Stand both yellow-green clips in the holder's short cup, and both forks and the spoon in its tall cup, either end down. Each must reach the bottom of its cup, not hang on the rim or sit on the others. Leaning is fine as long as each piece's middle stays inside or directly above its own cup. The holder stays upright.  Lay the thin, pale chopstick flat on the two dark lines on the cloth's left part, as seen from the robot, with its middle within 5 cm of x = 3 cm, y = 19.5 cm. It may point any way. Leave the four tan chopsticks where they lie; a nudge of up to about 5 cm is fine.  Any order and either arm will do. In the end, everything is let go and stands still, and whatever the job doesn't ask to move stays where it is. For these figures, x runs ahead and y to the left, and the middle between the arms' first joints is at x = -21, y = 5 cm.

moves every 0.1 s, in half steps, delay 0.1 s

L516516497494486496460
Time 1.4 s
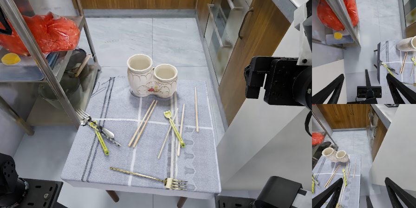C551 R555560320503553584600502495095 L405561353504588548600501491095

L530532494488474495460
L543556491481462491461
L543568489479454491481
L528554492485456493490
L524554494490456495500
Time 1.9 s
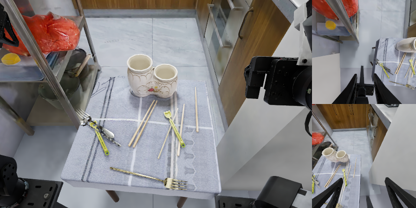C551 R555560320503553584600502495095 L413571351501593538600497504037

L524558496490456495500
L532570494487458493500
L534572494489458493500
L534576498490458495500
L536580498490460495500
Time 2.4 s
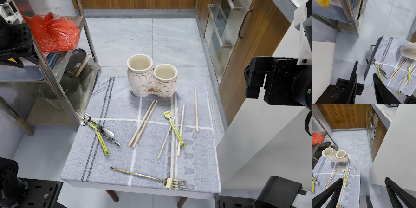C551 R555560320503553584600502495095 L419582349498596530597495524037

L526560502492466497500
L526560500492466497500
L528564500492466497500
L532580494488466497500
L524564494488470497500
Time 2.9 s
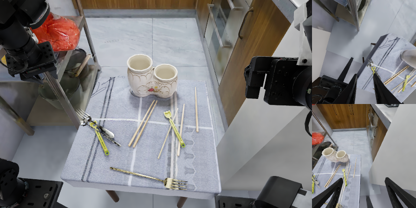C551 R555560320503553584600502495095 L426598348496598521590494543037

L524564496490468497500
L530566496490466495500
L535578488486466495500
L525558488488472497500
L521550491488472495500
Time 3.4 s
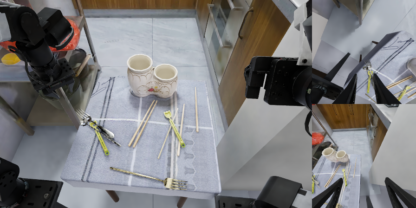C551 R555560320503553584600502495095 L432612347495599513581496558037

L520544493488472495500
L519550487486472495500
L519550483484476495500
L513534483488482497500
L511528485488482497500
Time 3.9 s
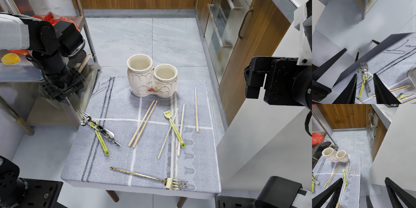C551 R555560320503553584600502495095 L435620348497600508571496570037

L509526483488484499500
L507528480486484499500
L504528478484484499500
L504524478486486499500
L503524480486490501500
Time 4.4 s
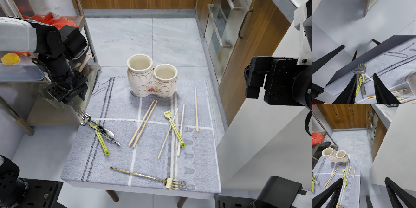C551 R555560320503553584600502495095 L437623348499600505565497576037

L501524480488492501500
L499520480488496503500
L499516478490496503500
L499512478490498503500
L497510478490498503500
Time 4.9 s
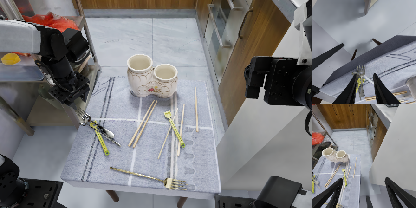C551 R555560320503553584600502495095 L438626348500600504562497578037

L497508478490498503500
L497508478490498503500
L497508478490498503500
L497508478490498503500
L497508478490500503500
L497508478490500503500
L497508478490500503500
L497506480490500505500
L495506480490500505500
L495506480490500505500
L495506480492500505500
L495506482492500505500
L495506480492500505500
L495506482492500505500
L495506482492500505500
L495504482492500503500
L495504482492500503500
L495506482492500505500
L495506482492500505500
L495520478490502505500
L492532476488504505500
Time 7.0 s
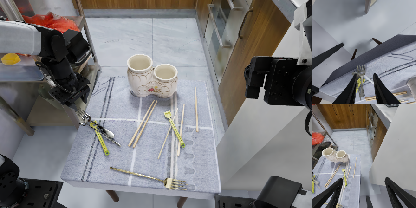C551 R555560320503553584600502495095 L438626348500600503562497578037

L492540474488504505500
L495530480490504505500
L499522486494504502500
L499520492496504502500
L499524490494504502500
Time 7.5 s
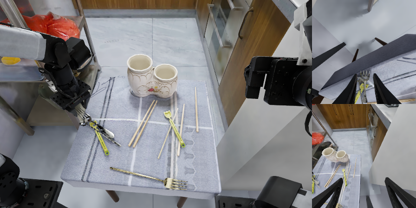C551 R555560320503553584600502495095 L437631346499600500562500578037

L499524488494504502500
L497524488494504502500
L497522488494504502500
L499520488494504502500
L499516488494504502500
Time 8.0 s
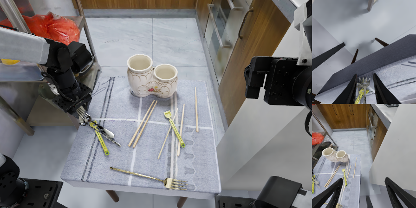C551 R555560320503553584600502495095 L438634346499600500562501578037

L497512488494504502500
L497510486494504502500
L497512486494504502500
L497512486494504502500
L497512486494504502500
L497512488494504502500
L497512486494504502500
L497510486494504502500
L497512486494504502500
L497512486494504502500
L497512486494504502500
L497512486494504502500
L497514486494504502500
L497516488494504502500
L497518488494504502500
L497518486494504502500
L497510488496502502500
L497502488498500500500
L497502488498500500495
L497502490498500500495
L497502490496500502492
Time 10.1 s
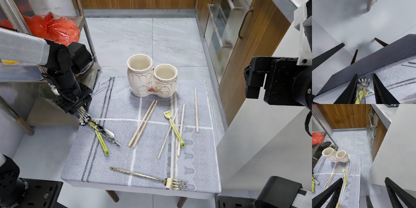C551 R555560320503553584600502495095 L438635346500600501562499578033

L495502488496500502492
L495502486496500502492
L495502484494500504492
L493502484494500504492
L493502482494500504495
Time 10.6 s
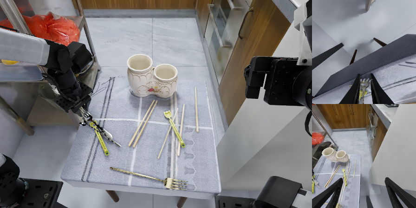C551 R555560320503553584600502495095 L438635347501600502562498578023

L493502482494500504495
L493502482494500504506
L493502482494500504500
L493502482494500504500
L493502484494500504500
L493502484494500504500
L493502486494500504500
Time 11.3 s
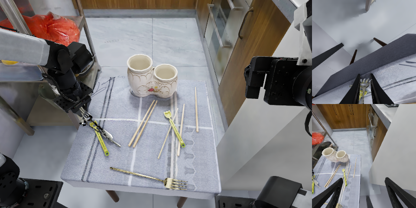C551 R555560320503553584600502495095 L438635347501600502563498578023

L493502486494500504500
L493502486494500504500
L493502486494500504500
L493502486494500502500
L493502486494500502500
L493502488494500502500
L493502488494500502500
L493502488494500502500
L493502488494500502500
L493502488494500502500
L493502488
L495502492
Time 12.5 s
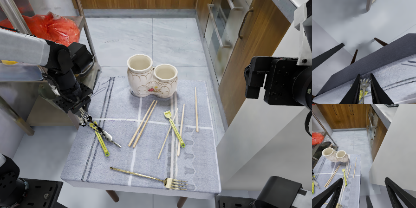C551 R555560320503553584600502495095 L438635346500600501563499578023

L496502496
L498502496
L498502498
L498502498
L498502498
L498502498
L498502498
L498502498
L498502498
L498502498
L498502498
L498476498502500502500
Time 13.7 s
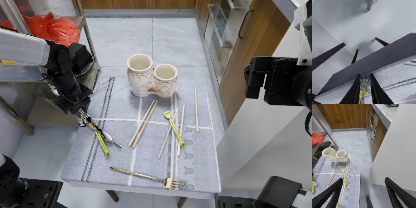C551 R555560320503553584600502495095 L438635345499600500563500578023

L500452498504500504500
L502428506519506513500
L514408525537512518500
L525390544554516520500
L526386552560514522500
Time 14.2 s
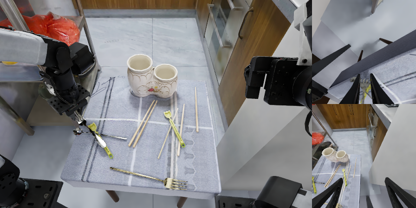C551 R555560320503553584600502495095 L437628340490599501567507574023

L526382556562512524500
L528378558562510524500
L534370560564510522500
L540362561564510522500
L546356563566510522500
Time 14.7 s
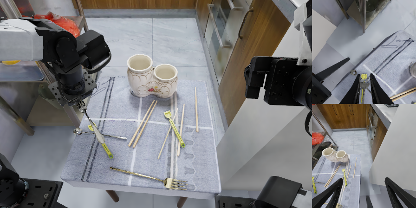C551 R555560320503553584600502495095 L442611344473592529577502564023

L550352563566510522500
L557356564564510522500
L559360564560510524500
L565360566560512522500
L569356565562512522500
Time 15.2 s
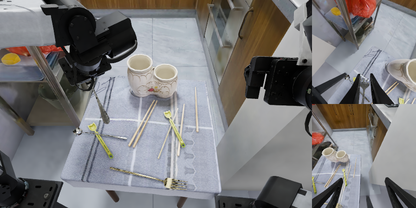C551 R555560320503553584600502495095 L451591352465576555584499554023

L573358565562514522500
L575358565562516524500
L575364567560516524500
L577366567560516524500
L581374571562516522500
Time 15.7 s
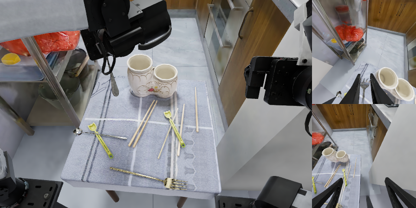C551 R555560320503553584600502495095 L466570363461547579590503543023

L583378573561518520500
L577394571549512509500
L566410564536504500500
L554416556529498488500
L541426549523498484500
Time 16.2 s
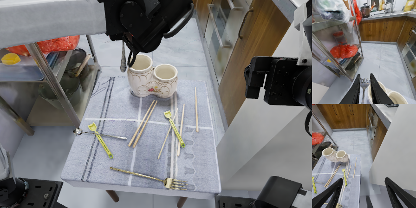C551 R555560320503553584600502495095 L480560375465524590594513533023

L523436539521496483500
L512444533519496481500
L510452529519496481500
L510456527519496479500
L510460527519496479500
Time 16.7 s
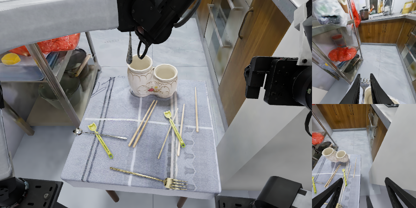C551 R555560320503553584600502495095 L483559380464522591593515533023

L510458525519498479500
L508460524518498477500
L506466524517498479500
L505468518517498479500
L507466516517498479500
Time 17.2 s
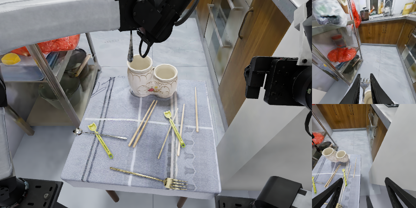C551 R555560320503553584600502495095 L483560383464521591593514534023

L509462511515500479500
L507460512515500479500
L507460512515498479500
L507460512515498479500
L507460510515498479500
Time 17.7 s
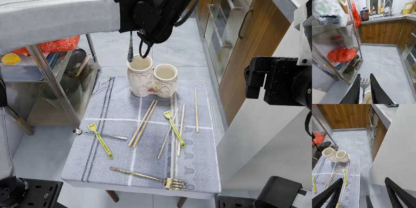C551 R555560320503553584600502495095 L483560383464521591593514534023

L507460510515498479500
L507458510515498479500
L507458512517498479500
L507458512516498477500
L507458512516498477500
L507458510516498477500
L507460510516498477500
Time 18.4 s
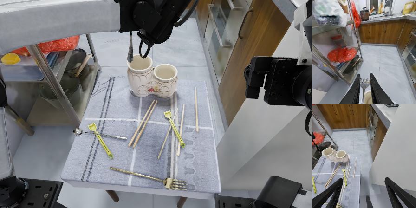C551 R555560320503553584600502495095 L484560383464521591593514534023

L500500500500500500500
hold
hold
L506484506507500489500
L508476505509500485500
L508474505511500485500
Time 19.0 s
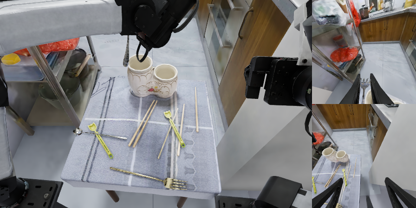C551 R555560320503553584600502495095 L482563382462522590592522533023

L510474505511500483500
L511476509515500479500
L513480515522498468500
L515480517526498464500
L513470515524498464500
L513458513522500464500
L513454511522500464500
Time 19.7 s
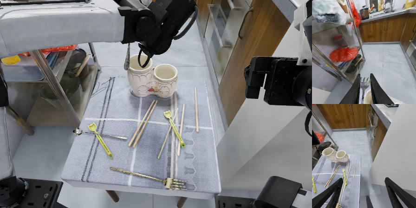C551 R555560320503553584600502495095 L483567383462520590592521534023

L513454511520500465500
L513454509520502465500
L513454509520502465500
L513454509520502465500
L513452509518502465500
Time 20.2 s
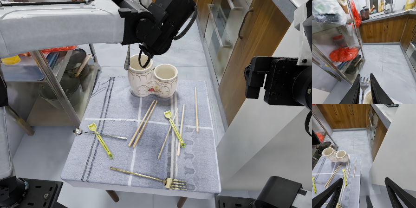C551 R555560320503553584600502495095 L483567383462519590592520535023

L513452509518502467500
L513452509518502465500
L513452509518502465500
L513452509518502465500
L513452509518502467500
L513452507518502465500
L511454507518502467500
L500500500500500500500
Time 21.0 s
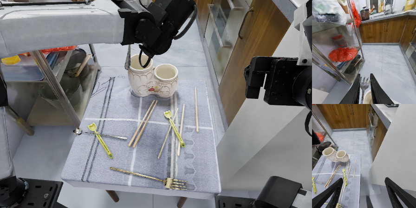C551 R555560320503553584600502495095 L483567383462519590592519535023

hold
hold
L502496502
L502494502504500496500
L504492502504500494500
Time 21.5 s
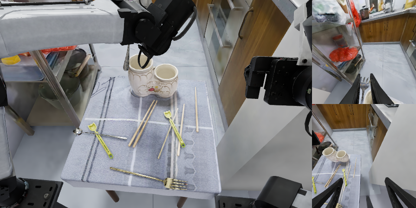C551 R555560320503553584600502495095 L482568383462520590592521534023

L504492502504500494500
L504490504506500494500
L504488504506500494500
L504488504506500494500
L504486504506498494500
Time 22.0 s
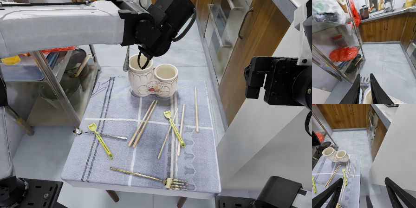C551 R555560320503553584600502495095 L482568383462521590592522534023

L504486504506498494500
L502466502506500494500
L500446500506500494500
L500422500507500491500
L500404500507500491500
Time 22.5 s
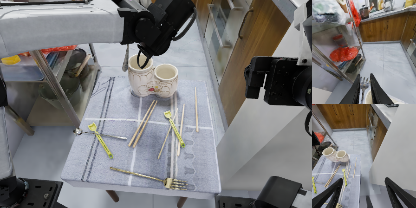C551 R555560320503553584600502495095 L482567383462521590591522534023

L504408504513500483500
L509422507516500475500
L511450509518500473500
L513460509520500469500
L511464509518500473500
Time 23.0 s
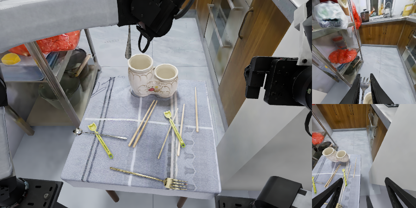C551 R555560320503553584600502495095 L483556384464519591593513534023

L506470506514500477500
L502470504511500483500
L500470502509498485500
L500470502509498487500
L498470502509498487500
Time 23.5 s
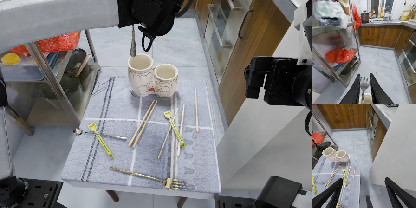C551 R555560320503553584600502495095 L485555384465518592594507534023

L500470502509498487500
L500470502509498487500
L500470502509498487500
L500470502507500489500
L500470502507500489500
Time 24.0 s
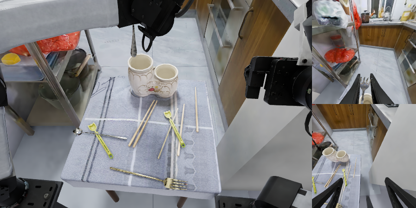C551 R555560320503553584600502495095 L485555384465519592594506535023

L500470502507500489500
L500470502507500489500
L502500502511498487500
L504530500515498485500
L504546500515498485500
L504548498519496483500
L506536500524496476500
L504534498524494476500
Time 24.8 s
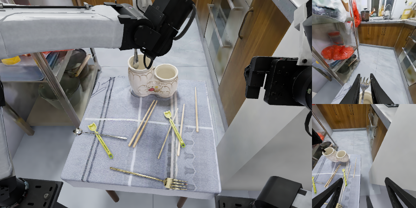C551 R555560320503553584600502495095 L485569385465518592594504535023

L506536496523496478500
L508534495519496481500
L510542495515496485500
L512530495511496489500
L512534495510498493500
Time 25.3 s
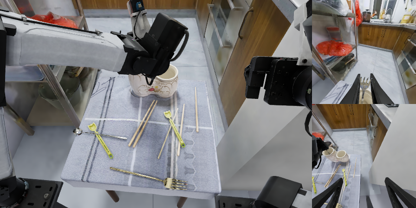C551 R555560320503553584600502495095 L484580384465514593593496536023

L510534495510498493500
L508532495508498493500
L510528495508498495500
L508518495506498496500
L508516493506498498500
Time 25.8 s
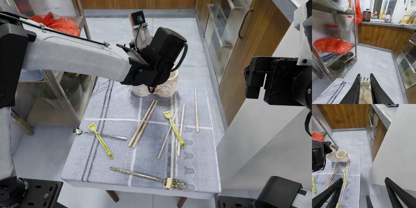C551 R555560320503553584600502495095 L485587384465514593593493536023

L506516494506498498500
L506520494506498498500
L506518494
L506516496
L506514494
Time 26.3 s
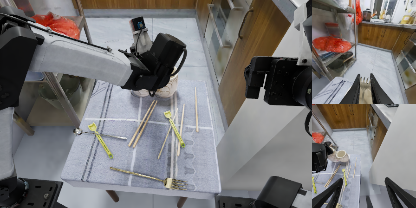C551 R555560320503553584600502495095 L485590384466513593593492536023

L506512494
L506510494
L506506494
L504504494
L504504494
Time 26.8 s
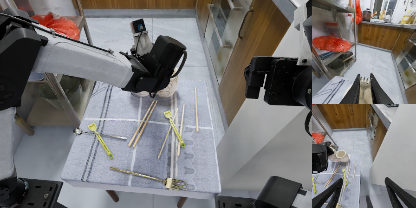C551 R555560320503553584600502495095 L486591384466513593593491536023

L504504496
L504504496
L504504494
L504504494
L504504494
L504504494
L504504494
L504504496
L502504496
L500504498
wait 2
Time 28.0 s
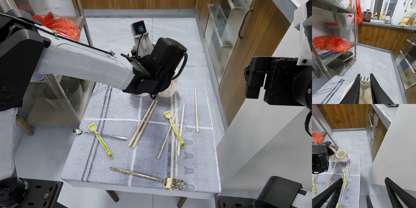C551 R555560320503553584600502495095 L486592383465512593593491536023

hold
L500500498500498502516
L502502498500498502516
L502502498500500502510
hold
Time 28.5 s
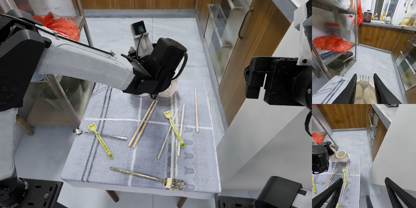C551 R555560320503553584600502495095 L486592383464511593593490537038

L503482480
L501464458
L490462437487506491500
L475456426480510475500
L453464425471508464500
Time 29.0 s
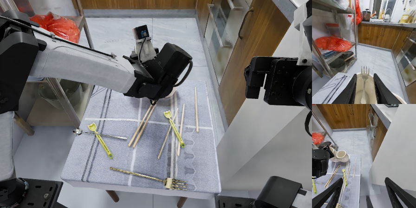C551 R555560320503553584600502495095 L487592378466513593593494535038

L443486426465506458500
L437520424459502461500
L433546422455500463500
L448544441462498475500
L448542443464496472500
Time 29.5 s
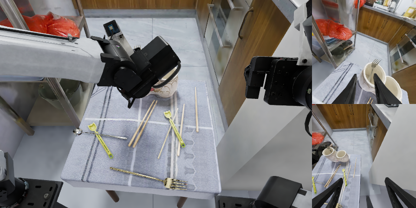C551 R555560320503553584600502495095 L477589364475537590591478535038

L446538442464492468500
L450532449470494474500
L448530449468490472500
L444536450466486468500
L453532457470488476500
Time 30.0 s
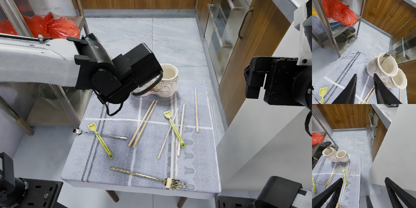C551 R555560320503553584600502495095 L470597355480555581586470541038

L445536456468484474500
L445540452464482472500
L436550446460478469500
L434550442458474467500
L440550444458472467500
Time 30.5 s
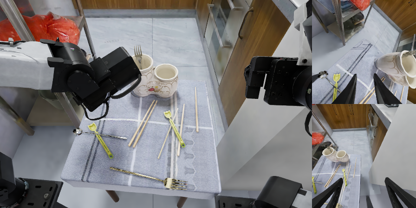C551 R555560320503553584600502495095 L460605347483572567576467555038

L444552444456470467500
L448550445456470469500
L452548447456468471500
L456544449456468471500
L460542449458466471500
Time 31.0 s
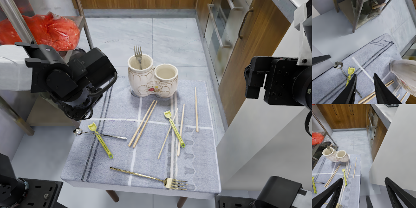C551 R555560320503553584600502495095 L449615340486588545558470575038

L465538450458466473500
L471534452458466475500
L481522461469474480500
L485520463469474482500
L485520463469476484500
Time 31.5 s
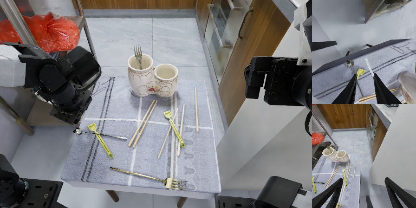C551 R555560320503553584600502495095 L443622336493596526539479590038

L484520467469474486500
L484520465467474486500
L488518465467474488500
L488516465467474488500
L490514467473480490500
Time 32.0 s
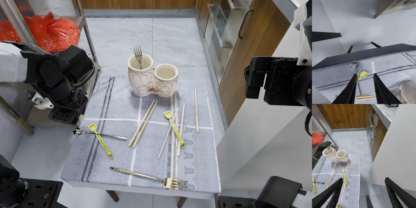C551 R555560320503553584600502495095 L441626334498599512524489596038

L492512470479486491500
L494506474484490495500
L494504476486492497500
L497502480488492497500
L495498482490494497500
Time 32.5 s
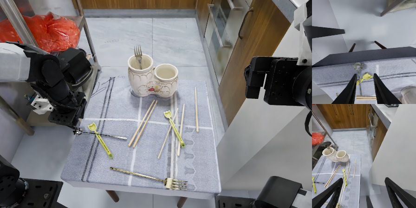C551 R555560320503553584600502495095 L441628332500600505519495598038

L495498482490494499500
L495498482490494499500
L495498482490494499500
L495498482490494499500
L495498482492494499500
L495498482492494499500
L495498482492494499500
L495498482492496499500
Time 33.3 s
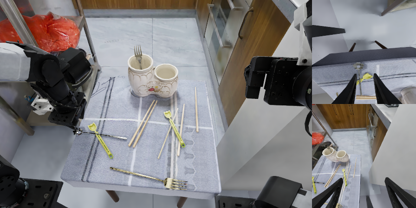C551 R555560320503553584600502495095 L441628332501600505518495598038

L495498484492496499500
L493498484492496501500
L493498484492496501500
L493498484492496501500
L493498484492496501500
L493498484492496501500
L493498484494496500500
L495498488494496500500
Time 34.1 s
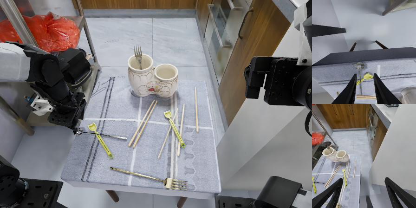C551 R555560320503553584600502495095 L440628331501600503518497598038

L497498492
L498498494
L500498496
L500498496
L500498496
L500498496
L500498496
L500498496
L500498496
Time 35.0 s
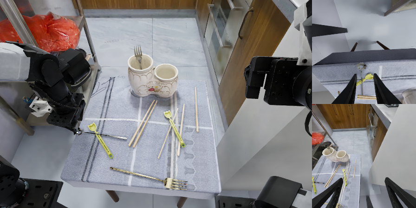C551 R555560320503553584600502495095 L440628330501600501516499599038

hold
hold
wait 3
L498510506504504498500
L497522510506506498500
L497528512508506497500
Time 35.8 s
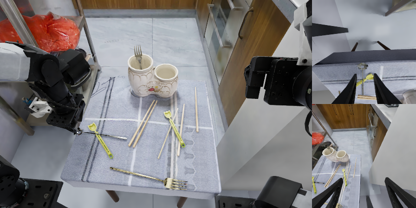C551 R555560320503553584600502495095 L440628329501600500516500599038

L501526514508506497500
L505524516506506498500
L505524516506506498500
L503520512
L503520508
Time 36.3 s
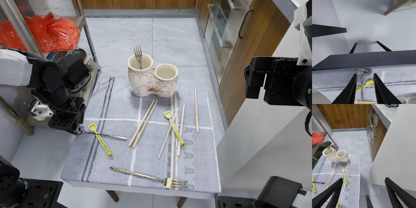C551 R555560320503553584600502495095 L439632330502600502517497599038

L503522510
L501520508
L500518504498502502500
L500516500496500502500
L500516502496500502495
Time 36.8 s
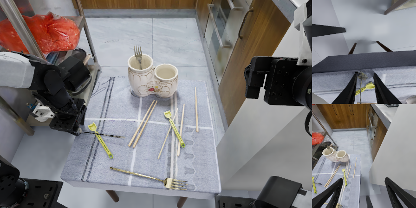C551 R555560320503553584600502495095 L440634330502600503517497599038

L500514502496502502495
L500514504498502502492
L502512506500502502492
L503512508500502502492
L503512512502502502492
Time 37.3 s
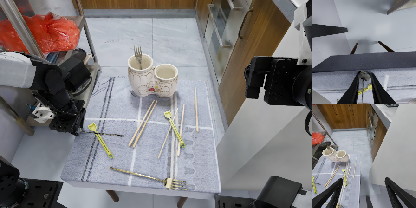C551 R555560320503553584600502495095 L439634329502600500517500599027

L503512514504500502492
L503512514504502502492
L503514514504502502492
L501516512504502502492
L501516510504502502492
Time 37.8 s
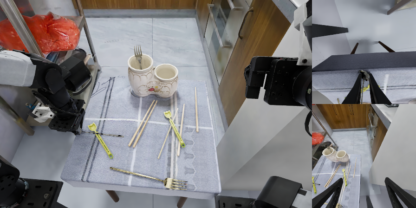C551 R555560320503553584600502495095 L439634329501600499517501599018

L501518510504502502493
L501518510502502502493
L501520508502502502494
L503520508502502500506
L503522508
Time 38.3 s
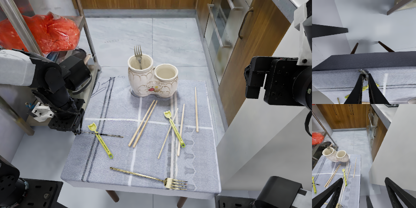C551 R555560320503553584600502495095 L439633329501600499517500599014

L503522508
L501522508
L503522508
L503522508
L501522508
L501522508
L503522508
L503522508
L503522508
L501522508
L503520508
L503522508
L503522508
L503522508
L503522508
L503494508
L503468508
L505446514515512509500
L505432516525520516506
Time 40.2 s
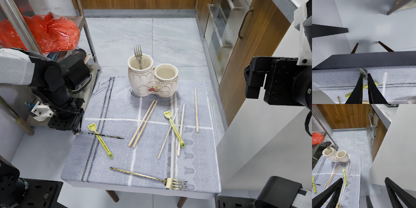C551 R555560320503553584600502495095 L439631329501600500517500599012

L503426514534528524500
L499426514536530530506
L500500500500500500500
L500500500500500500506
L498510498
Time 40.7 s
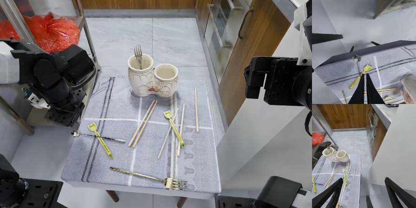C551 R555560320503553584600502495095 L441621330496599513529488595006

L508500499502504500506
L506498502
L504498502502502500506
L504498502
L504498502502502500506
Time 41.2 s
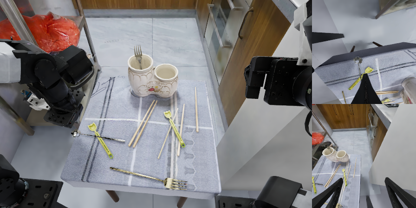C551 R555560320503553584600502495095 L441622330496599512528490596000

L504498502
L494498494494496498540
L485498487488490495540
L479498483484486495527
L483496487488490495505
L491504491490494497500
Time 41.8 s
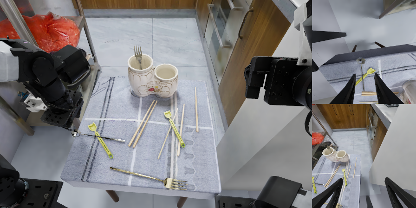C551 R555560320503553584600502495095 L439622328496600508524494597042

L498510494494496496500
L498516496494496496500
L496520496494494498500
L496522498494494498500
L498524502494496498500
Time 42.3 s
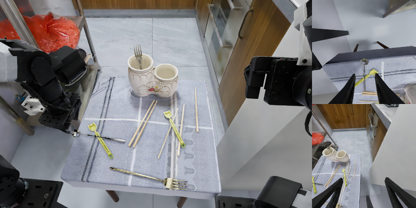C551 R555560320503553584600502495095 L438623327498600503521498598044

L498520502
L500514504
L500510502
L500508504
L498508502
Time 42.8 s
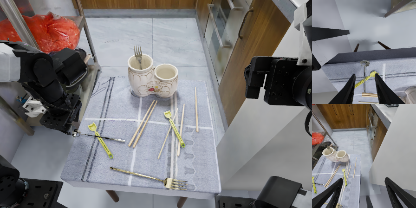C551 R555560320503553584600502495095 L438625326499600501519499598044

L498508502
L498508502
L498510502
L498510502
L498508502
L498506502
L498506502
L500506502
L500506502
L500506502
L500506502
L500506502
L500504502
L498504500
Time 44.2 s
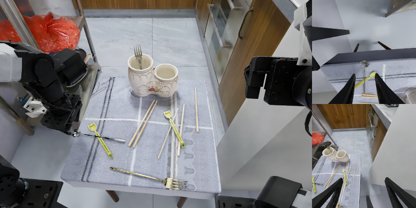C551 R555560320503553584600502495095 L438625327499600501519500598044

L498504500
L498504500
hold
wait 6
L516506497500504500495
L530512492500506500495
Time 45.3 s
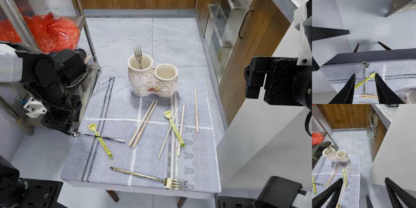C551 R555560320503553584600502495095 L438626327499600500519500598043

L534520492500506500492
L532524492502502500492
L520528497502498500492
L512526501502496498493
L508520503504496498495
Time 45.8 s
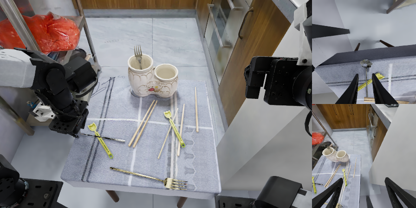C551 R555560320503553584600502495095 L442631325498600499523501597030

L508516505
L508514505
L506516504
L506516502
L506516502
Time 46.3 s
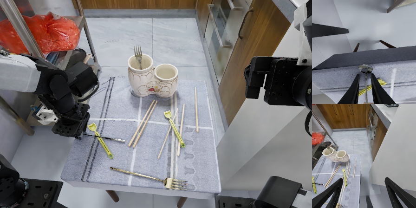C551 R555560320503553584600502495095 L442634325499600500523500597027

L506510504
L506510504
L506508504
L506508502
L506510502
L506510504
L506510502
L506510502
L506510502
L506510502
L506508502
L506508502
L506510502
L510504501
L514500501
L514500501502498500495
L514500501502498500495
L512500503502498498492
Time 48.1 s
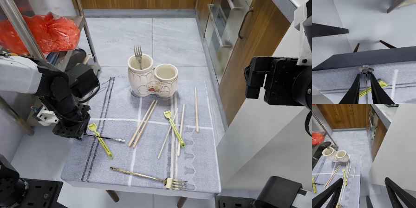C551 R555560320503553584600502495095 L443635325498600500523500597024

L512500503502498498492
L510500503502498498492
L510500503502498500492
L510500503502498500495
L510500503502498500495
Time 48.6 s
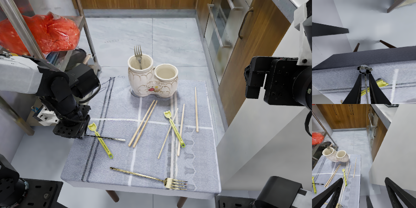C551 R555560320503553584600502495095 L443635325498600500522500597018

L510500503502498498506
L510500503
L508500503
L508500503
L508500503
L508500503
L508500503
L508500503
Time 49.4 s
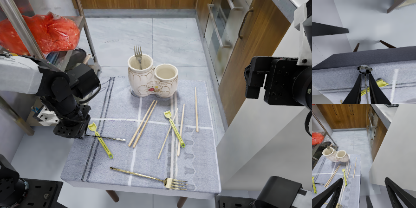C551 R555560320503553584600502495095 L443635325498600500522500598018

L508500503
L506500504
L506500504
L504500504
L504500504
L504500504
L504500504
L504500504
L504500504
L504500504
L502500504
hold
L502496502500500500514
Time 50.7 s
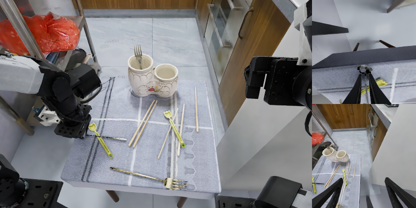C551 R555560320503553584600502495095 L444635325498600500521500598018

L502492502500500500511
L496480500500500500511
L486468497
L470468500498496502512
L458472503498492502510
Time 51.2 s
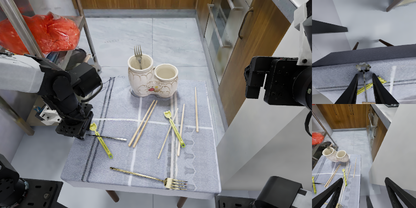C551 R555560320503553584600502495095 L445634326500600501521499598035

L456480501498492502505
L464494494
L473504490
L477508488496502504500
L481510491
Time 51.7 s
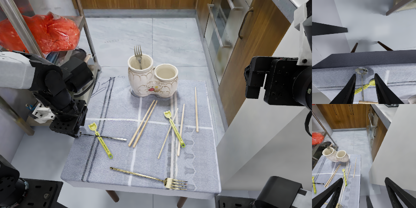C551 R555560320503553584600502495095 L441633328500600502516498599042

L485512493
L483514493
L483514491
L485514493
L485512493
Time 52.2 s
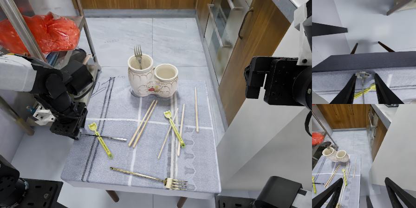C551 R555560320503553584600502495095 L440635327500600501516499599042

L485512493
L483512491
L483512491
L483512491
L483512491
L483512491
L483512491
L483512491
L483512491
L483512491
L483512491
L483512491
L483504487496502504510
L483498485496502504510
L477498484496502504506
L470500478494502504500
L470506476494502504500
L474512478494502504500
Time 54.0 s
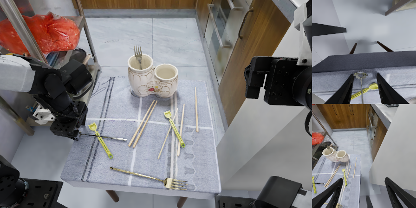C551 R555560320503553584600502495095 L440635328501600503516497599052

L477512480494504506500
L477512480492502507500
L477512480492502507500
L477512480492502507500
L477512480492502507500
L477512480492502507500
L477512480492502507500
L477512480492502507500
L477512480492502507500
L477512480492502507500
L477512480492502507500
L477512480492502507500
L477512480492502507500
L481508483492502507495
L487504485492502507495
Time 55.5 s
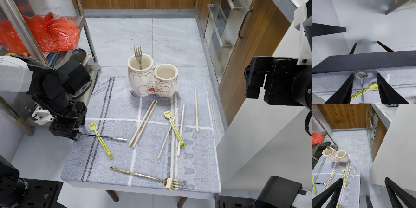C551 R555560320503553584600502495095 L440635328502600503516496599051

L487504487494502506492
L487504489496502506492
L485502493496500506492
L486502495498500506492
L486502497498500506492
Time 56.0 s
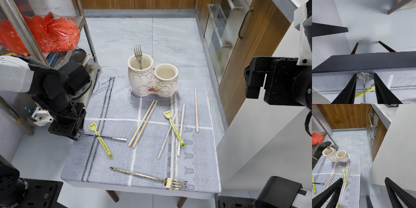C551 R555560320503553584600502495095 L439635327502600501516499599039

L486502499500500506492
L488502501500500506492
L488502501502500506492
L488502503502500506492
L488502503502500506495
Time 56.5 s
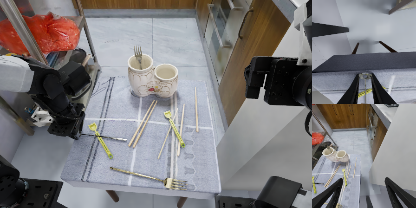C551 R555560320503553584600502495095 L439635326501600499516500599028

L488502503502500506495
L488502503502500506506
L488502503502500506500
L488502503502500506500
L488502503502500506500
L488502503502502506500
L488502503
L488502501
L488502501
L488502501
L488502501
L488502503
L488502501
L488502501
L488488501
L488474501
L488456501
L490440499
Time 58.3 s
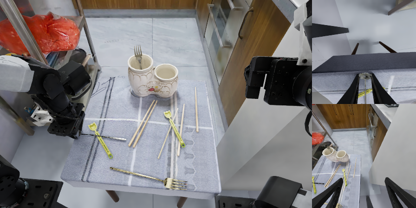C551 R555560320503553584600502495095 L439634326500600500516500599028

L496426496
L497422490
L495442482494500498500
L493464478492500501500
L492480476492500501500
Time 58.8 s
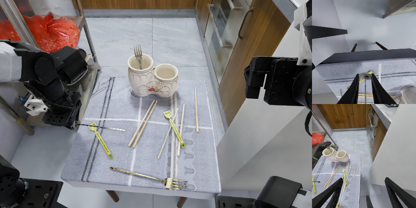C551 R555560320503553584600502495095 L439625329499600504516497599028

L497482482494502498500
L499482486
L501482488
L501482490
L501482490
L501482490
L501482490
L501482490
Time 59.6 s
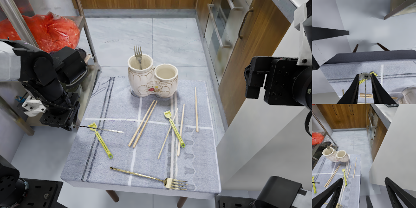C551 R555560320503553584600502495095 L438624327497600502516499599028

L503484492
L506488494
L504496494
L504498494
L504498496
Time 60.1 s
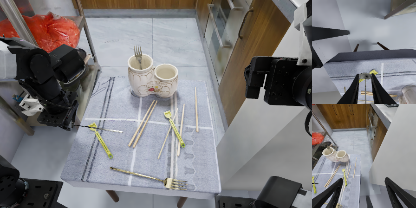C551 R555560320503553584600502495095 L437622327498600501517499599028

L504498498
L504498498
L504498498
L504498498
L504498498
L504498498
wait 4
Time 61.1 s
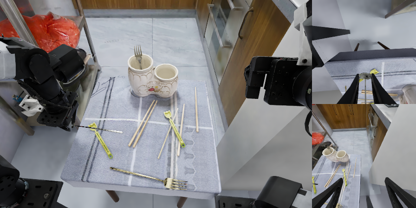C551 R555560320503553584600502495095 L438622326499600501517499599028

hold
L500474502
L502450502502502502500
L504438504513512509500
L500442502521520519500
L496452498526526528500
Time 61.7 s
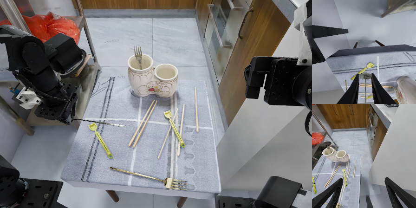C551 R555560320503553584600502495095 L440614327500600505520495598028

L492454507530526532500
L495448516534526534500
L498442524538526533500
L502436530540526533500
L506434534540526533500
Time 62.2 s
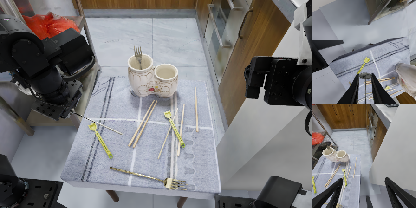C551 R555560320503553584600502495095 L443604328488596525542482589028

L511428539540526533500
L515428543540528535500
L521426547540528535500
L525424548543530537500
L534420554543530537500
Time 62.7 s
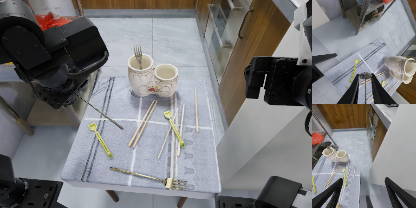C551 R555560320503553584600502495095 L449590333482585549562471573028

L538416558543530537500
L544414563545530537500
L546412563545530537500
L553412567545532537500
L561410570544532535500
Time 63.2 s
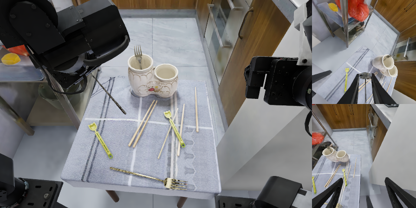C551 R555560320503553584600502495095 L458575342481569570580470552028

L567410572546532533500
L571410573546534533500
L575412573548534531500
L579412577548532531500
L578418579548530529500
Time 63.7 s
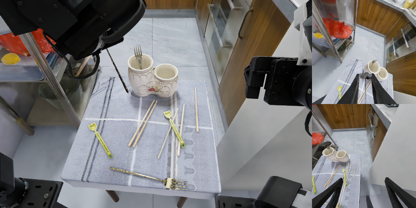C551 R555560320503553584600502495095 L469560354489549587594477525028

L578426579548530527500
L554448560537518519500
L552454559537520519500
L552456559537520518500
L544468551531516514500
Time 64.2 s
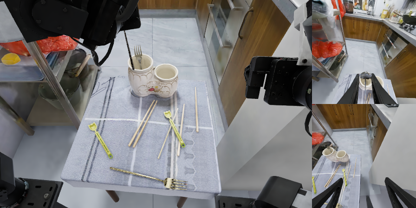C551 R555560320503553584600502495095 L480551364500529596599490503028

L543474549531520510500
L543478543531522508500
L539486543529522508500
L532480532524516502500
L530482528520512499500
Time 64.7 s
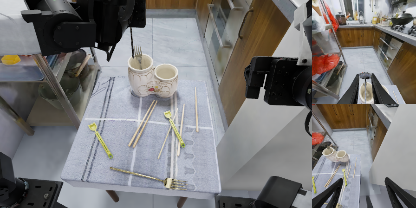C551 R555560320503553584600502495095 L485549372509517598599502490028

L526490522516508495500
L520500525512506495500
L518508525510504495500
L513508521508502495500
L513508519508502493500
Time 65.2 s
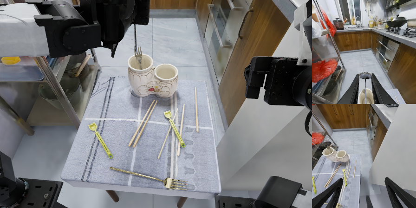C551 R555560320503553584600502495095 L488548375513512598599505486028

L511510519508500493500
L509510517507500491500
L507508514506500494500
L507504510505500492500
L507500510505500492500
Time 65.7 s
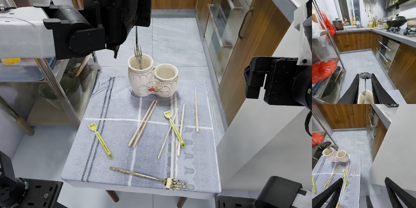C551 R555560320503553584600502495095 L488550377514511598599506486028

L505500510505500492500
L505500510505500492500
L505500510505500492500
L505500508505498492500
L505500508505498492500
L505500508505498492500
L507500508505500492500
L507500508505500492500
L507500508505500492500
L504530506505500492500
L502560506505500492500
L500574504504500494500
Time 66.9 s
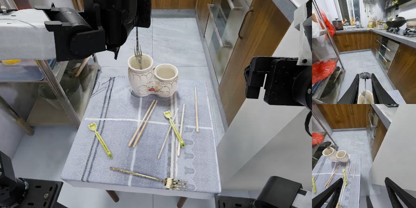C551 R555560320503553584600502495095 L488552377514511598599505485028

L502572504505498492500
L502562502509498487500
L500560500509498485500
L502566498509500485500
L502562498511500485500
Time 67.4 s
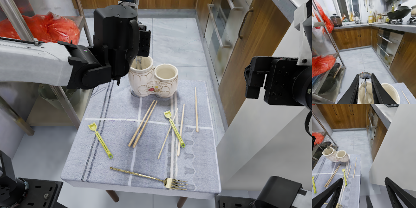C551 R555560320503553584600502495095 L488572376514513598598508485028

L502556496511500485500
L502532498511500485500
L502518498511498485500
L504510498511498483500
L502518496509498487500
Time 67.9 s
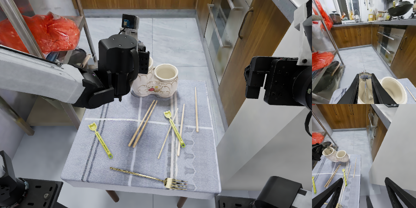C551 R555560320503553584600502495095 L487584376514512598599507485028

L502524494507498489500
L502514494507498489500
L504508494507498489500
L502504496507498489500
L502508494505498492500
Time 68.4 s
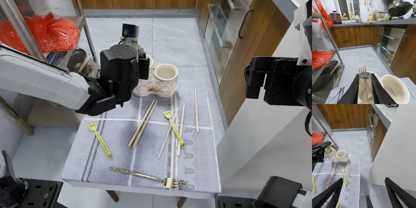C551 R555560320503553584600502495095 L487589375514511598599506485028

L500512494505500492500
L500512494505500492500
L502512494505500492500
L504506496505500492500
L504500496505500492500
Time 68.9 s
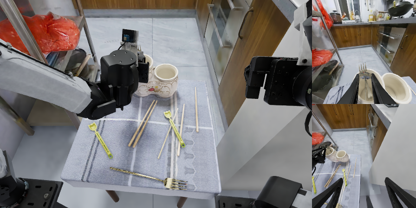C551 R555560320503553584600502495095 L487592375514510598599505485028

L504496494504500494500
L502496494504500494500
L502498494504500494500
L502498496504498494500
L502498496504498494500
L502498494504500494500
L502498494504500494500
L502498496504500494500
L502498494504500494500
L504498494504500494500
L502496496504500494500
L502498494504500494516
L502498494504500494516
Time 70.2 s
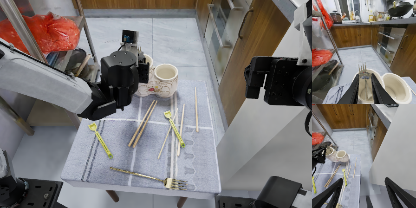C551 R555560320503553584600502495095 L487592375514510598599505485028

L502498494504500494510
L502498494504500494500
L496478474504500494500
L489460455502498494500
L478454445487492491500
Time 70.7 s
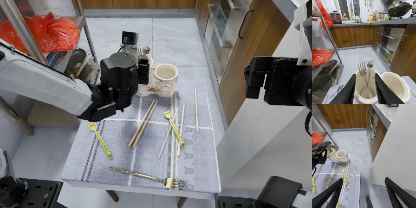C551 R555560320503553584600502495095 L487592373515510598599505485043

L468450446475484486500
L459474451461478487500
L455500453453474489500
L447526452447474494500
L436540448444472496500
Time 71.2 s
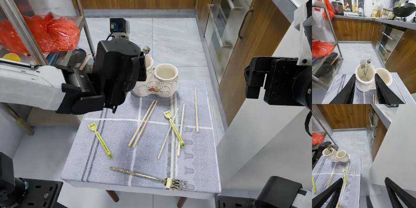C551 R555560320503553584600502495095 L484583363511524597599493491043

L430546445444472496500
L430546441443472494500
L428548439445474492500
L428548439445474490500
L430550441445474488500
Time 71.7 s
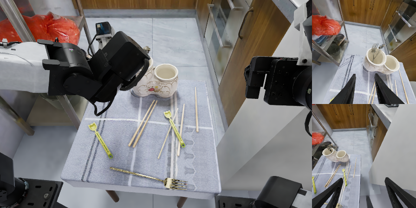C551 R555560320503553584600502495095 L475591354499554584599489508043

L432548444447474488500
L432548448447472488500
L434548448447474486500
L438550450447474486500
L440554450447474486500
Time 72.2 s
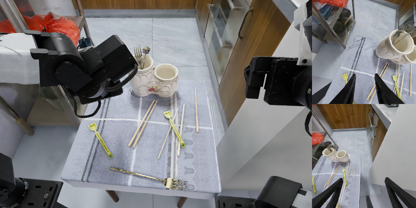C551 R555560320503553584600502495095 L464601345494578563596487526043

L442564450445476490500
L446568448445478490500
L453564451445478490500
L459562455445478490500
L471544464459484493500
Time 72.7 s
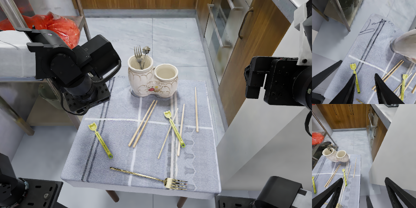C551 R555560320503553584600502495095 L456612340495593536590488543043

L475544464460486495500
L478540465462486497500
L476540470462486497500
L478530473470490500500
L480524473474492500500
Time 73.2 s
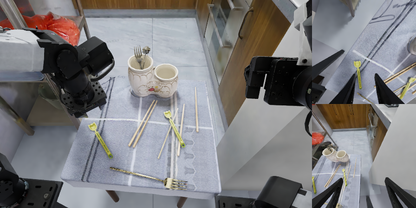C551 R555560320503553584600502495095 L453620337498599516585493553043

L482522475476494502500
L480524477478494501500
L478526477478494503500
L480520477480496503500
L483518481484498503500
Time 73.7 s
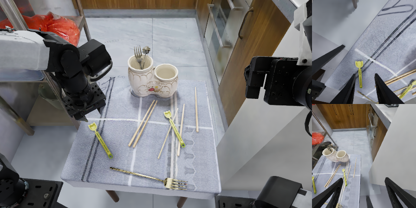C551 R555560320503553584600502495095 L452623335501600507582496556043

L485518483488498505500
L485516483490498505500
L485512485492498505500
L485508487492498505500
L487506489492498505500
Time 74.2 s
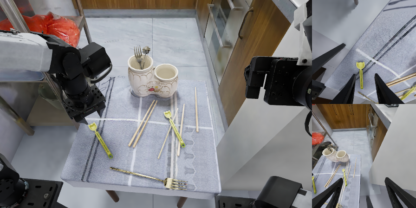C551 R555560320503553584600502495095 L452625334501600504582497557043

L487504489492498505500
L485504489492498505500
L485504489492498505500
L485504489494498504500
L485504489494500506500
L485504489494500506500
L485504487492498507500
L485504487492498507500
L485504487492498507500
L485504489492498507500
L485504487492500507500
L485502489494500504500
L485502489494498504500
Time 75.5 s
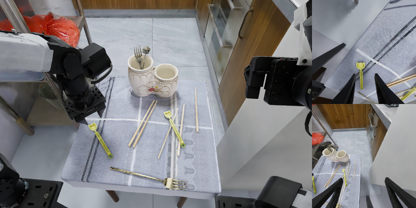C551 R555560320503553584600502495095 L452626334501600504582497557043

L487502489494498504500
L487502489494498504500
L487502489494498504500
L487502489494498504500
L487502489494498504500
L487502491494498504500
L489502493
L492500495
L496500494
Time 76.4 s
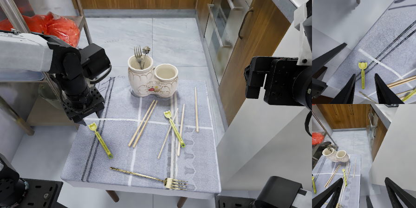C551 R555560320503553584600502495095 L451626333500600502582499557043

L496500496
hold
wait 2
L494520496498500502500
L492536495496502502500
L492540497
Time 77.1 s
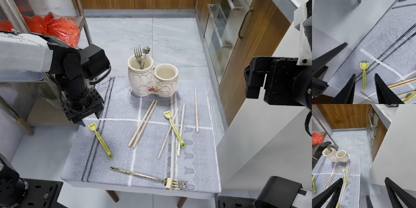C551 R555560320503553584600502495095 L450627332498600500582501558043

L500538504
L507528512
L511522513
L509520511
L509520509
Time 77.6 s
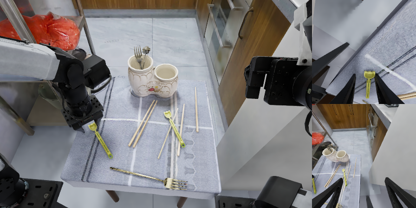C551 R555560320503553584600502495095 L448633331497600498582504557043

L507520508
L507516508
L507520508
L507526508
L506524506
L506524506
L504524506
L504524506
L506524506
L506524506
L504524506
L506524506
L506524506
L506524506
L504524506
L504524506
L506524506
L511512507
L515500509506502498500
L515500511506502498495
L515500511506502496495
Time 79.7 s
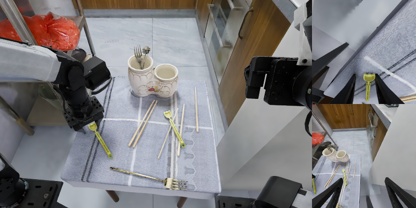C551 R555560320503553584600502495095 L448635332497600498582503557042

L513500511506502496492
L511500509504502498492
L511500507504502498492
L511500507504502498492
L511500507504502498492
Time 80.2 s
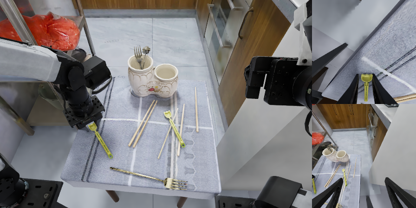C551 R555560320503553584600502495095 L449635332498600500582502557028

L508500505504502498492
L508500505504502498492
L508500505502502498492
L508500505502502498495
L508500505504500498506
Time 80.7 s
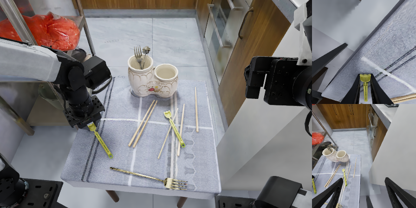C551 R555560320503553584600502495095 L449635332498600500582501557022

L508500505
L508500505
L508500505
L508500505
L508500505
L508500505
L506500506
L504500504
L504500504
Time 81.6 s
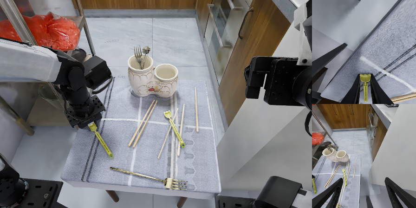C551 R555560320503553584600502495095 L450635333499600500582501557023

L504500504
L502500504
L502500504
L502500504
L502500504
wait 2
L502474502502500502500
L502448502
L509426507516510505500
L509410511531516508500
L511406511541520513500
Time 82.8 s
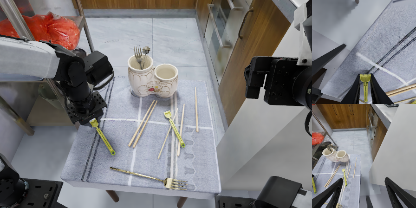C551 R555560320503553584600502495095 L452629334500600506584497555023

L511406517543520517500
L520400531545520519500
L529394540547518519500
L541386549549518519500
L548382555551518519500
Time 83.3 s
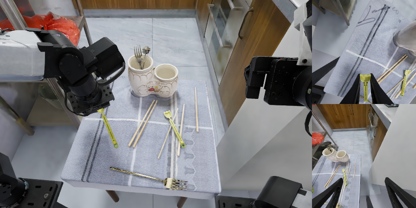C551 R555560320503553584600502495095 L461612338497594533592489539023

L554382562550518521500
L559390566548518525500
L563392570546518525500
L567394572546520525500
L569396573544520525500
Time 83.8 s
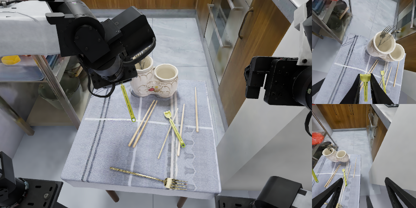C551 R555560320503553584600502495095 L477591349498580560596485524023

L573398577544520525500
L578402581546520525500
L582406583546520525500
L573420577544520521500
L567430574541518519500
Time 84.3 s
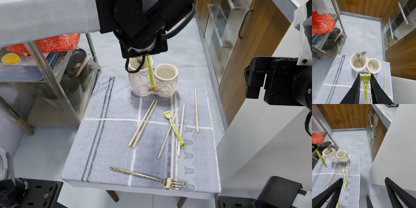C551 R555560320503553584600502495095 L495575364500563578599490508023

L559438566539518517500
L544448551531512512500
L538456552531512510500
L532462552531510508500
L532466554533510508500
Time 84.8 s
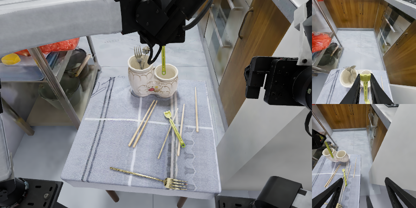C551 R555560320503553584600502495095 L506569373505548588600497496023

L527480550529508508500
L517488543521504509500
L511490539517502507500
L506492534512500503500
L502496532510500503500
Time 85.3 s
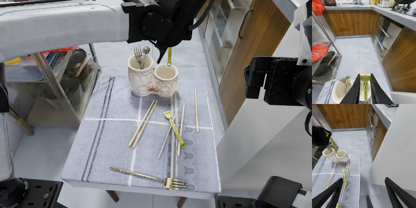C551 R555560320503553584600502495095 L511567378509538592600501490023

L502502532508500503500
L500504528506498504500
L500506526506498504500
L500508526
L498504522
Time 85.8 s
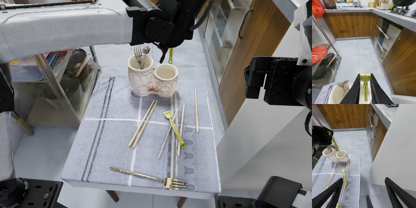C551 R555560320503553584600502495095 L513568381509536593599502489023

L495502520
L493500517
L493498517
L493500515
L493500515
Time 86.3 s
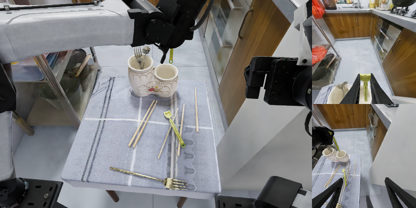C551 R555560320503553584600502495095 L513568382509535593599501489023

L493500515
L493500515
L493498515
L495498512
L497500508
L500500504
L500500504
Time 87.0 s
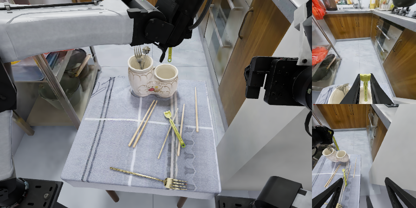C551 R555560320503553584600502495095 L512568383509534594599502490023

L500500504
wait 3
L498498504
L498498502
L498496502
L498496502
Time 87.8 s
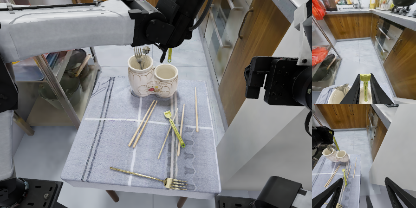C551 R555560320503553584600502495095 L512569384508534594599503490023

L498496502
L498526500
L498556498
L496580496
L498580494
L504568496503500492500
L506564496505500492500
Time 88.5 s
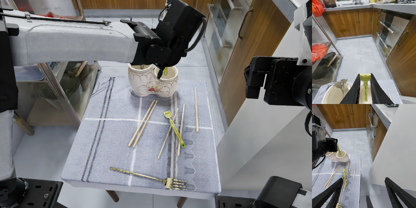C551 R555560320503553584600502495095 L511583383507536593599506490023

L508546497503500492500
L508542497503500492500
L510534497503500492500
L508536493503500492500
L508536493502500494500
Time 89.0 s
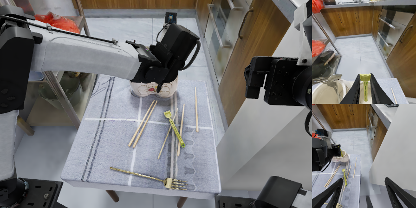C551 R555560320503553584600502495095 L510594383507535593599505490023

L506528494
L506520496
L506516494502500494500
L506518494
L505520492
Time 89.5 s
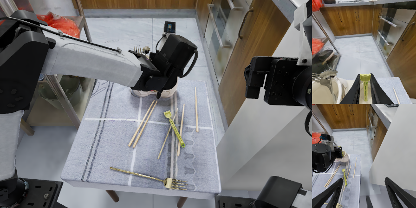C551 R555560320503553584600502495095 L510600383507534594599504491023

L505516492
L505516492
L505516492
L505514492
L505510492
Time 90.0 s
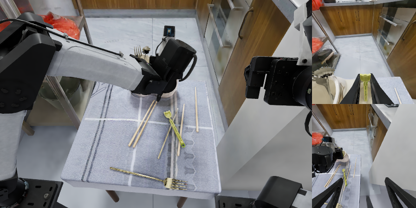C551 R555560320503553584600502495095 L510603383507534594599504491023

L505506492
L505502492
L505504492
L505504492
L505504490
L505504492
L505504490
L505504490
L505504490
L505504490
L505504490
L505504492
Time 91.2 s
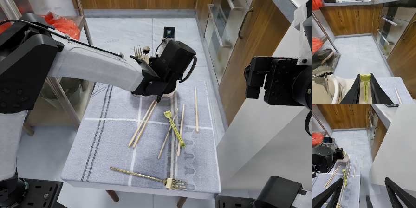C551 R555560320503553584600502495095 L510603383507534594600504491023

L504502494
hold
hold
hold
L500500500500500500516
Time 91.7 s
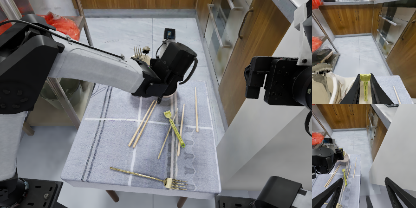C551 R555560320503553584600502495095 L511604382508534594600503491023

L500500500500500500516
L500500498500500500510
hold
L499490480496508506500
L497480462493516511500
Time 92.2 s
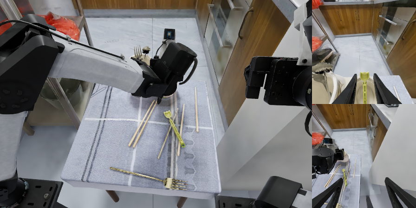C551 R555560320503553584600502495095 L511604382508534594600503491038

L498476448487526519500
L500460444484536523500
L502456442482542525500
L500470438480546529500
L499488430476548534500
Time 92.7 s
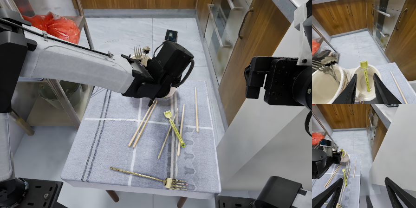C551 R555560320503553584600502495095 L510602373516543589596513476038

L501500424474548536500
L498504418475550538500
L494504412474550536500
L492506408474550536500
L490506406474548536500
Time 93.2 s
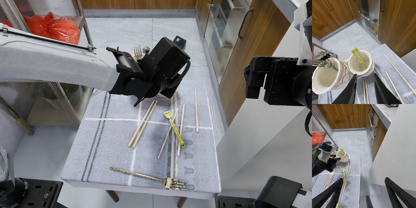C551 R555560320503553584600502495095 L510603360528559576583525450038

L489508404474548536500
L487510405474548536500
L485508405476548534500
L487504405476548532500
L487502405476548530500
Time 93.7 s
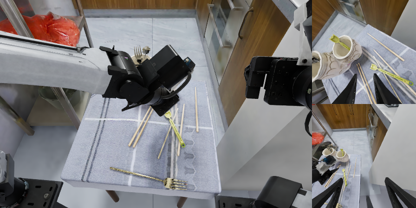C551 R555560320503553584600502495095 L509608346530575559562532428038

L487500405474548530500
L490498406474548528500
L492496406476546528500
L490500406474546528500
L488508407474546530500
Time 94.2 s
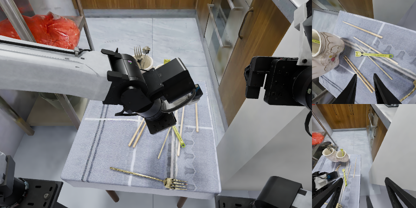C551 R555560320503553584600502495095 L507613327527588538532529410038

L484516411472546532500
L482524411472546536500
L480526413472546536500
L480522417472546536500
L481520421470546536500
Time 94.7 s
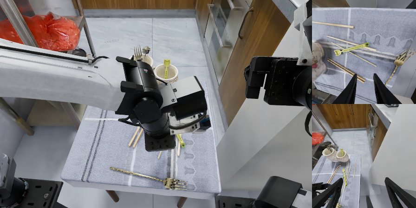C551 R555560320503553584600502495095 L507617312517596521503521402038

L479518425470546536500
L477518427474538530500
L475516432479530521500
L476510438483522517500
L480508449485516513500
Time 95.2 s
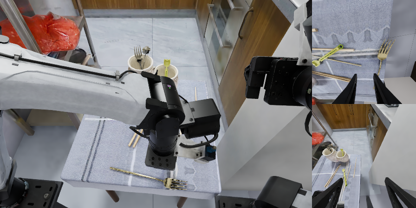C551 R555560320503553584600502495095 L506622302505600508480509402038

L479512459487510511500
L480512467489506511500
L480512469491504509500
L484512471490502507500
L484512473492502507500
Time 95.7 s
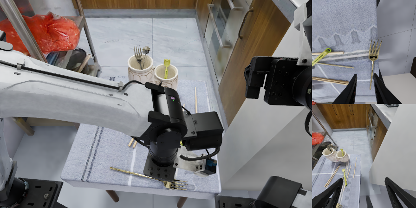C551 R555560320503553584600502495095 L505624296503600505474506404038

L486510477492500507500
L489512479492500505500
L487510483492500505500
L487508485492498507500
L489502487492498507500
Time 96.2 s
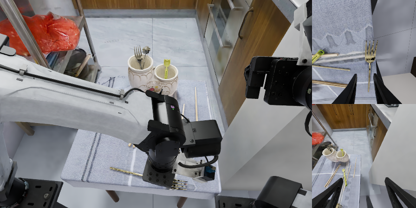C551 R555560320503553584600502495095 L505627294502600505473506404038

L489500487492500505500
L489498487492500505500
L489496487492500505500
L489498487492500505500
L489498487492500505500
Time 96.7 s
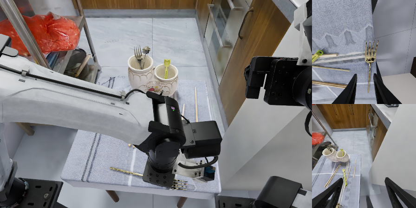C551 R555560320503553584600502495095 L505627294502600505473506404038

L487498487492500505500
L487498487492500507500
L487496487492500507500
L487496487492500507500
L487496487492500507500
L487502483492500507495
L487508481492500507495
L489512479492502505492
L489514481494502504492
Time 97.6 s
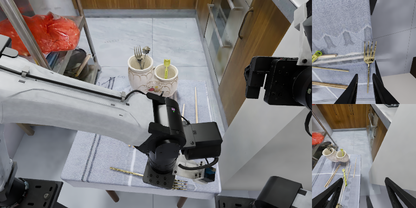C551 R555560320503553584600502495094 L505627293502600505473505404032

L489512485494500504494
L491506489494500504500
L493504492494500504500
L491504493494500504500
L491502493494500504500
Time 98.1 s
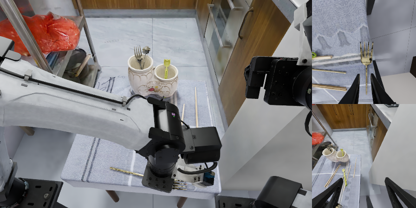C551 R555560320503553584600502495094 L504629292501600504472504404025

L493500492494500502500
L493500492494500502500
L493500492494500502500
L491500493494500504500
L491500493494500504500
L492500495
L492500497
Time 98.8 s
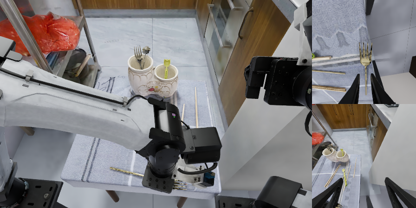C551 R555560320503553584600502495094 L505629291502600503472503404025

L492500497
L492500499
L494498498
L494498498
L494498498
L494500498
L494498498
L496498500
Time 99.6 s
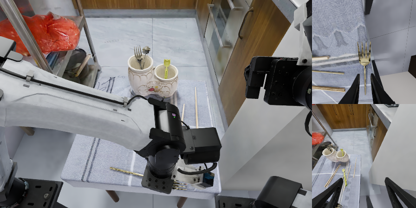C551 R555560320503553584600502495094 L504629291501600502472502404025

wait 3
L498512504500498500500
L498520506
L498528506498496500500
L498530504
L500528504
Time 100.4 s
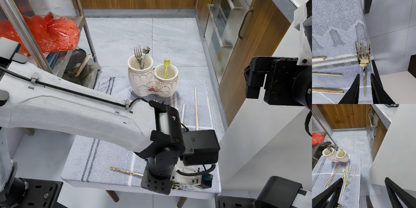C551 R555560320503553584600502495094 L503631290499600502472501404025

L502524506
L502518504
L502518506
L500520504
L500518504
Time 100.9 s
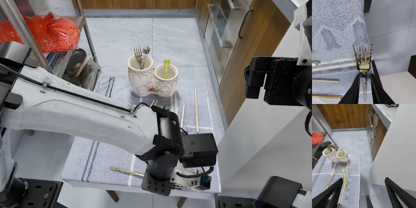C551 R555560320503553584600502495094 L503635290499600501473501404025

L498516504
L496516504
L496516504
L496516504
L496516504
L496516504
L496516504
L496516504
L496516504
L496516504
L496516504
L496516504
L496516504
L496520504
L496522504
L496522504
L496524504
L496518502500500500500
L496512500502502500500
L496512500502502500495
L496512500502502500495
L496512500500500500492
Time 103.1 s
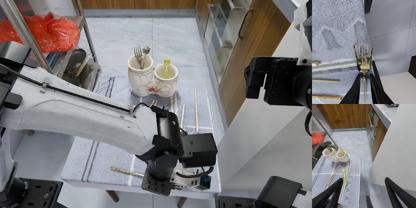C551 R555560320503553584600502495094 L503635291500600501473501404023

L496512500500500502492
L494512500500500502492
L494512498500502502494
L494512498500502502495
L494512498500502502495
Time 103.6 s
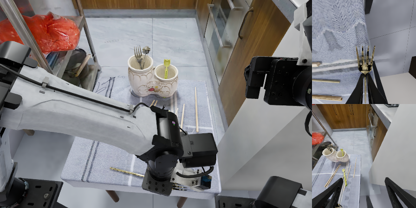C551 R555560320503553584600502495094 L504635291501600502473502404011

L492512499500500504495
L492512499500500504495
L492512499500500504506
L494512500
L494512500
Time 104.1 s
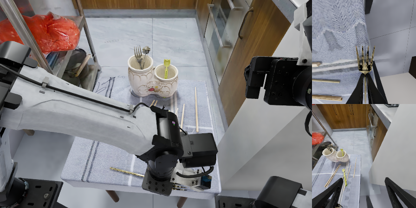C551 R555560320503553584600502495094 L504635291501600502473502404011

L494512500
L494512500
L494512500
L494512500
L494512498
L492510501
L492510501
L492510501
L492510499
L492510501
L492484503
L492458503
L493430511501498490500
L495402518502494476500
L500378532503488458500
L505364544502484446500
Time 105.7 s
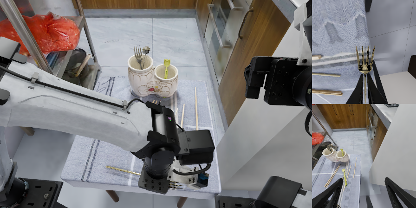C551 R555560320503553584600502495094 L501631292502600502474502403011

L508362556504482440500
L508368564502482438500
L507364576504484438500
L506358584504486438500
L504354590506490437500
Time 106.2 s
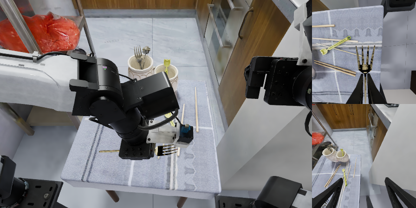C551 R555560320503553584600502495094 L498612303528596505489508401011

L502354590508494439500
L498356592508496443500
L500356592508498445500
L503348596510498443500
L512368561513504451500
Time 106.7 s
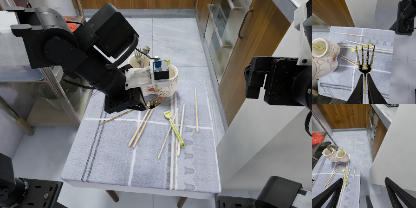C551 R555560320503553584600502495094 L494592325553584511507508401011

L510362561517506451500
L507356570517504449500
L508370560517504455500
L507364574519500453500
L509370578517502453500
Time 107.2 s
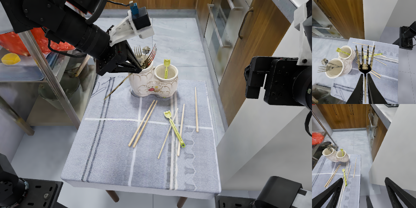C551 R555560320503553584600502495094 L491579340568572516516507401011

L507358600516498447500
L505378578519500455500
L512386557519502457500
L514390551519502457500
L514386563519498455500
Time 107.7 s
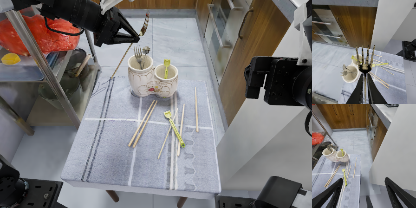C551 R555560320503553584600502495094 L491567357580557521522504403011

L508392556519498461500
L513398549519498461500
L517402543521498458500
L515406543521496458500
L513416539519496463500
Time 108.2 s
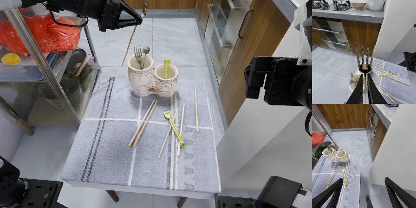C551 R555560320503553584600502495094 L492561368587542526528501404011

L508428526518498471500
L509436519518498473500
L509442513518498473500
L511446513518498473500
L511444513518498473500
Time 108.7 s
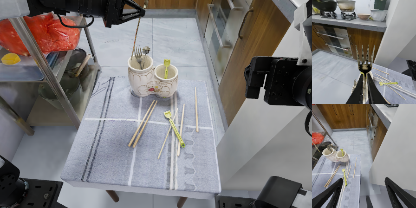C551 R555560320503553584600502495094 L494560373590532530532498405011

L509440511518498475500
L509440507518498477500
L510442505520498477500
L508444501519498481500
L504444502519500485500
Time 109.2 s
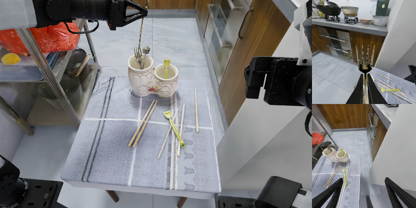C551 R555560320503553584600502495094 L495561376592524532534496406011

L502440500519500487500
L502440500519500489500
L502442498517500489500
L500444498517500491500
L500446496517500491500
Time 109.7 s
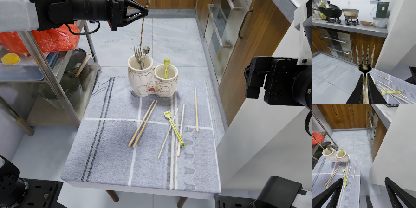C551 R555560320503553584600502495094 L495560377592522533534496406011

L500446496517500491500
L500446496517500491500
L500446498517500491500
L500446498517500491500
L500446496517500491500
L500446496517500491500
L500446496517500491500
L500446496517500491500
L500500500500500500500
L500500500
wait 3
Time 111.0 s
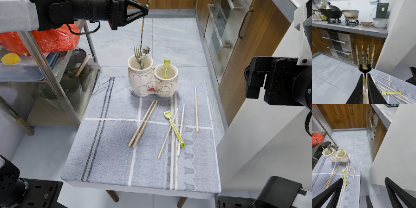C551 R555560320503553584600502495094 L496560377592521533534496406011

hold
L500496498
L500494500
L500494500
L500492500
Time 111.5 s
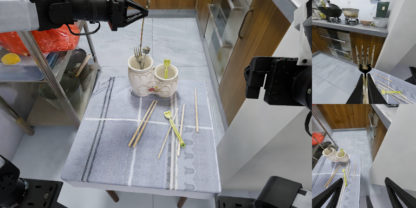C551 R555560320503553584600502495094 L495561377592522533534495406011

L500492500
L496520498506500496500
L490550497510498495500
L488572495510498493500
L488566497513498491500
L488548503519498489500
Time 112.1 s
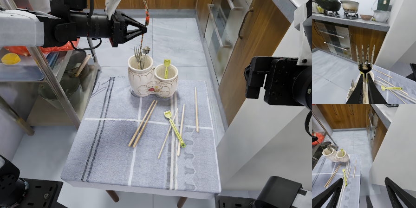C551 R555560320503553584600502495094 L494574374592524532535493406011

L488544507521498489500
L491526509519498489500
L493520509517498491500
L492512507517500491500
L492516505513500491500
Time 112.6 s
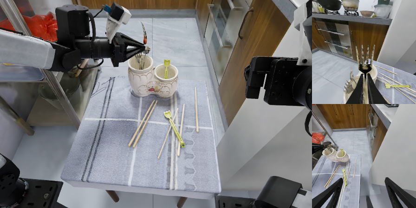C551 R555560320503553584600502495094 L493586374592521534535496407011

L490520505512500493500
L494512502510500495500
L494504502510502495500
L496500502510502495500
L494504502508502495500
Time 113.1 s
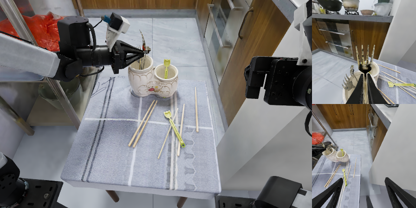C551 R555560320503553584600502495094 L492592374592519535536498407011

L494510502506500498500
L494504502506500498500
L494504502506500498500
L494504502508500497500
L494504502506500498500
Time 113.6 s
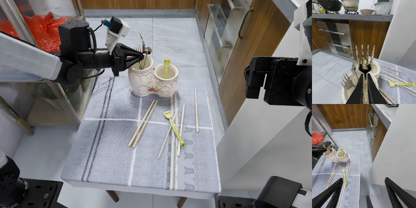C551 R555560320503553584600502495094 L491594374592518535536498407011

L494500502506500498500
L496494502506500498500
L496492502506500498500
L496494500506500498500
L496494500506500498500
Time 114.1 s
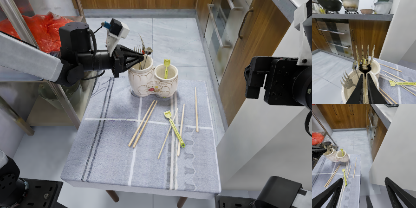C551 R555560320503553584600502495094 L491595374592518535536498407011

L496494500
L496494502
L496494502
L496496502
L496496502
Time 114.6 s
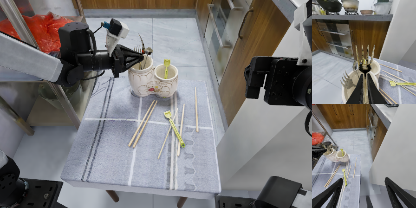C551 R555560320503553584600502495094 L491595374592517535536499407011

L496498502
L496498500
L496498500
L496498500
L496498502
L496498502
L496498502
L498498500
L496498502
L498498500
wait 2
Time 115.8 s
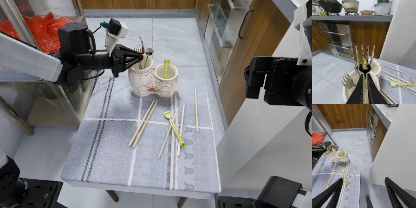C551 R555560320503553584600502495094 L491594374592516535536500407011

hold
R486526499492494499460 L498498500502500500523
R470554500482488497460 L498498500502500500523
R458576501476484498460 L498500500500500500514
R448586500472482498471
R442586500474482500480
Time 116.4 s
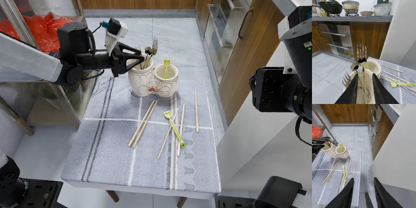C551 R552568319502560580600499499038 L491594374592516536536500407033

R440586500474480502494
R452564499482486503500
R452560499482488505500 L483494493498498502500
R448564500482486505500 L469486486496494506500
R446578500478486503500 L457476481495492508500
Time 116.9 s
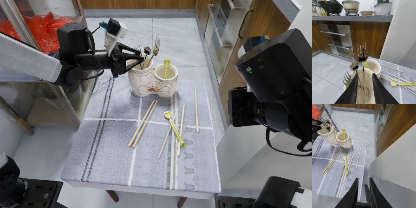C551 R544582319496571570600497509026 L490595374592517536536499407033

R456564499482488503500 L465466484498494506500
R452562499482486505500 L455468481497490508500
R448564500482486505500 L442480474489486515500
R444578498478484503500 L426482467485480519500
R454564497480486503500 L440482474489484517500
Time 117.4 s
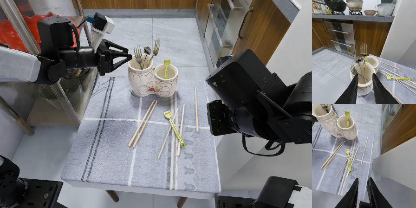C551 R537596320493579560599497516026 L480589370589521541542498409033

R454562497480484505500 L438492472487484517500
R450562497480482505500 L432506471483482519500
R446576498476480502500 L417504464481480521500
R458562495480484501500 L436498470485484517500
R462556497482484503500 L436500466485486517508
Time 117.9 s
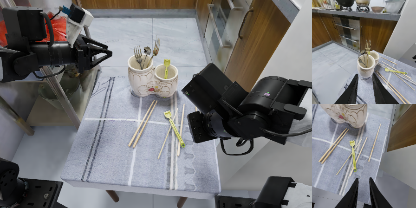C551 R529610319490588547597498524026 L467583366582529550552498415033

R464550498486486505500 L433504464483486519508
R462560499484486503500 L419494461483484521500
R472550496486488501500 L440488466489488517500
R478538498490492503500 L440484466489488517500
R480526499496494504500 L435486462487488517500
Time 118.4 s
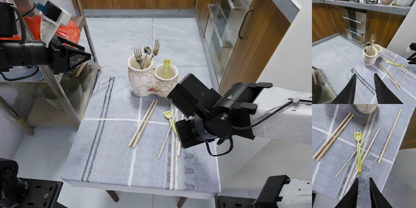C551 R524619319488592538595500530026 L454582361574539555560497420040

R484530499496496504500 L419482459487484519500
R490528497 L439480464491490515500
R494524496 L443484458489490515500
R494518496 L439488452485490517500
R496520496 L426482449485486517500
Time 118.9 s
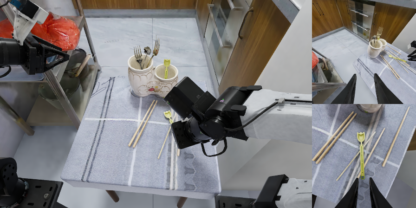C551 R521623320486591538595502531026 L441579357564548559569498427040

R498518494 L447480456489492515500
R500516494 L457486453489494513500
R499512492 L463492454487496511500
R501512492 L459488457489494511500
R501512490496496498500 L467484462493496511500
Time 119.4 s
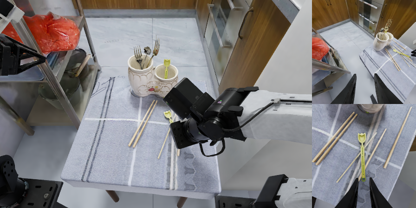C551 R520624321485591538595503531026 L427577351553558562576499435040

R503512490496498498500 L482486465495500508500
R503512490496498498500 L488488469494502504500
R503512492496498498500 L488488473
R503510492496498498500 L488486475
R503510492496498498500 L494486476500506500500
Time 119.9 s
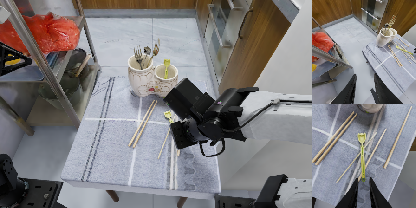C551 R520624321485591538595503531026 L420576348547562562580500440040

R503510492494498498500 L501486480500508500500
R503510492496498498500 L501484480500508498500
R503510492496498498500 L499482482500508498500
R501510492496498498500 L503484484500506498500
R503510492496498496500 L509484483502508498500
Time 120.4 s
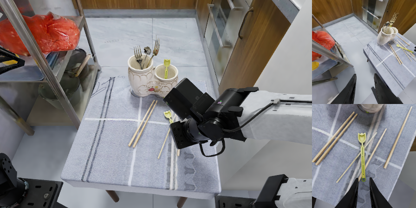C551 R520624321485591538595503531026 L417576346547563562580501439040

R503510492496498496500 L513486485502508498500
R503510492496498496500 L513486487502506498500
R503510492 L513486487
R503510492 L513486489
R503508492 L513486489
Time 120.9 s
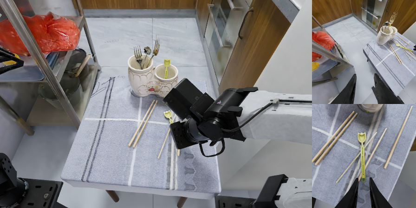C551 R520624321485591538595503531026 L417576346547563561579501438040

R503508492 L511486489
R503508492 L511486489
R503508492 L511486489
R504508494 L511486489
R503508492 L511486487
R503508492 L513486489
R504506494 L513486489
R504506494 L511486489
R504506494 L511486489
R498518500 L511486489
R494526506496496498500 L511486489
R491528511 L511486489
R491518511 L511486489
R493512511 L511486489
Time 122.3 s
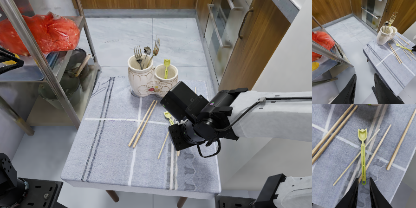C551 R520628321487592536594501533026 L417576346547563561579501438040

R495514510 L511486489
R497518510 L509490491
R499516508 L506494494
R499516508 L504498496
R499516510
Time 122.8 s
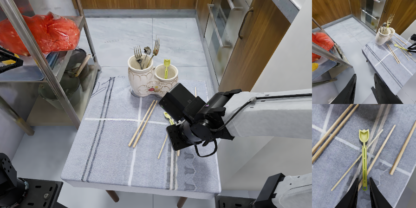C551 R519630322486592536594501534026 L418574345549562561578501437040

R499514508
R498510506
R498504504
R500502502
hold
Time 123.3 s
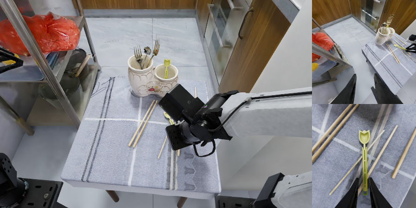C551 R518632323485592536594502534026 L418574344549562561578500437040

R502504502
R502504502
R502504502
R502504500
R502504500
R502504500
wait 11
R500500500500500500495
R500500500500500500495
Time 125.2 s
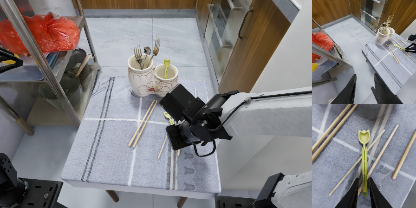C551 R518632324485592536594502534026 L418574344549562561578501437040

R500500500500500500492
R500500500500500500492
R500500500500500500492
R500500500500500500493
R500500500500500500495
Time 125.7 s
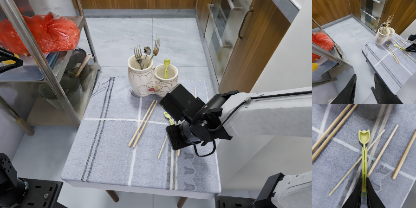C551 R518632324485592536594502534011 L418574344549562561578501437040

R500500500500500500495
R500500500500500500495
R500500500500500500495
R500500500500500500506
hold
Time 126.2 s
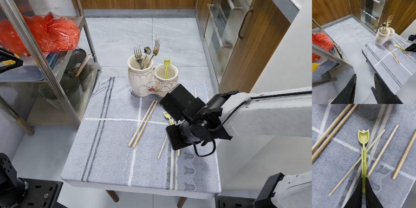C551 R518632324485592536594502534008 L418574344549562561578501437040

hold
hold
R500472500
R500444502
R500424504492508507500
R495408510487516517500
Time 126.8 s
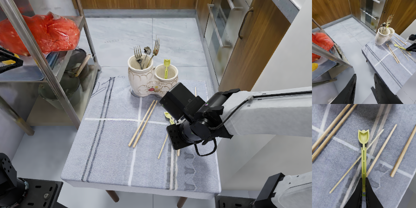C551 R519630324485593535594502533009 L418574344549562561578501437040

R497416508480526523500
R500430498472532524500
R498436494466536526500
R496432496464536529500
R492430503464538529500
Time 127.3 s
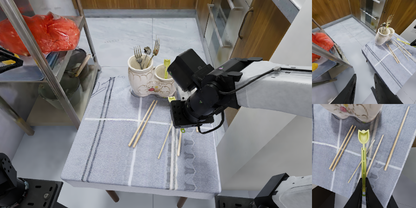C551 R518615328477593528597519516009 L418574344549562561578501437040

R490432503462538529500
R490432503460538529500
R490430505460538529500
R489426509460538529500
R487426511460536529500
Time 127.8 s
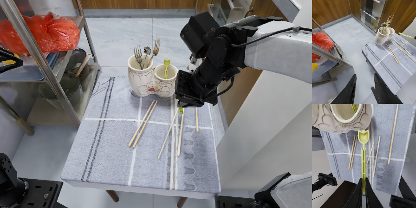C551 R517602334466593517592536487009 L418574344549562561578501437040

R485424515458536529500
R485424515458536529500
R485424517456536529500
R485424517456536529500
R483426521454536529500
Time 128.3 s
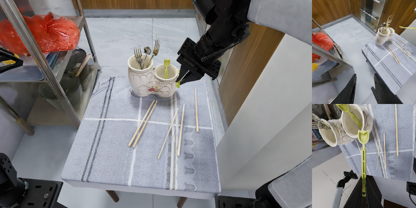C551 R516589343453588509578546458009 L418574344549562561578501437040

R483428521454536529500
R482432523454534529500
R482434523452534529500
R482440525452534529500
R482444525452534531500
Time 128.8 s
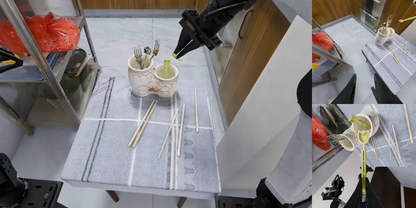C551 R513577354440580503558546433009 L418574344549562561578501437040

R482454525450534531500
R480460525450534531500
R483470511462524525500
R483480509461522523500
R483482511466520524500
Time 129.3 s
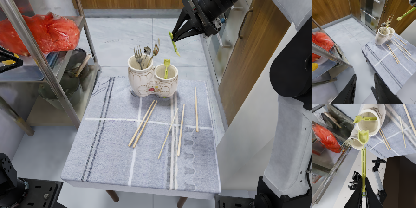C551 R511572362428570499536536414009 L418574344549562561578501437040

R485484517467520522500
R487492515471518522500
R487490513477514520500
R487492511481512517500
R487498511481512517500
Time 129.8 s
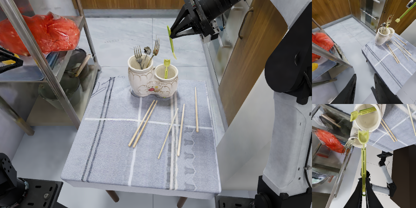C551 R510572366422562498523526406009 L418574344549562561578501437040

R489502509481510513500
R490506507483508513500
R490502507485508513500
R492502503487506511500
R494496500489504509500
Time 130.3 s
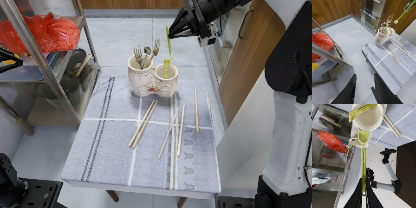C551 R509574368418558498517521404009 L418574344549562561578501437040

R494490496493502509500
R494492494492500507500
R494492494492500507500
R496492494492500505500
R496494494492500505500
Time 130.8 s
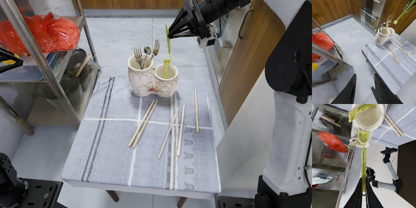C551 R509574369418557498515520403009 L418574344549562561578501437040

R496494494492500505500
R496490494492500505500
R496490494492500505500
R496490494494500504500
R495488492494500504500
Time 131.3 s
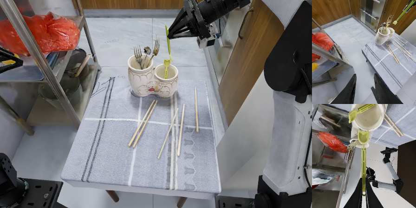C551 R509575369418557498515519403009 L418574344549562561578501437040

R495488492494500504500
R495488492494500504500
R499518492499508508500
R504548494503516512500
R508560493509520511500
R507542514523520512500
R504538528531520512500
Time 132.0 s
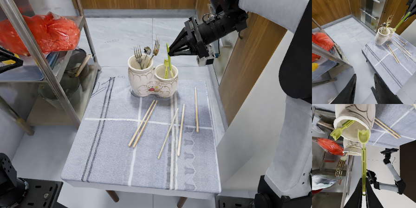C551 R510586365416554500509514401009 L418574344549562561578501437040

R506562534524520506500
R504558534518516503500
R504534532516510501500
R502516530518506501500
R503522522512504501500
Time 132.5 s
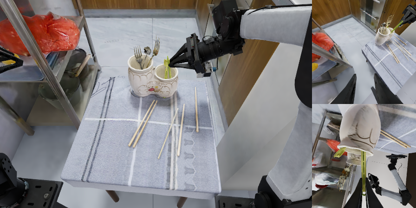C551 R511597366414550511500521402009 L418574344549562561578501437040

R505530514506504500500
R503526510
R503524510
R503522508
R503524508
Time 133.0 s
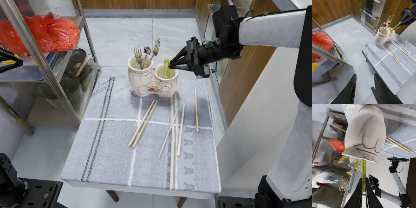C551 R511601369414549515499526404009 L418574344549562561578501437040

R502526506
R502524506
R502524504
R502518504
R502512504
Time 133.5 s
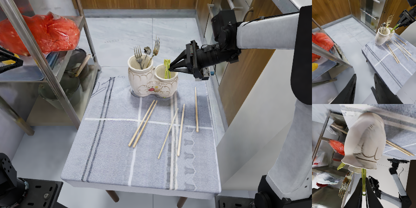C551 R512604369414549515498526404009 L418574344549562561578501437040

R502508504
R502508504
R502508502
R502508502
R502508502
R502508502
R502508502
R500508502
R500506500
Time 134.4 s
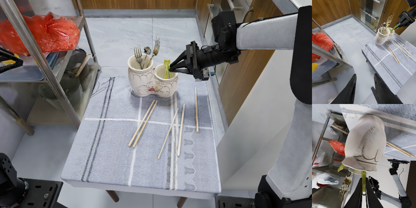C551 R512605370414549515498527404008 L418574344549562561578501437040

hold
hold
hold
hold
R500500500500500500516
R500500500500500500516
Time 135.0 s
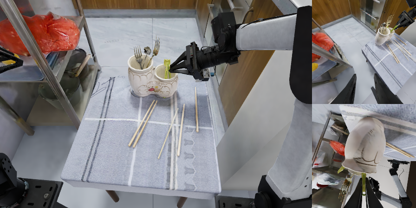C551 R512606370414549515498527404008 L418574344549562561578501437040

R500498500500500500510
hold
R514474493
R527450486
R532440476505490488500
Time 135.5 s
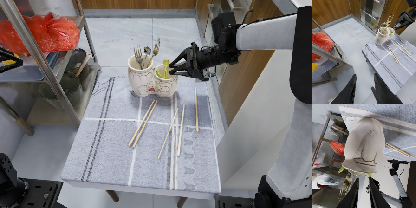C551 R513606369415550515498525403023 L418574344549562561578501437040

R528426468514480477500
R517430457524470468500
R514450441523466460500
R511476429519466457500
R507490425519464455500
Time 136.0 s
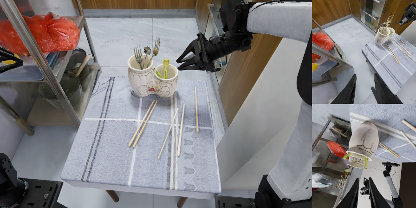C551 R518599366422561511511532406023 L418574344549562561578501437040

R501498424521464454500
R501500428523464454500
R499510426523464454500
R501522424521466454500
R501532426521466454500
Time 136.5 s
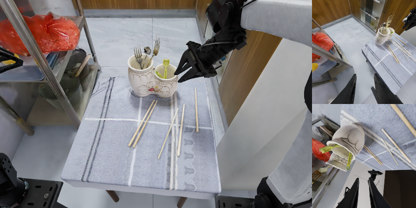C551 R517601354439579504539535415023 L418574344549562561578501437040

R501534430521468454500
R498534438525468454500
R496534446527468456500
R497534452529468456500
R497536460529470458500
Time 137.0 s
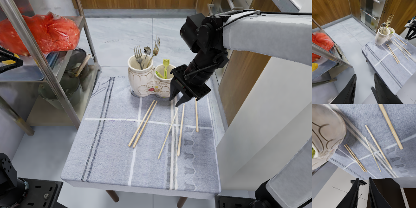C551 R514611338462593500565527429023 L418574344549562561578501437040

R498534466529470458500
R498530472529472460500
R503514486524480470500
R505512492522482470500
R506510496520482473500
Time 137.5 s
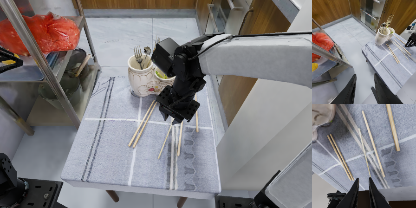C551 R511620330483598506582517446023 L418574344549562561578501437040

R505514492520482471500
R505514492512484477500
R510516493512486477500
R512514497512486477500
R510514495512484473500
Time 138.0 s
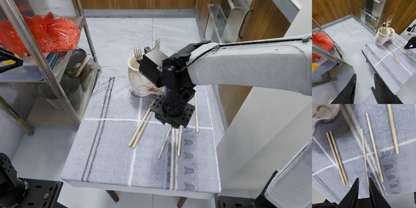C551 R511622328494599513588511454023 L418574344549562561578501437040

R506514494512482473500
R508512497511486479500
R508510499509490483500
R510504501505494488500
R510502501503496490500
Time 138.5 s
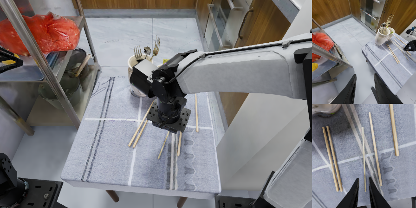C551 R510626327503598518592504461023 L418574344549562561578501437040

R510500499503496492500
R508496499504496494500
R508498499504496494500
R508496497504496494500
R508496497504496494500
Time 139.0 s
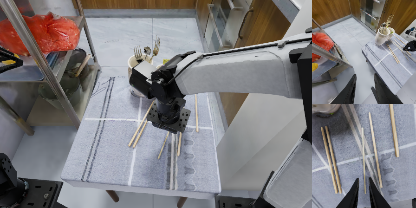C551 R511626328504598518592504461023 L418574344549562561578501437040

R508496497504496494500
R508494497504496494500
R508494497502496494500
R508494497502496494500
R508494497502496494500
R508494497502496494500
R508508505503494492500
R507520512504494494500
R505528514504496494500
R505532512
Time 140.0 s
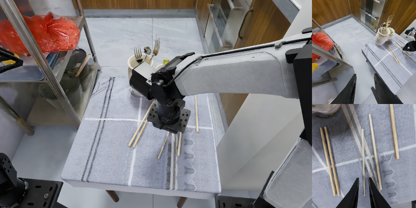C551 R511627328505598519593503462023 L418574344549562561578501437040

R505526510
R503522510
R505518510
R505518510
R507520510
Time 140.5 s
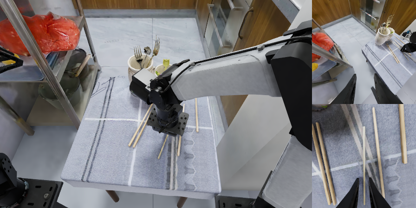C551 R511632329506598519593502464023 L418574344549562561578501437040

R507518510
R507514508
R507508508
R507506508
R506506506
R506508506
R506506506
R506508506
R507506508
R507506508
R506506506
R506506506
R506506506
R507506508
R506510506
R506512506
R506512506
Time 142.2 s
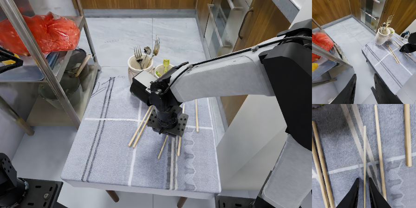C551 R511634329506598520593502464023 L418574344549562561578501437040

R508514505
R508510501
R506504502498502498500
R506504502498502498495
R508506499498502498495
R508504499498502498492
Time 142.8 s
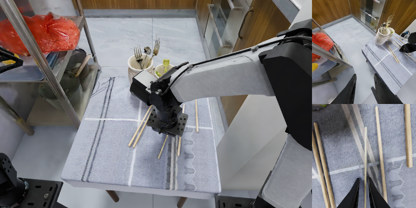C551 R511634330505598521593503464020 L418574344549562561578501437040

R508504499498502498492
R508506497498502498493
R508504497498500498494
R510504495496500498495
R510504495496500496495
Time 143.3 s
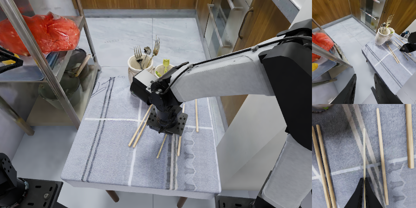C551 R510634330504598521593504464006 L418574344549562561578501437040

R510506495496502496495
R510504495
R510504493
R510504495
R510504495496502496506
R510504493
R510504493
R510504495
R510504495
R510504493
R510504495
R510504495
R510504495
R510504495
R510504493
R510504495
R510504495
R508480493
R507454491
R487416487498490498500
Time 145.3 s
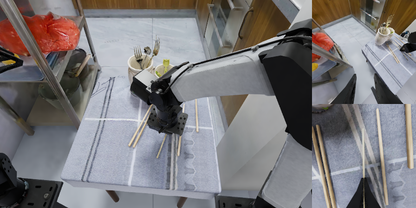C551 R511634330505598520593502464003 L418574344549562561578501437040

R463384488500478502500
R437382492502474506500
R425402491502470504500
R425428487498472500500
R453460485496480496500
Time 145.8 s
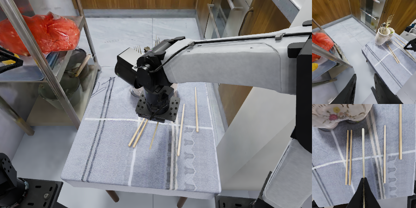C551 R502617331502597522597504475003 L418574344549562561578501437040

R447476492496482496500
R440480496496482496500
R414474504498480500500
R430478501498484502500
R434484501498484502500
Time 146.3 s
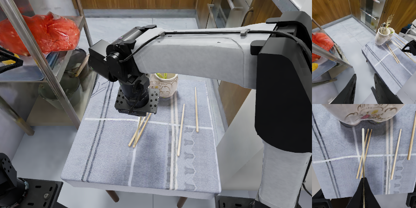C551 R489613332502598521599502485003 L418574344549562561578501437040

R432488503498484500500
R412490510498482502500
R432492503498486502500
R436498500498484500500
R434502502496484500500
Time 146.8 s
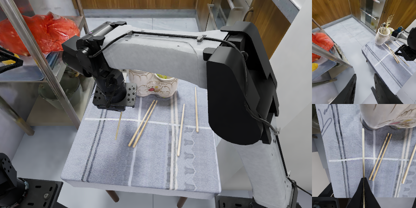C551 R476613336500598522600502493003 L418574344549562561578501437040

R416508510498482502500
R434506502498484502500
R451514493496484500500
R461514493496484500500
R458516497496484502500
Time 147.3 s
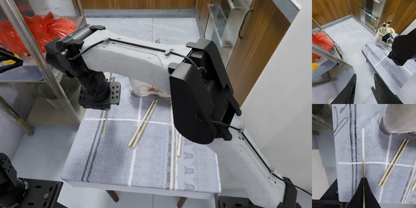C551 R464617340499598522600501500004 L418574344549562561578501437040

R458518495496486502500
R465510490496488502500
R473508488498490502500
R477506486498492504500
R479506487498492504500
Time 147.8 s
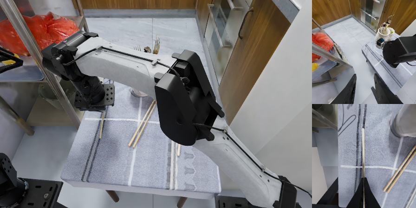C551 R460621341499598521600500505004 L418574344549562561578501437040

R479512487498492504500
R479512487498494504500
R479516487498494504500
R481518487498496504500
R481516487498496504500
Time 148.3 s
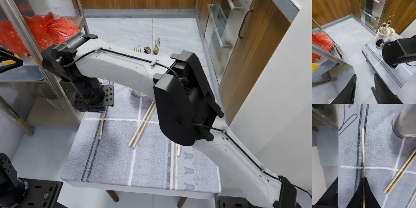C551 R459622341499598521600500506004 L418574344549562561578501437040

R481512487498496504500
R481506487498496504500
R481504487498496504500
R483504487498496504500
R483502487498496504500
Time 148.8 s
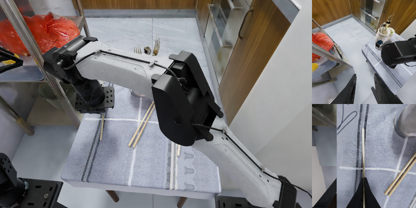C551 R459624341499598521600499506004 L418574344549562561578501437040

R483502487498496504500
R483500487498496504500
R483500487498496504500
R483500487498496504500
R483500487498496504500
R483500487498496504500
R483500489498496504500
R487500493
R490498499
R494494504
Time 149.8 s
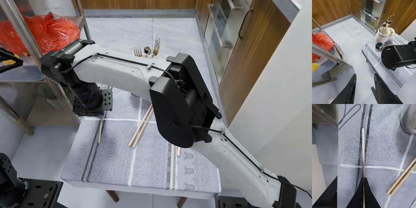C551 R458625339499598519600500508004 L418574344549562561578501437040

R494494504
R496494504
R494494504
R496494504
R496494502
R496494502
R496494504
R496494504
R494514502
R492528503
R492540503
R494536502
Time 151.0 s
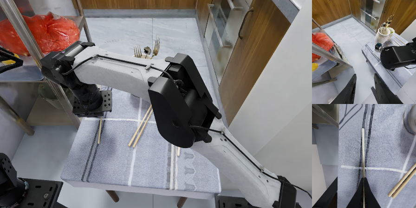C551 R457627339498598520600501508004 L418574344549562561578501437040

R494532502
R494528500
R496524500
R496522500
R498518500
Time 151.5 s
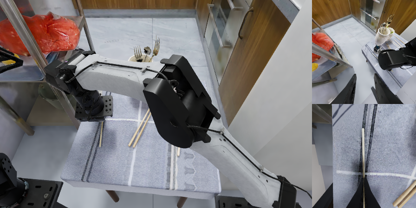C551 R457633340498598520600501508004 L418574344549562561578501437040

R498518500
R498520500
R498520500
R500516498
R502516498
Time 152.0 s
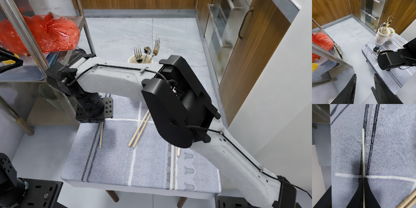C551 R456634340497598520600502508004 L418574344549562561578501437040

R502516498
R500516498
R500516498
R502516498
R502516498
R502516498
R502516498
R502516498
R500516498
R502516498
R502514498
R502514498500500500516
R502514498498500500516
R500514498498500500510
R500514496
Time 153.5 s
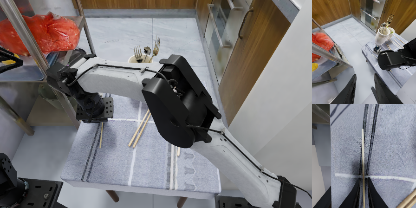C551 R457634340497598521600502508018 L418574344549562561578501437040

R503488492
R509462485
R518422477
R526382472
R532354472
R531336482502502506500
R529356488505502508500
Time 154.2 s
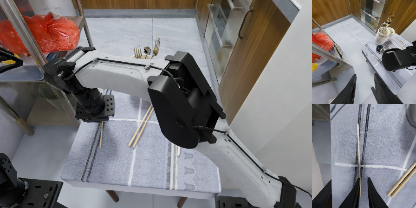C551 R460626336499598518600499509018 L418574344549562561578501437040

R529386490
R527426490
R520448495
R512454499
R508454501502502506500
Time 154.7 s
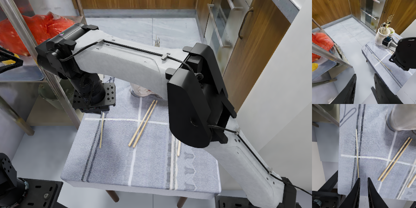C551 R462615335499598518600499509018 L418574344549562561578501437040

R506454502504502506500
R506454504504502506500
R504454504505502508500
R504454504505502508500
R504454504505502508500
R504454504505502508500
R504454504505502508500
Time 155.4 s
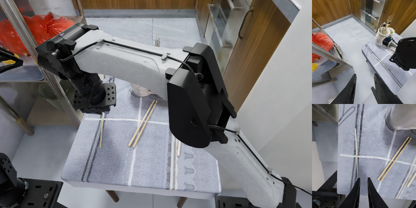C551 R463615335500598518600499509018 L418574344549562561578501437040

R504456504504502506500
R502466502502502506500
R500482502
R502496502
hold
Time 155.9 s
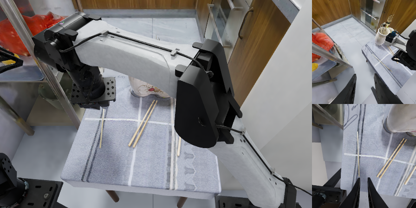C551 R463609335496598520600502509018 L418574344549562561578501437040

hold
hold
hold
hold
hold
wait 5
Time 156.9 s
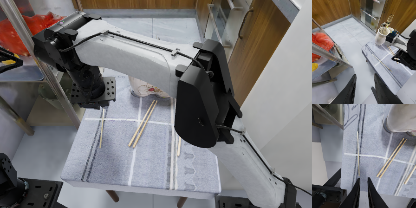C551 R463609334496598520600502509018 L418574344549562561578501437040

hold
hold
hold
hold
hold
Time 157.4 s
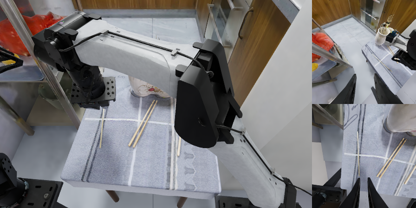C551 R463609334496598520600502509018 L418574344549562561578501437040

done
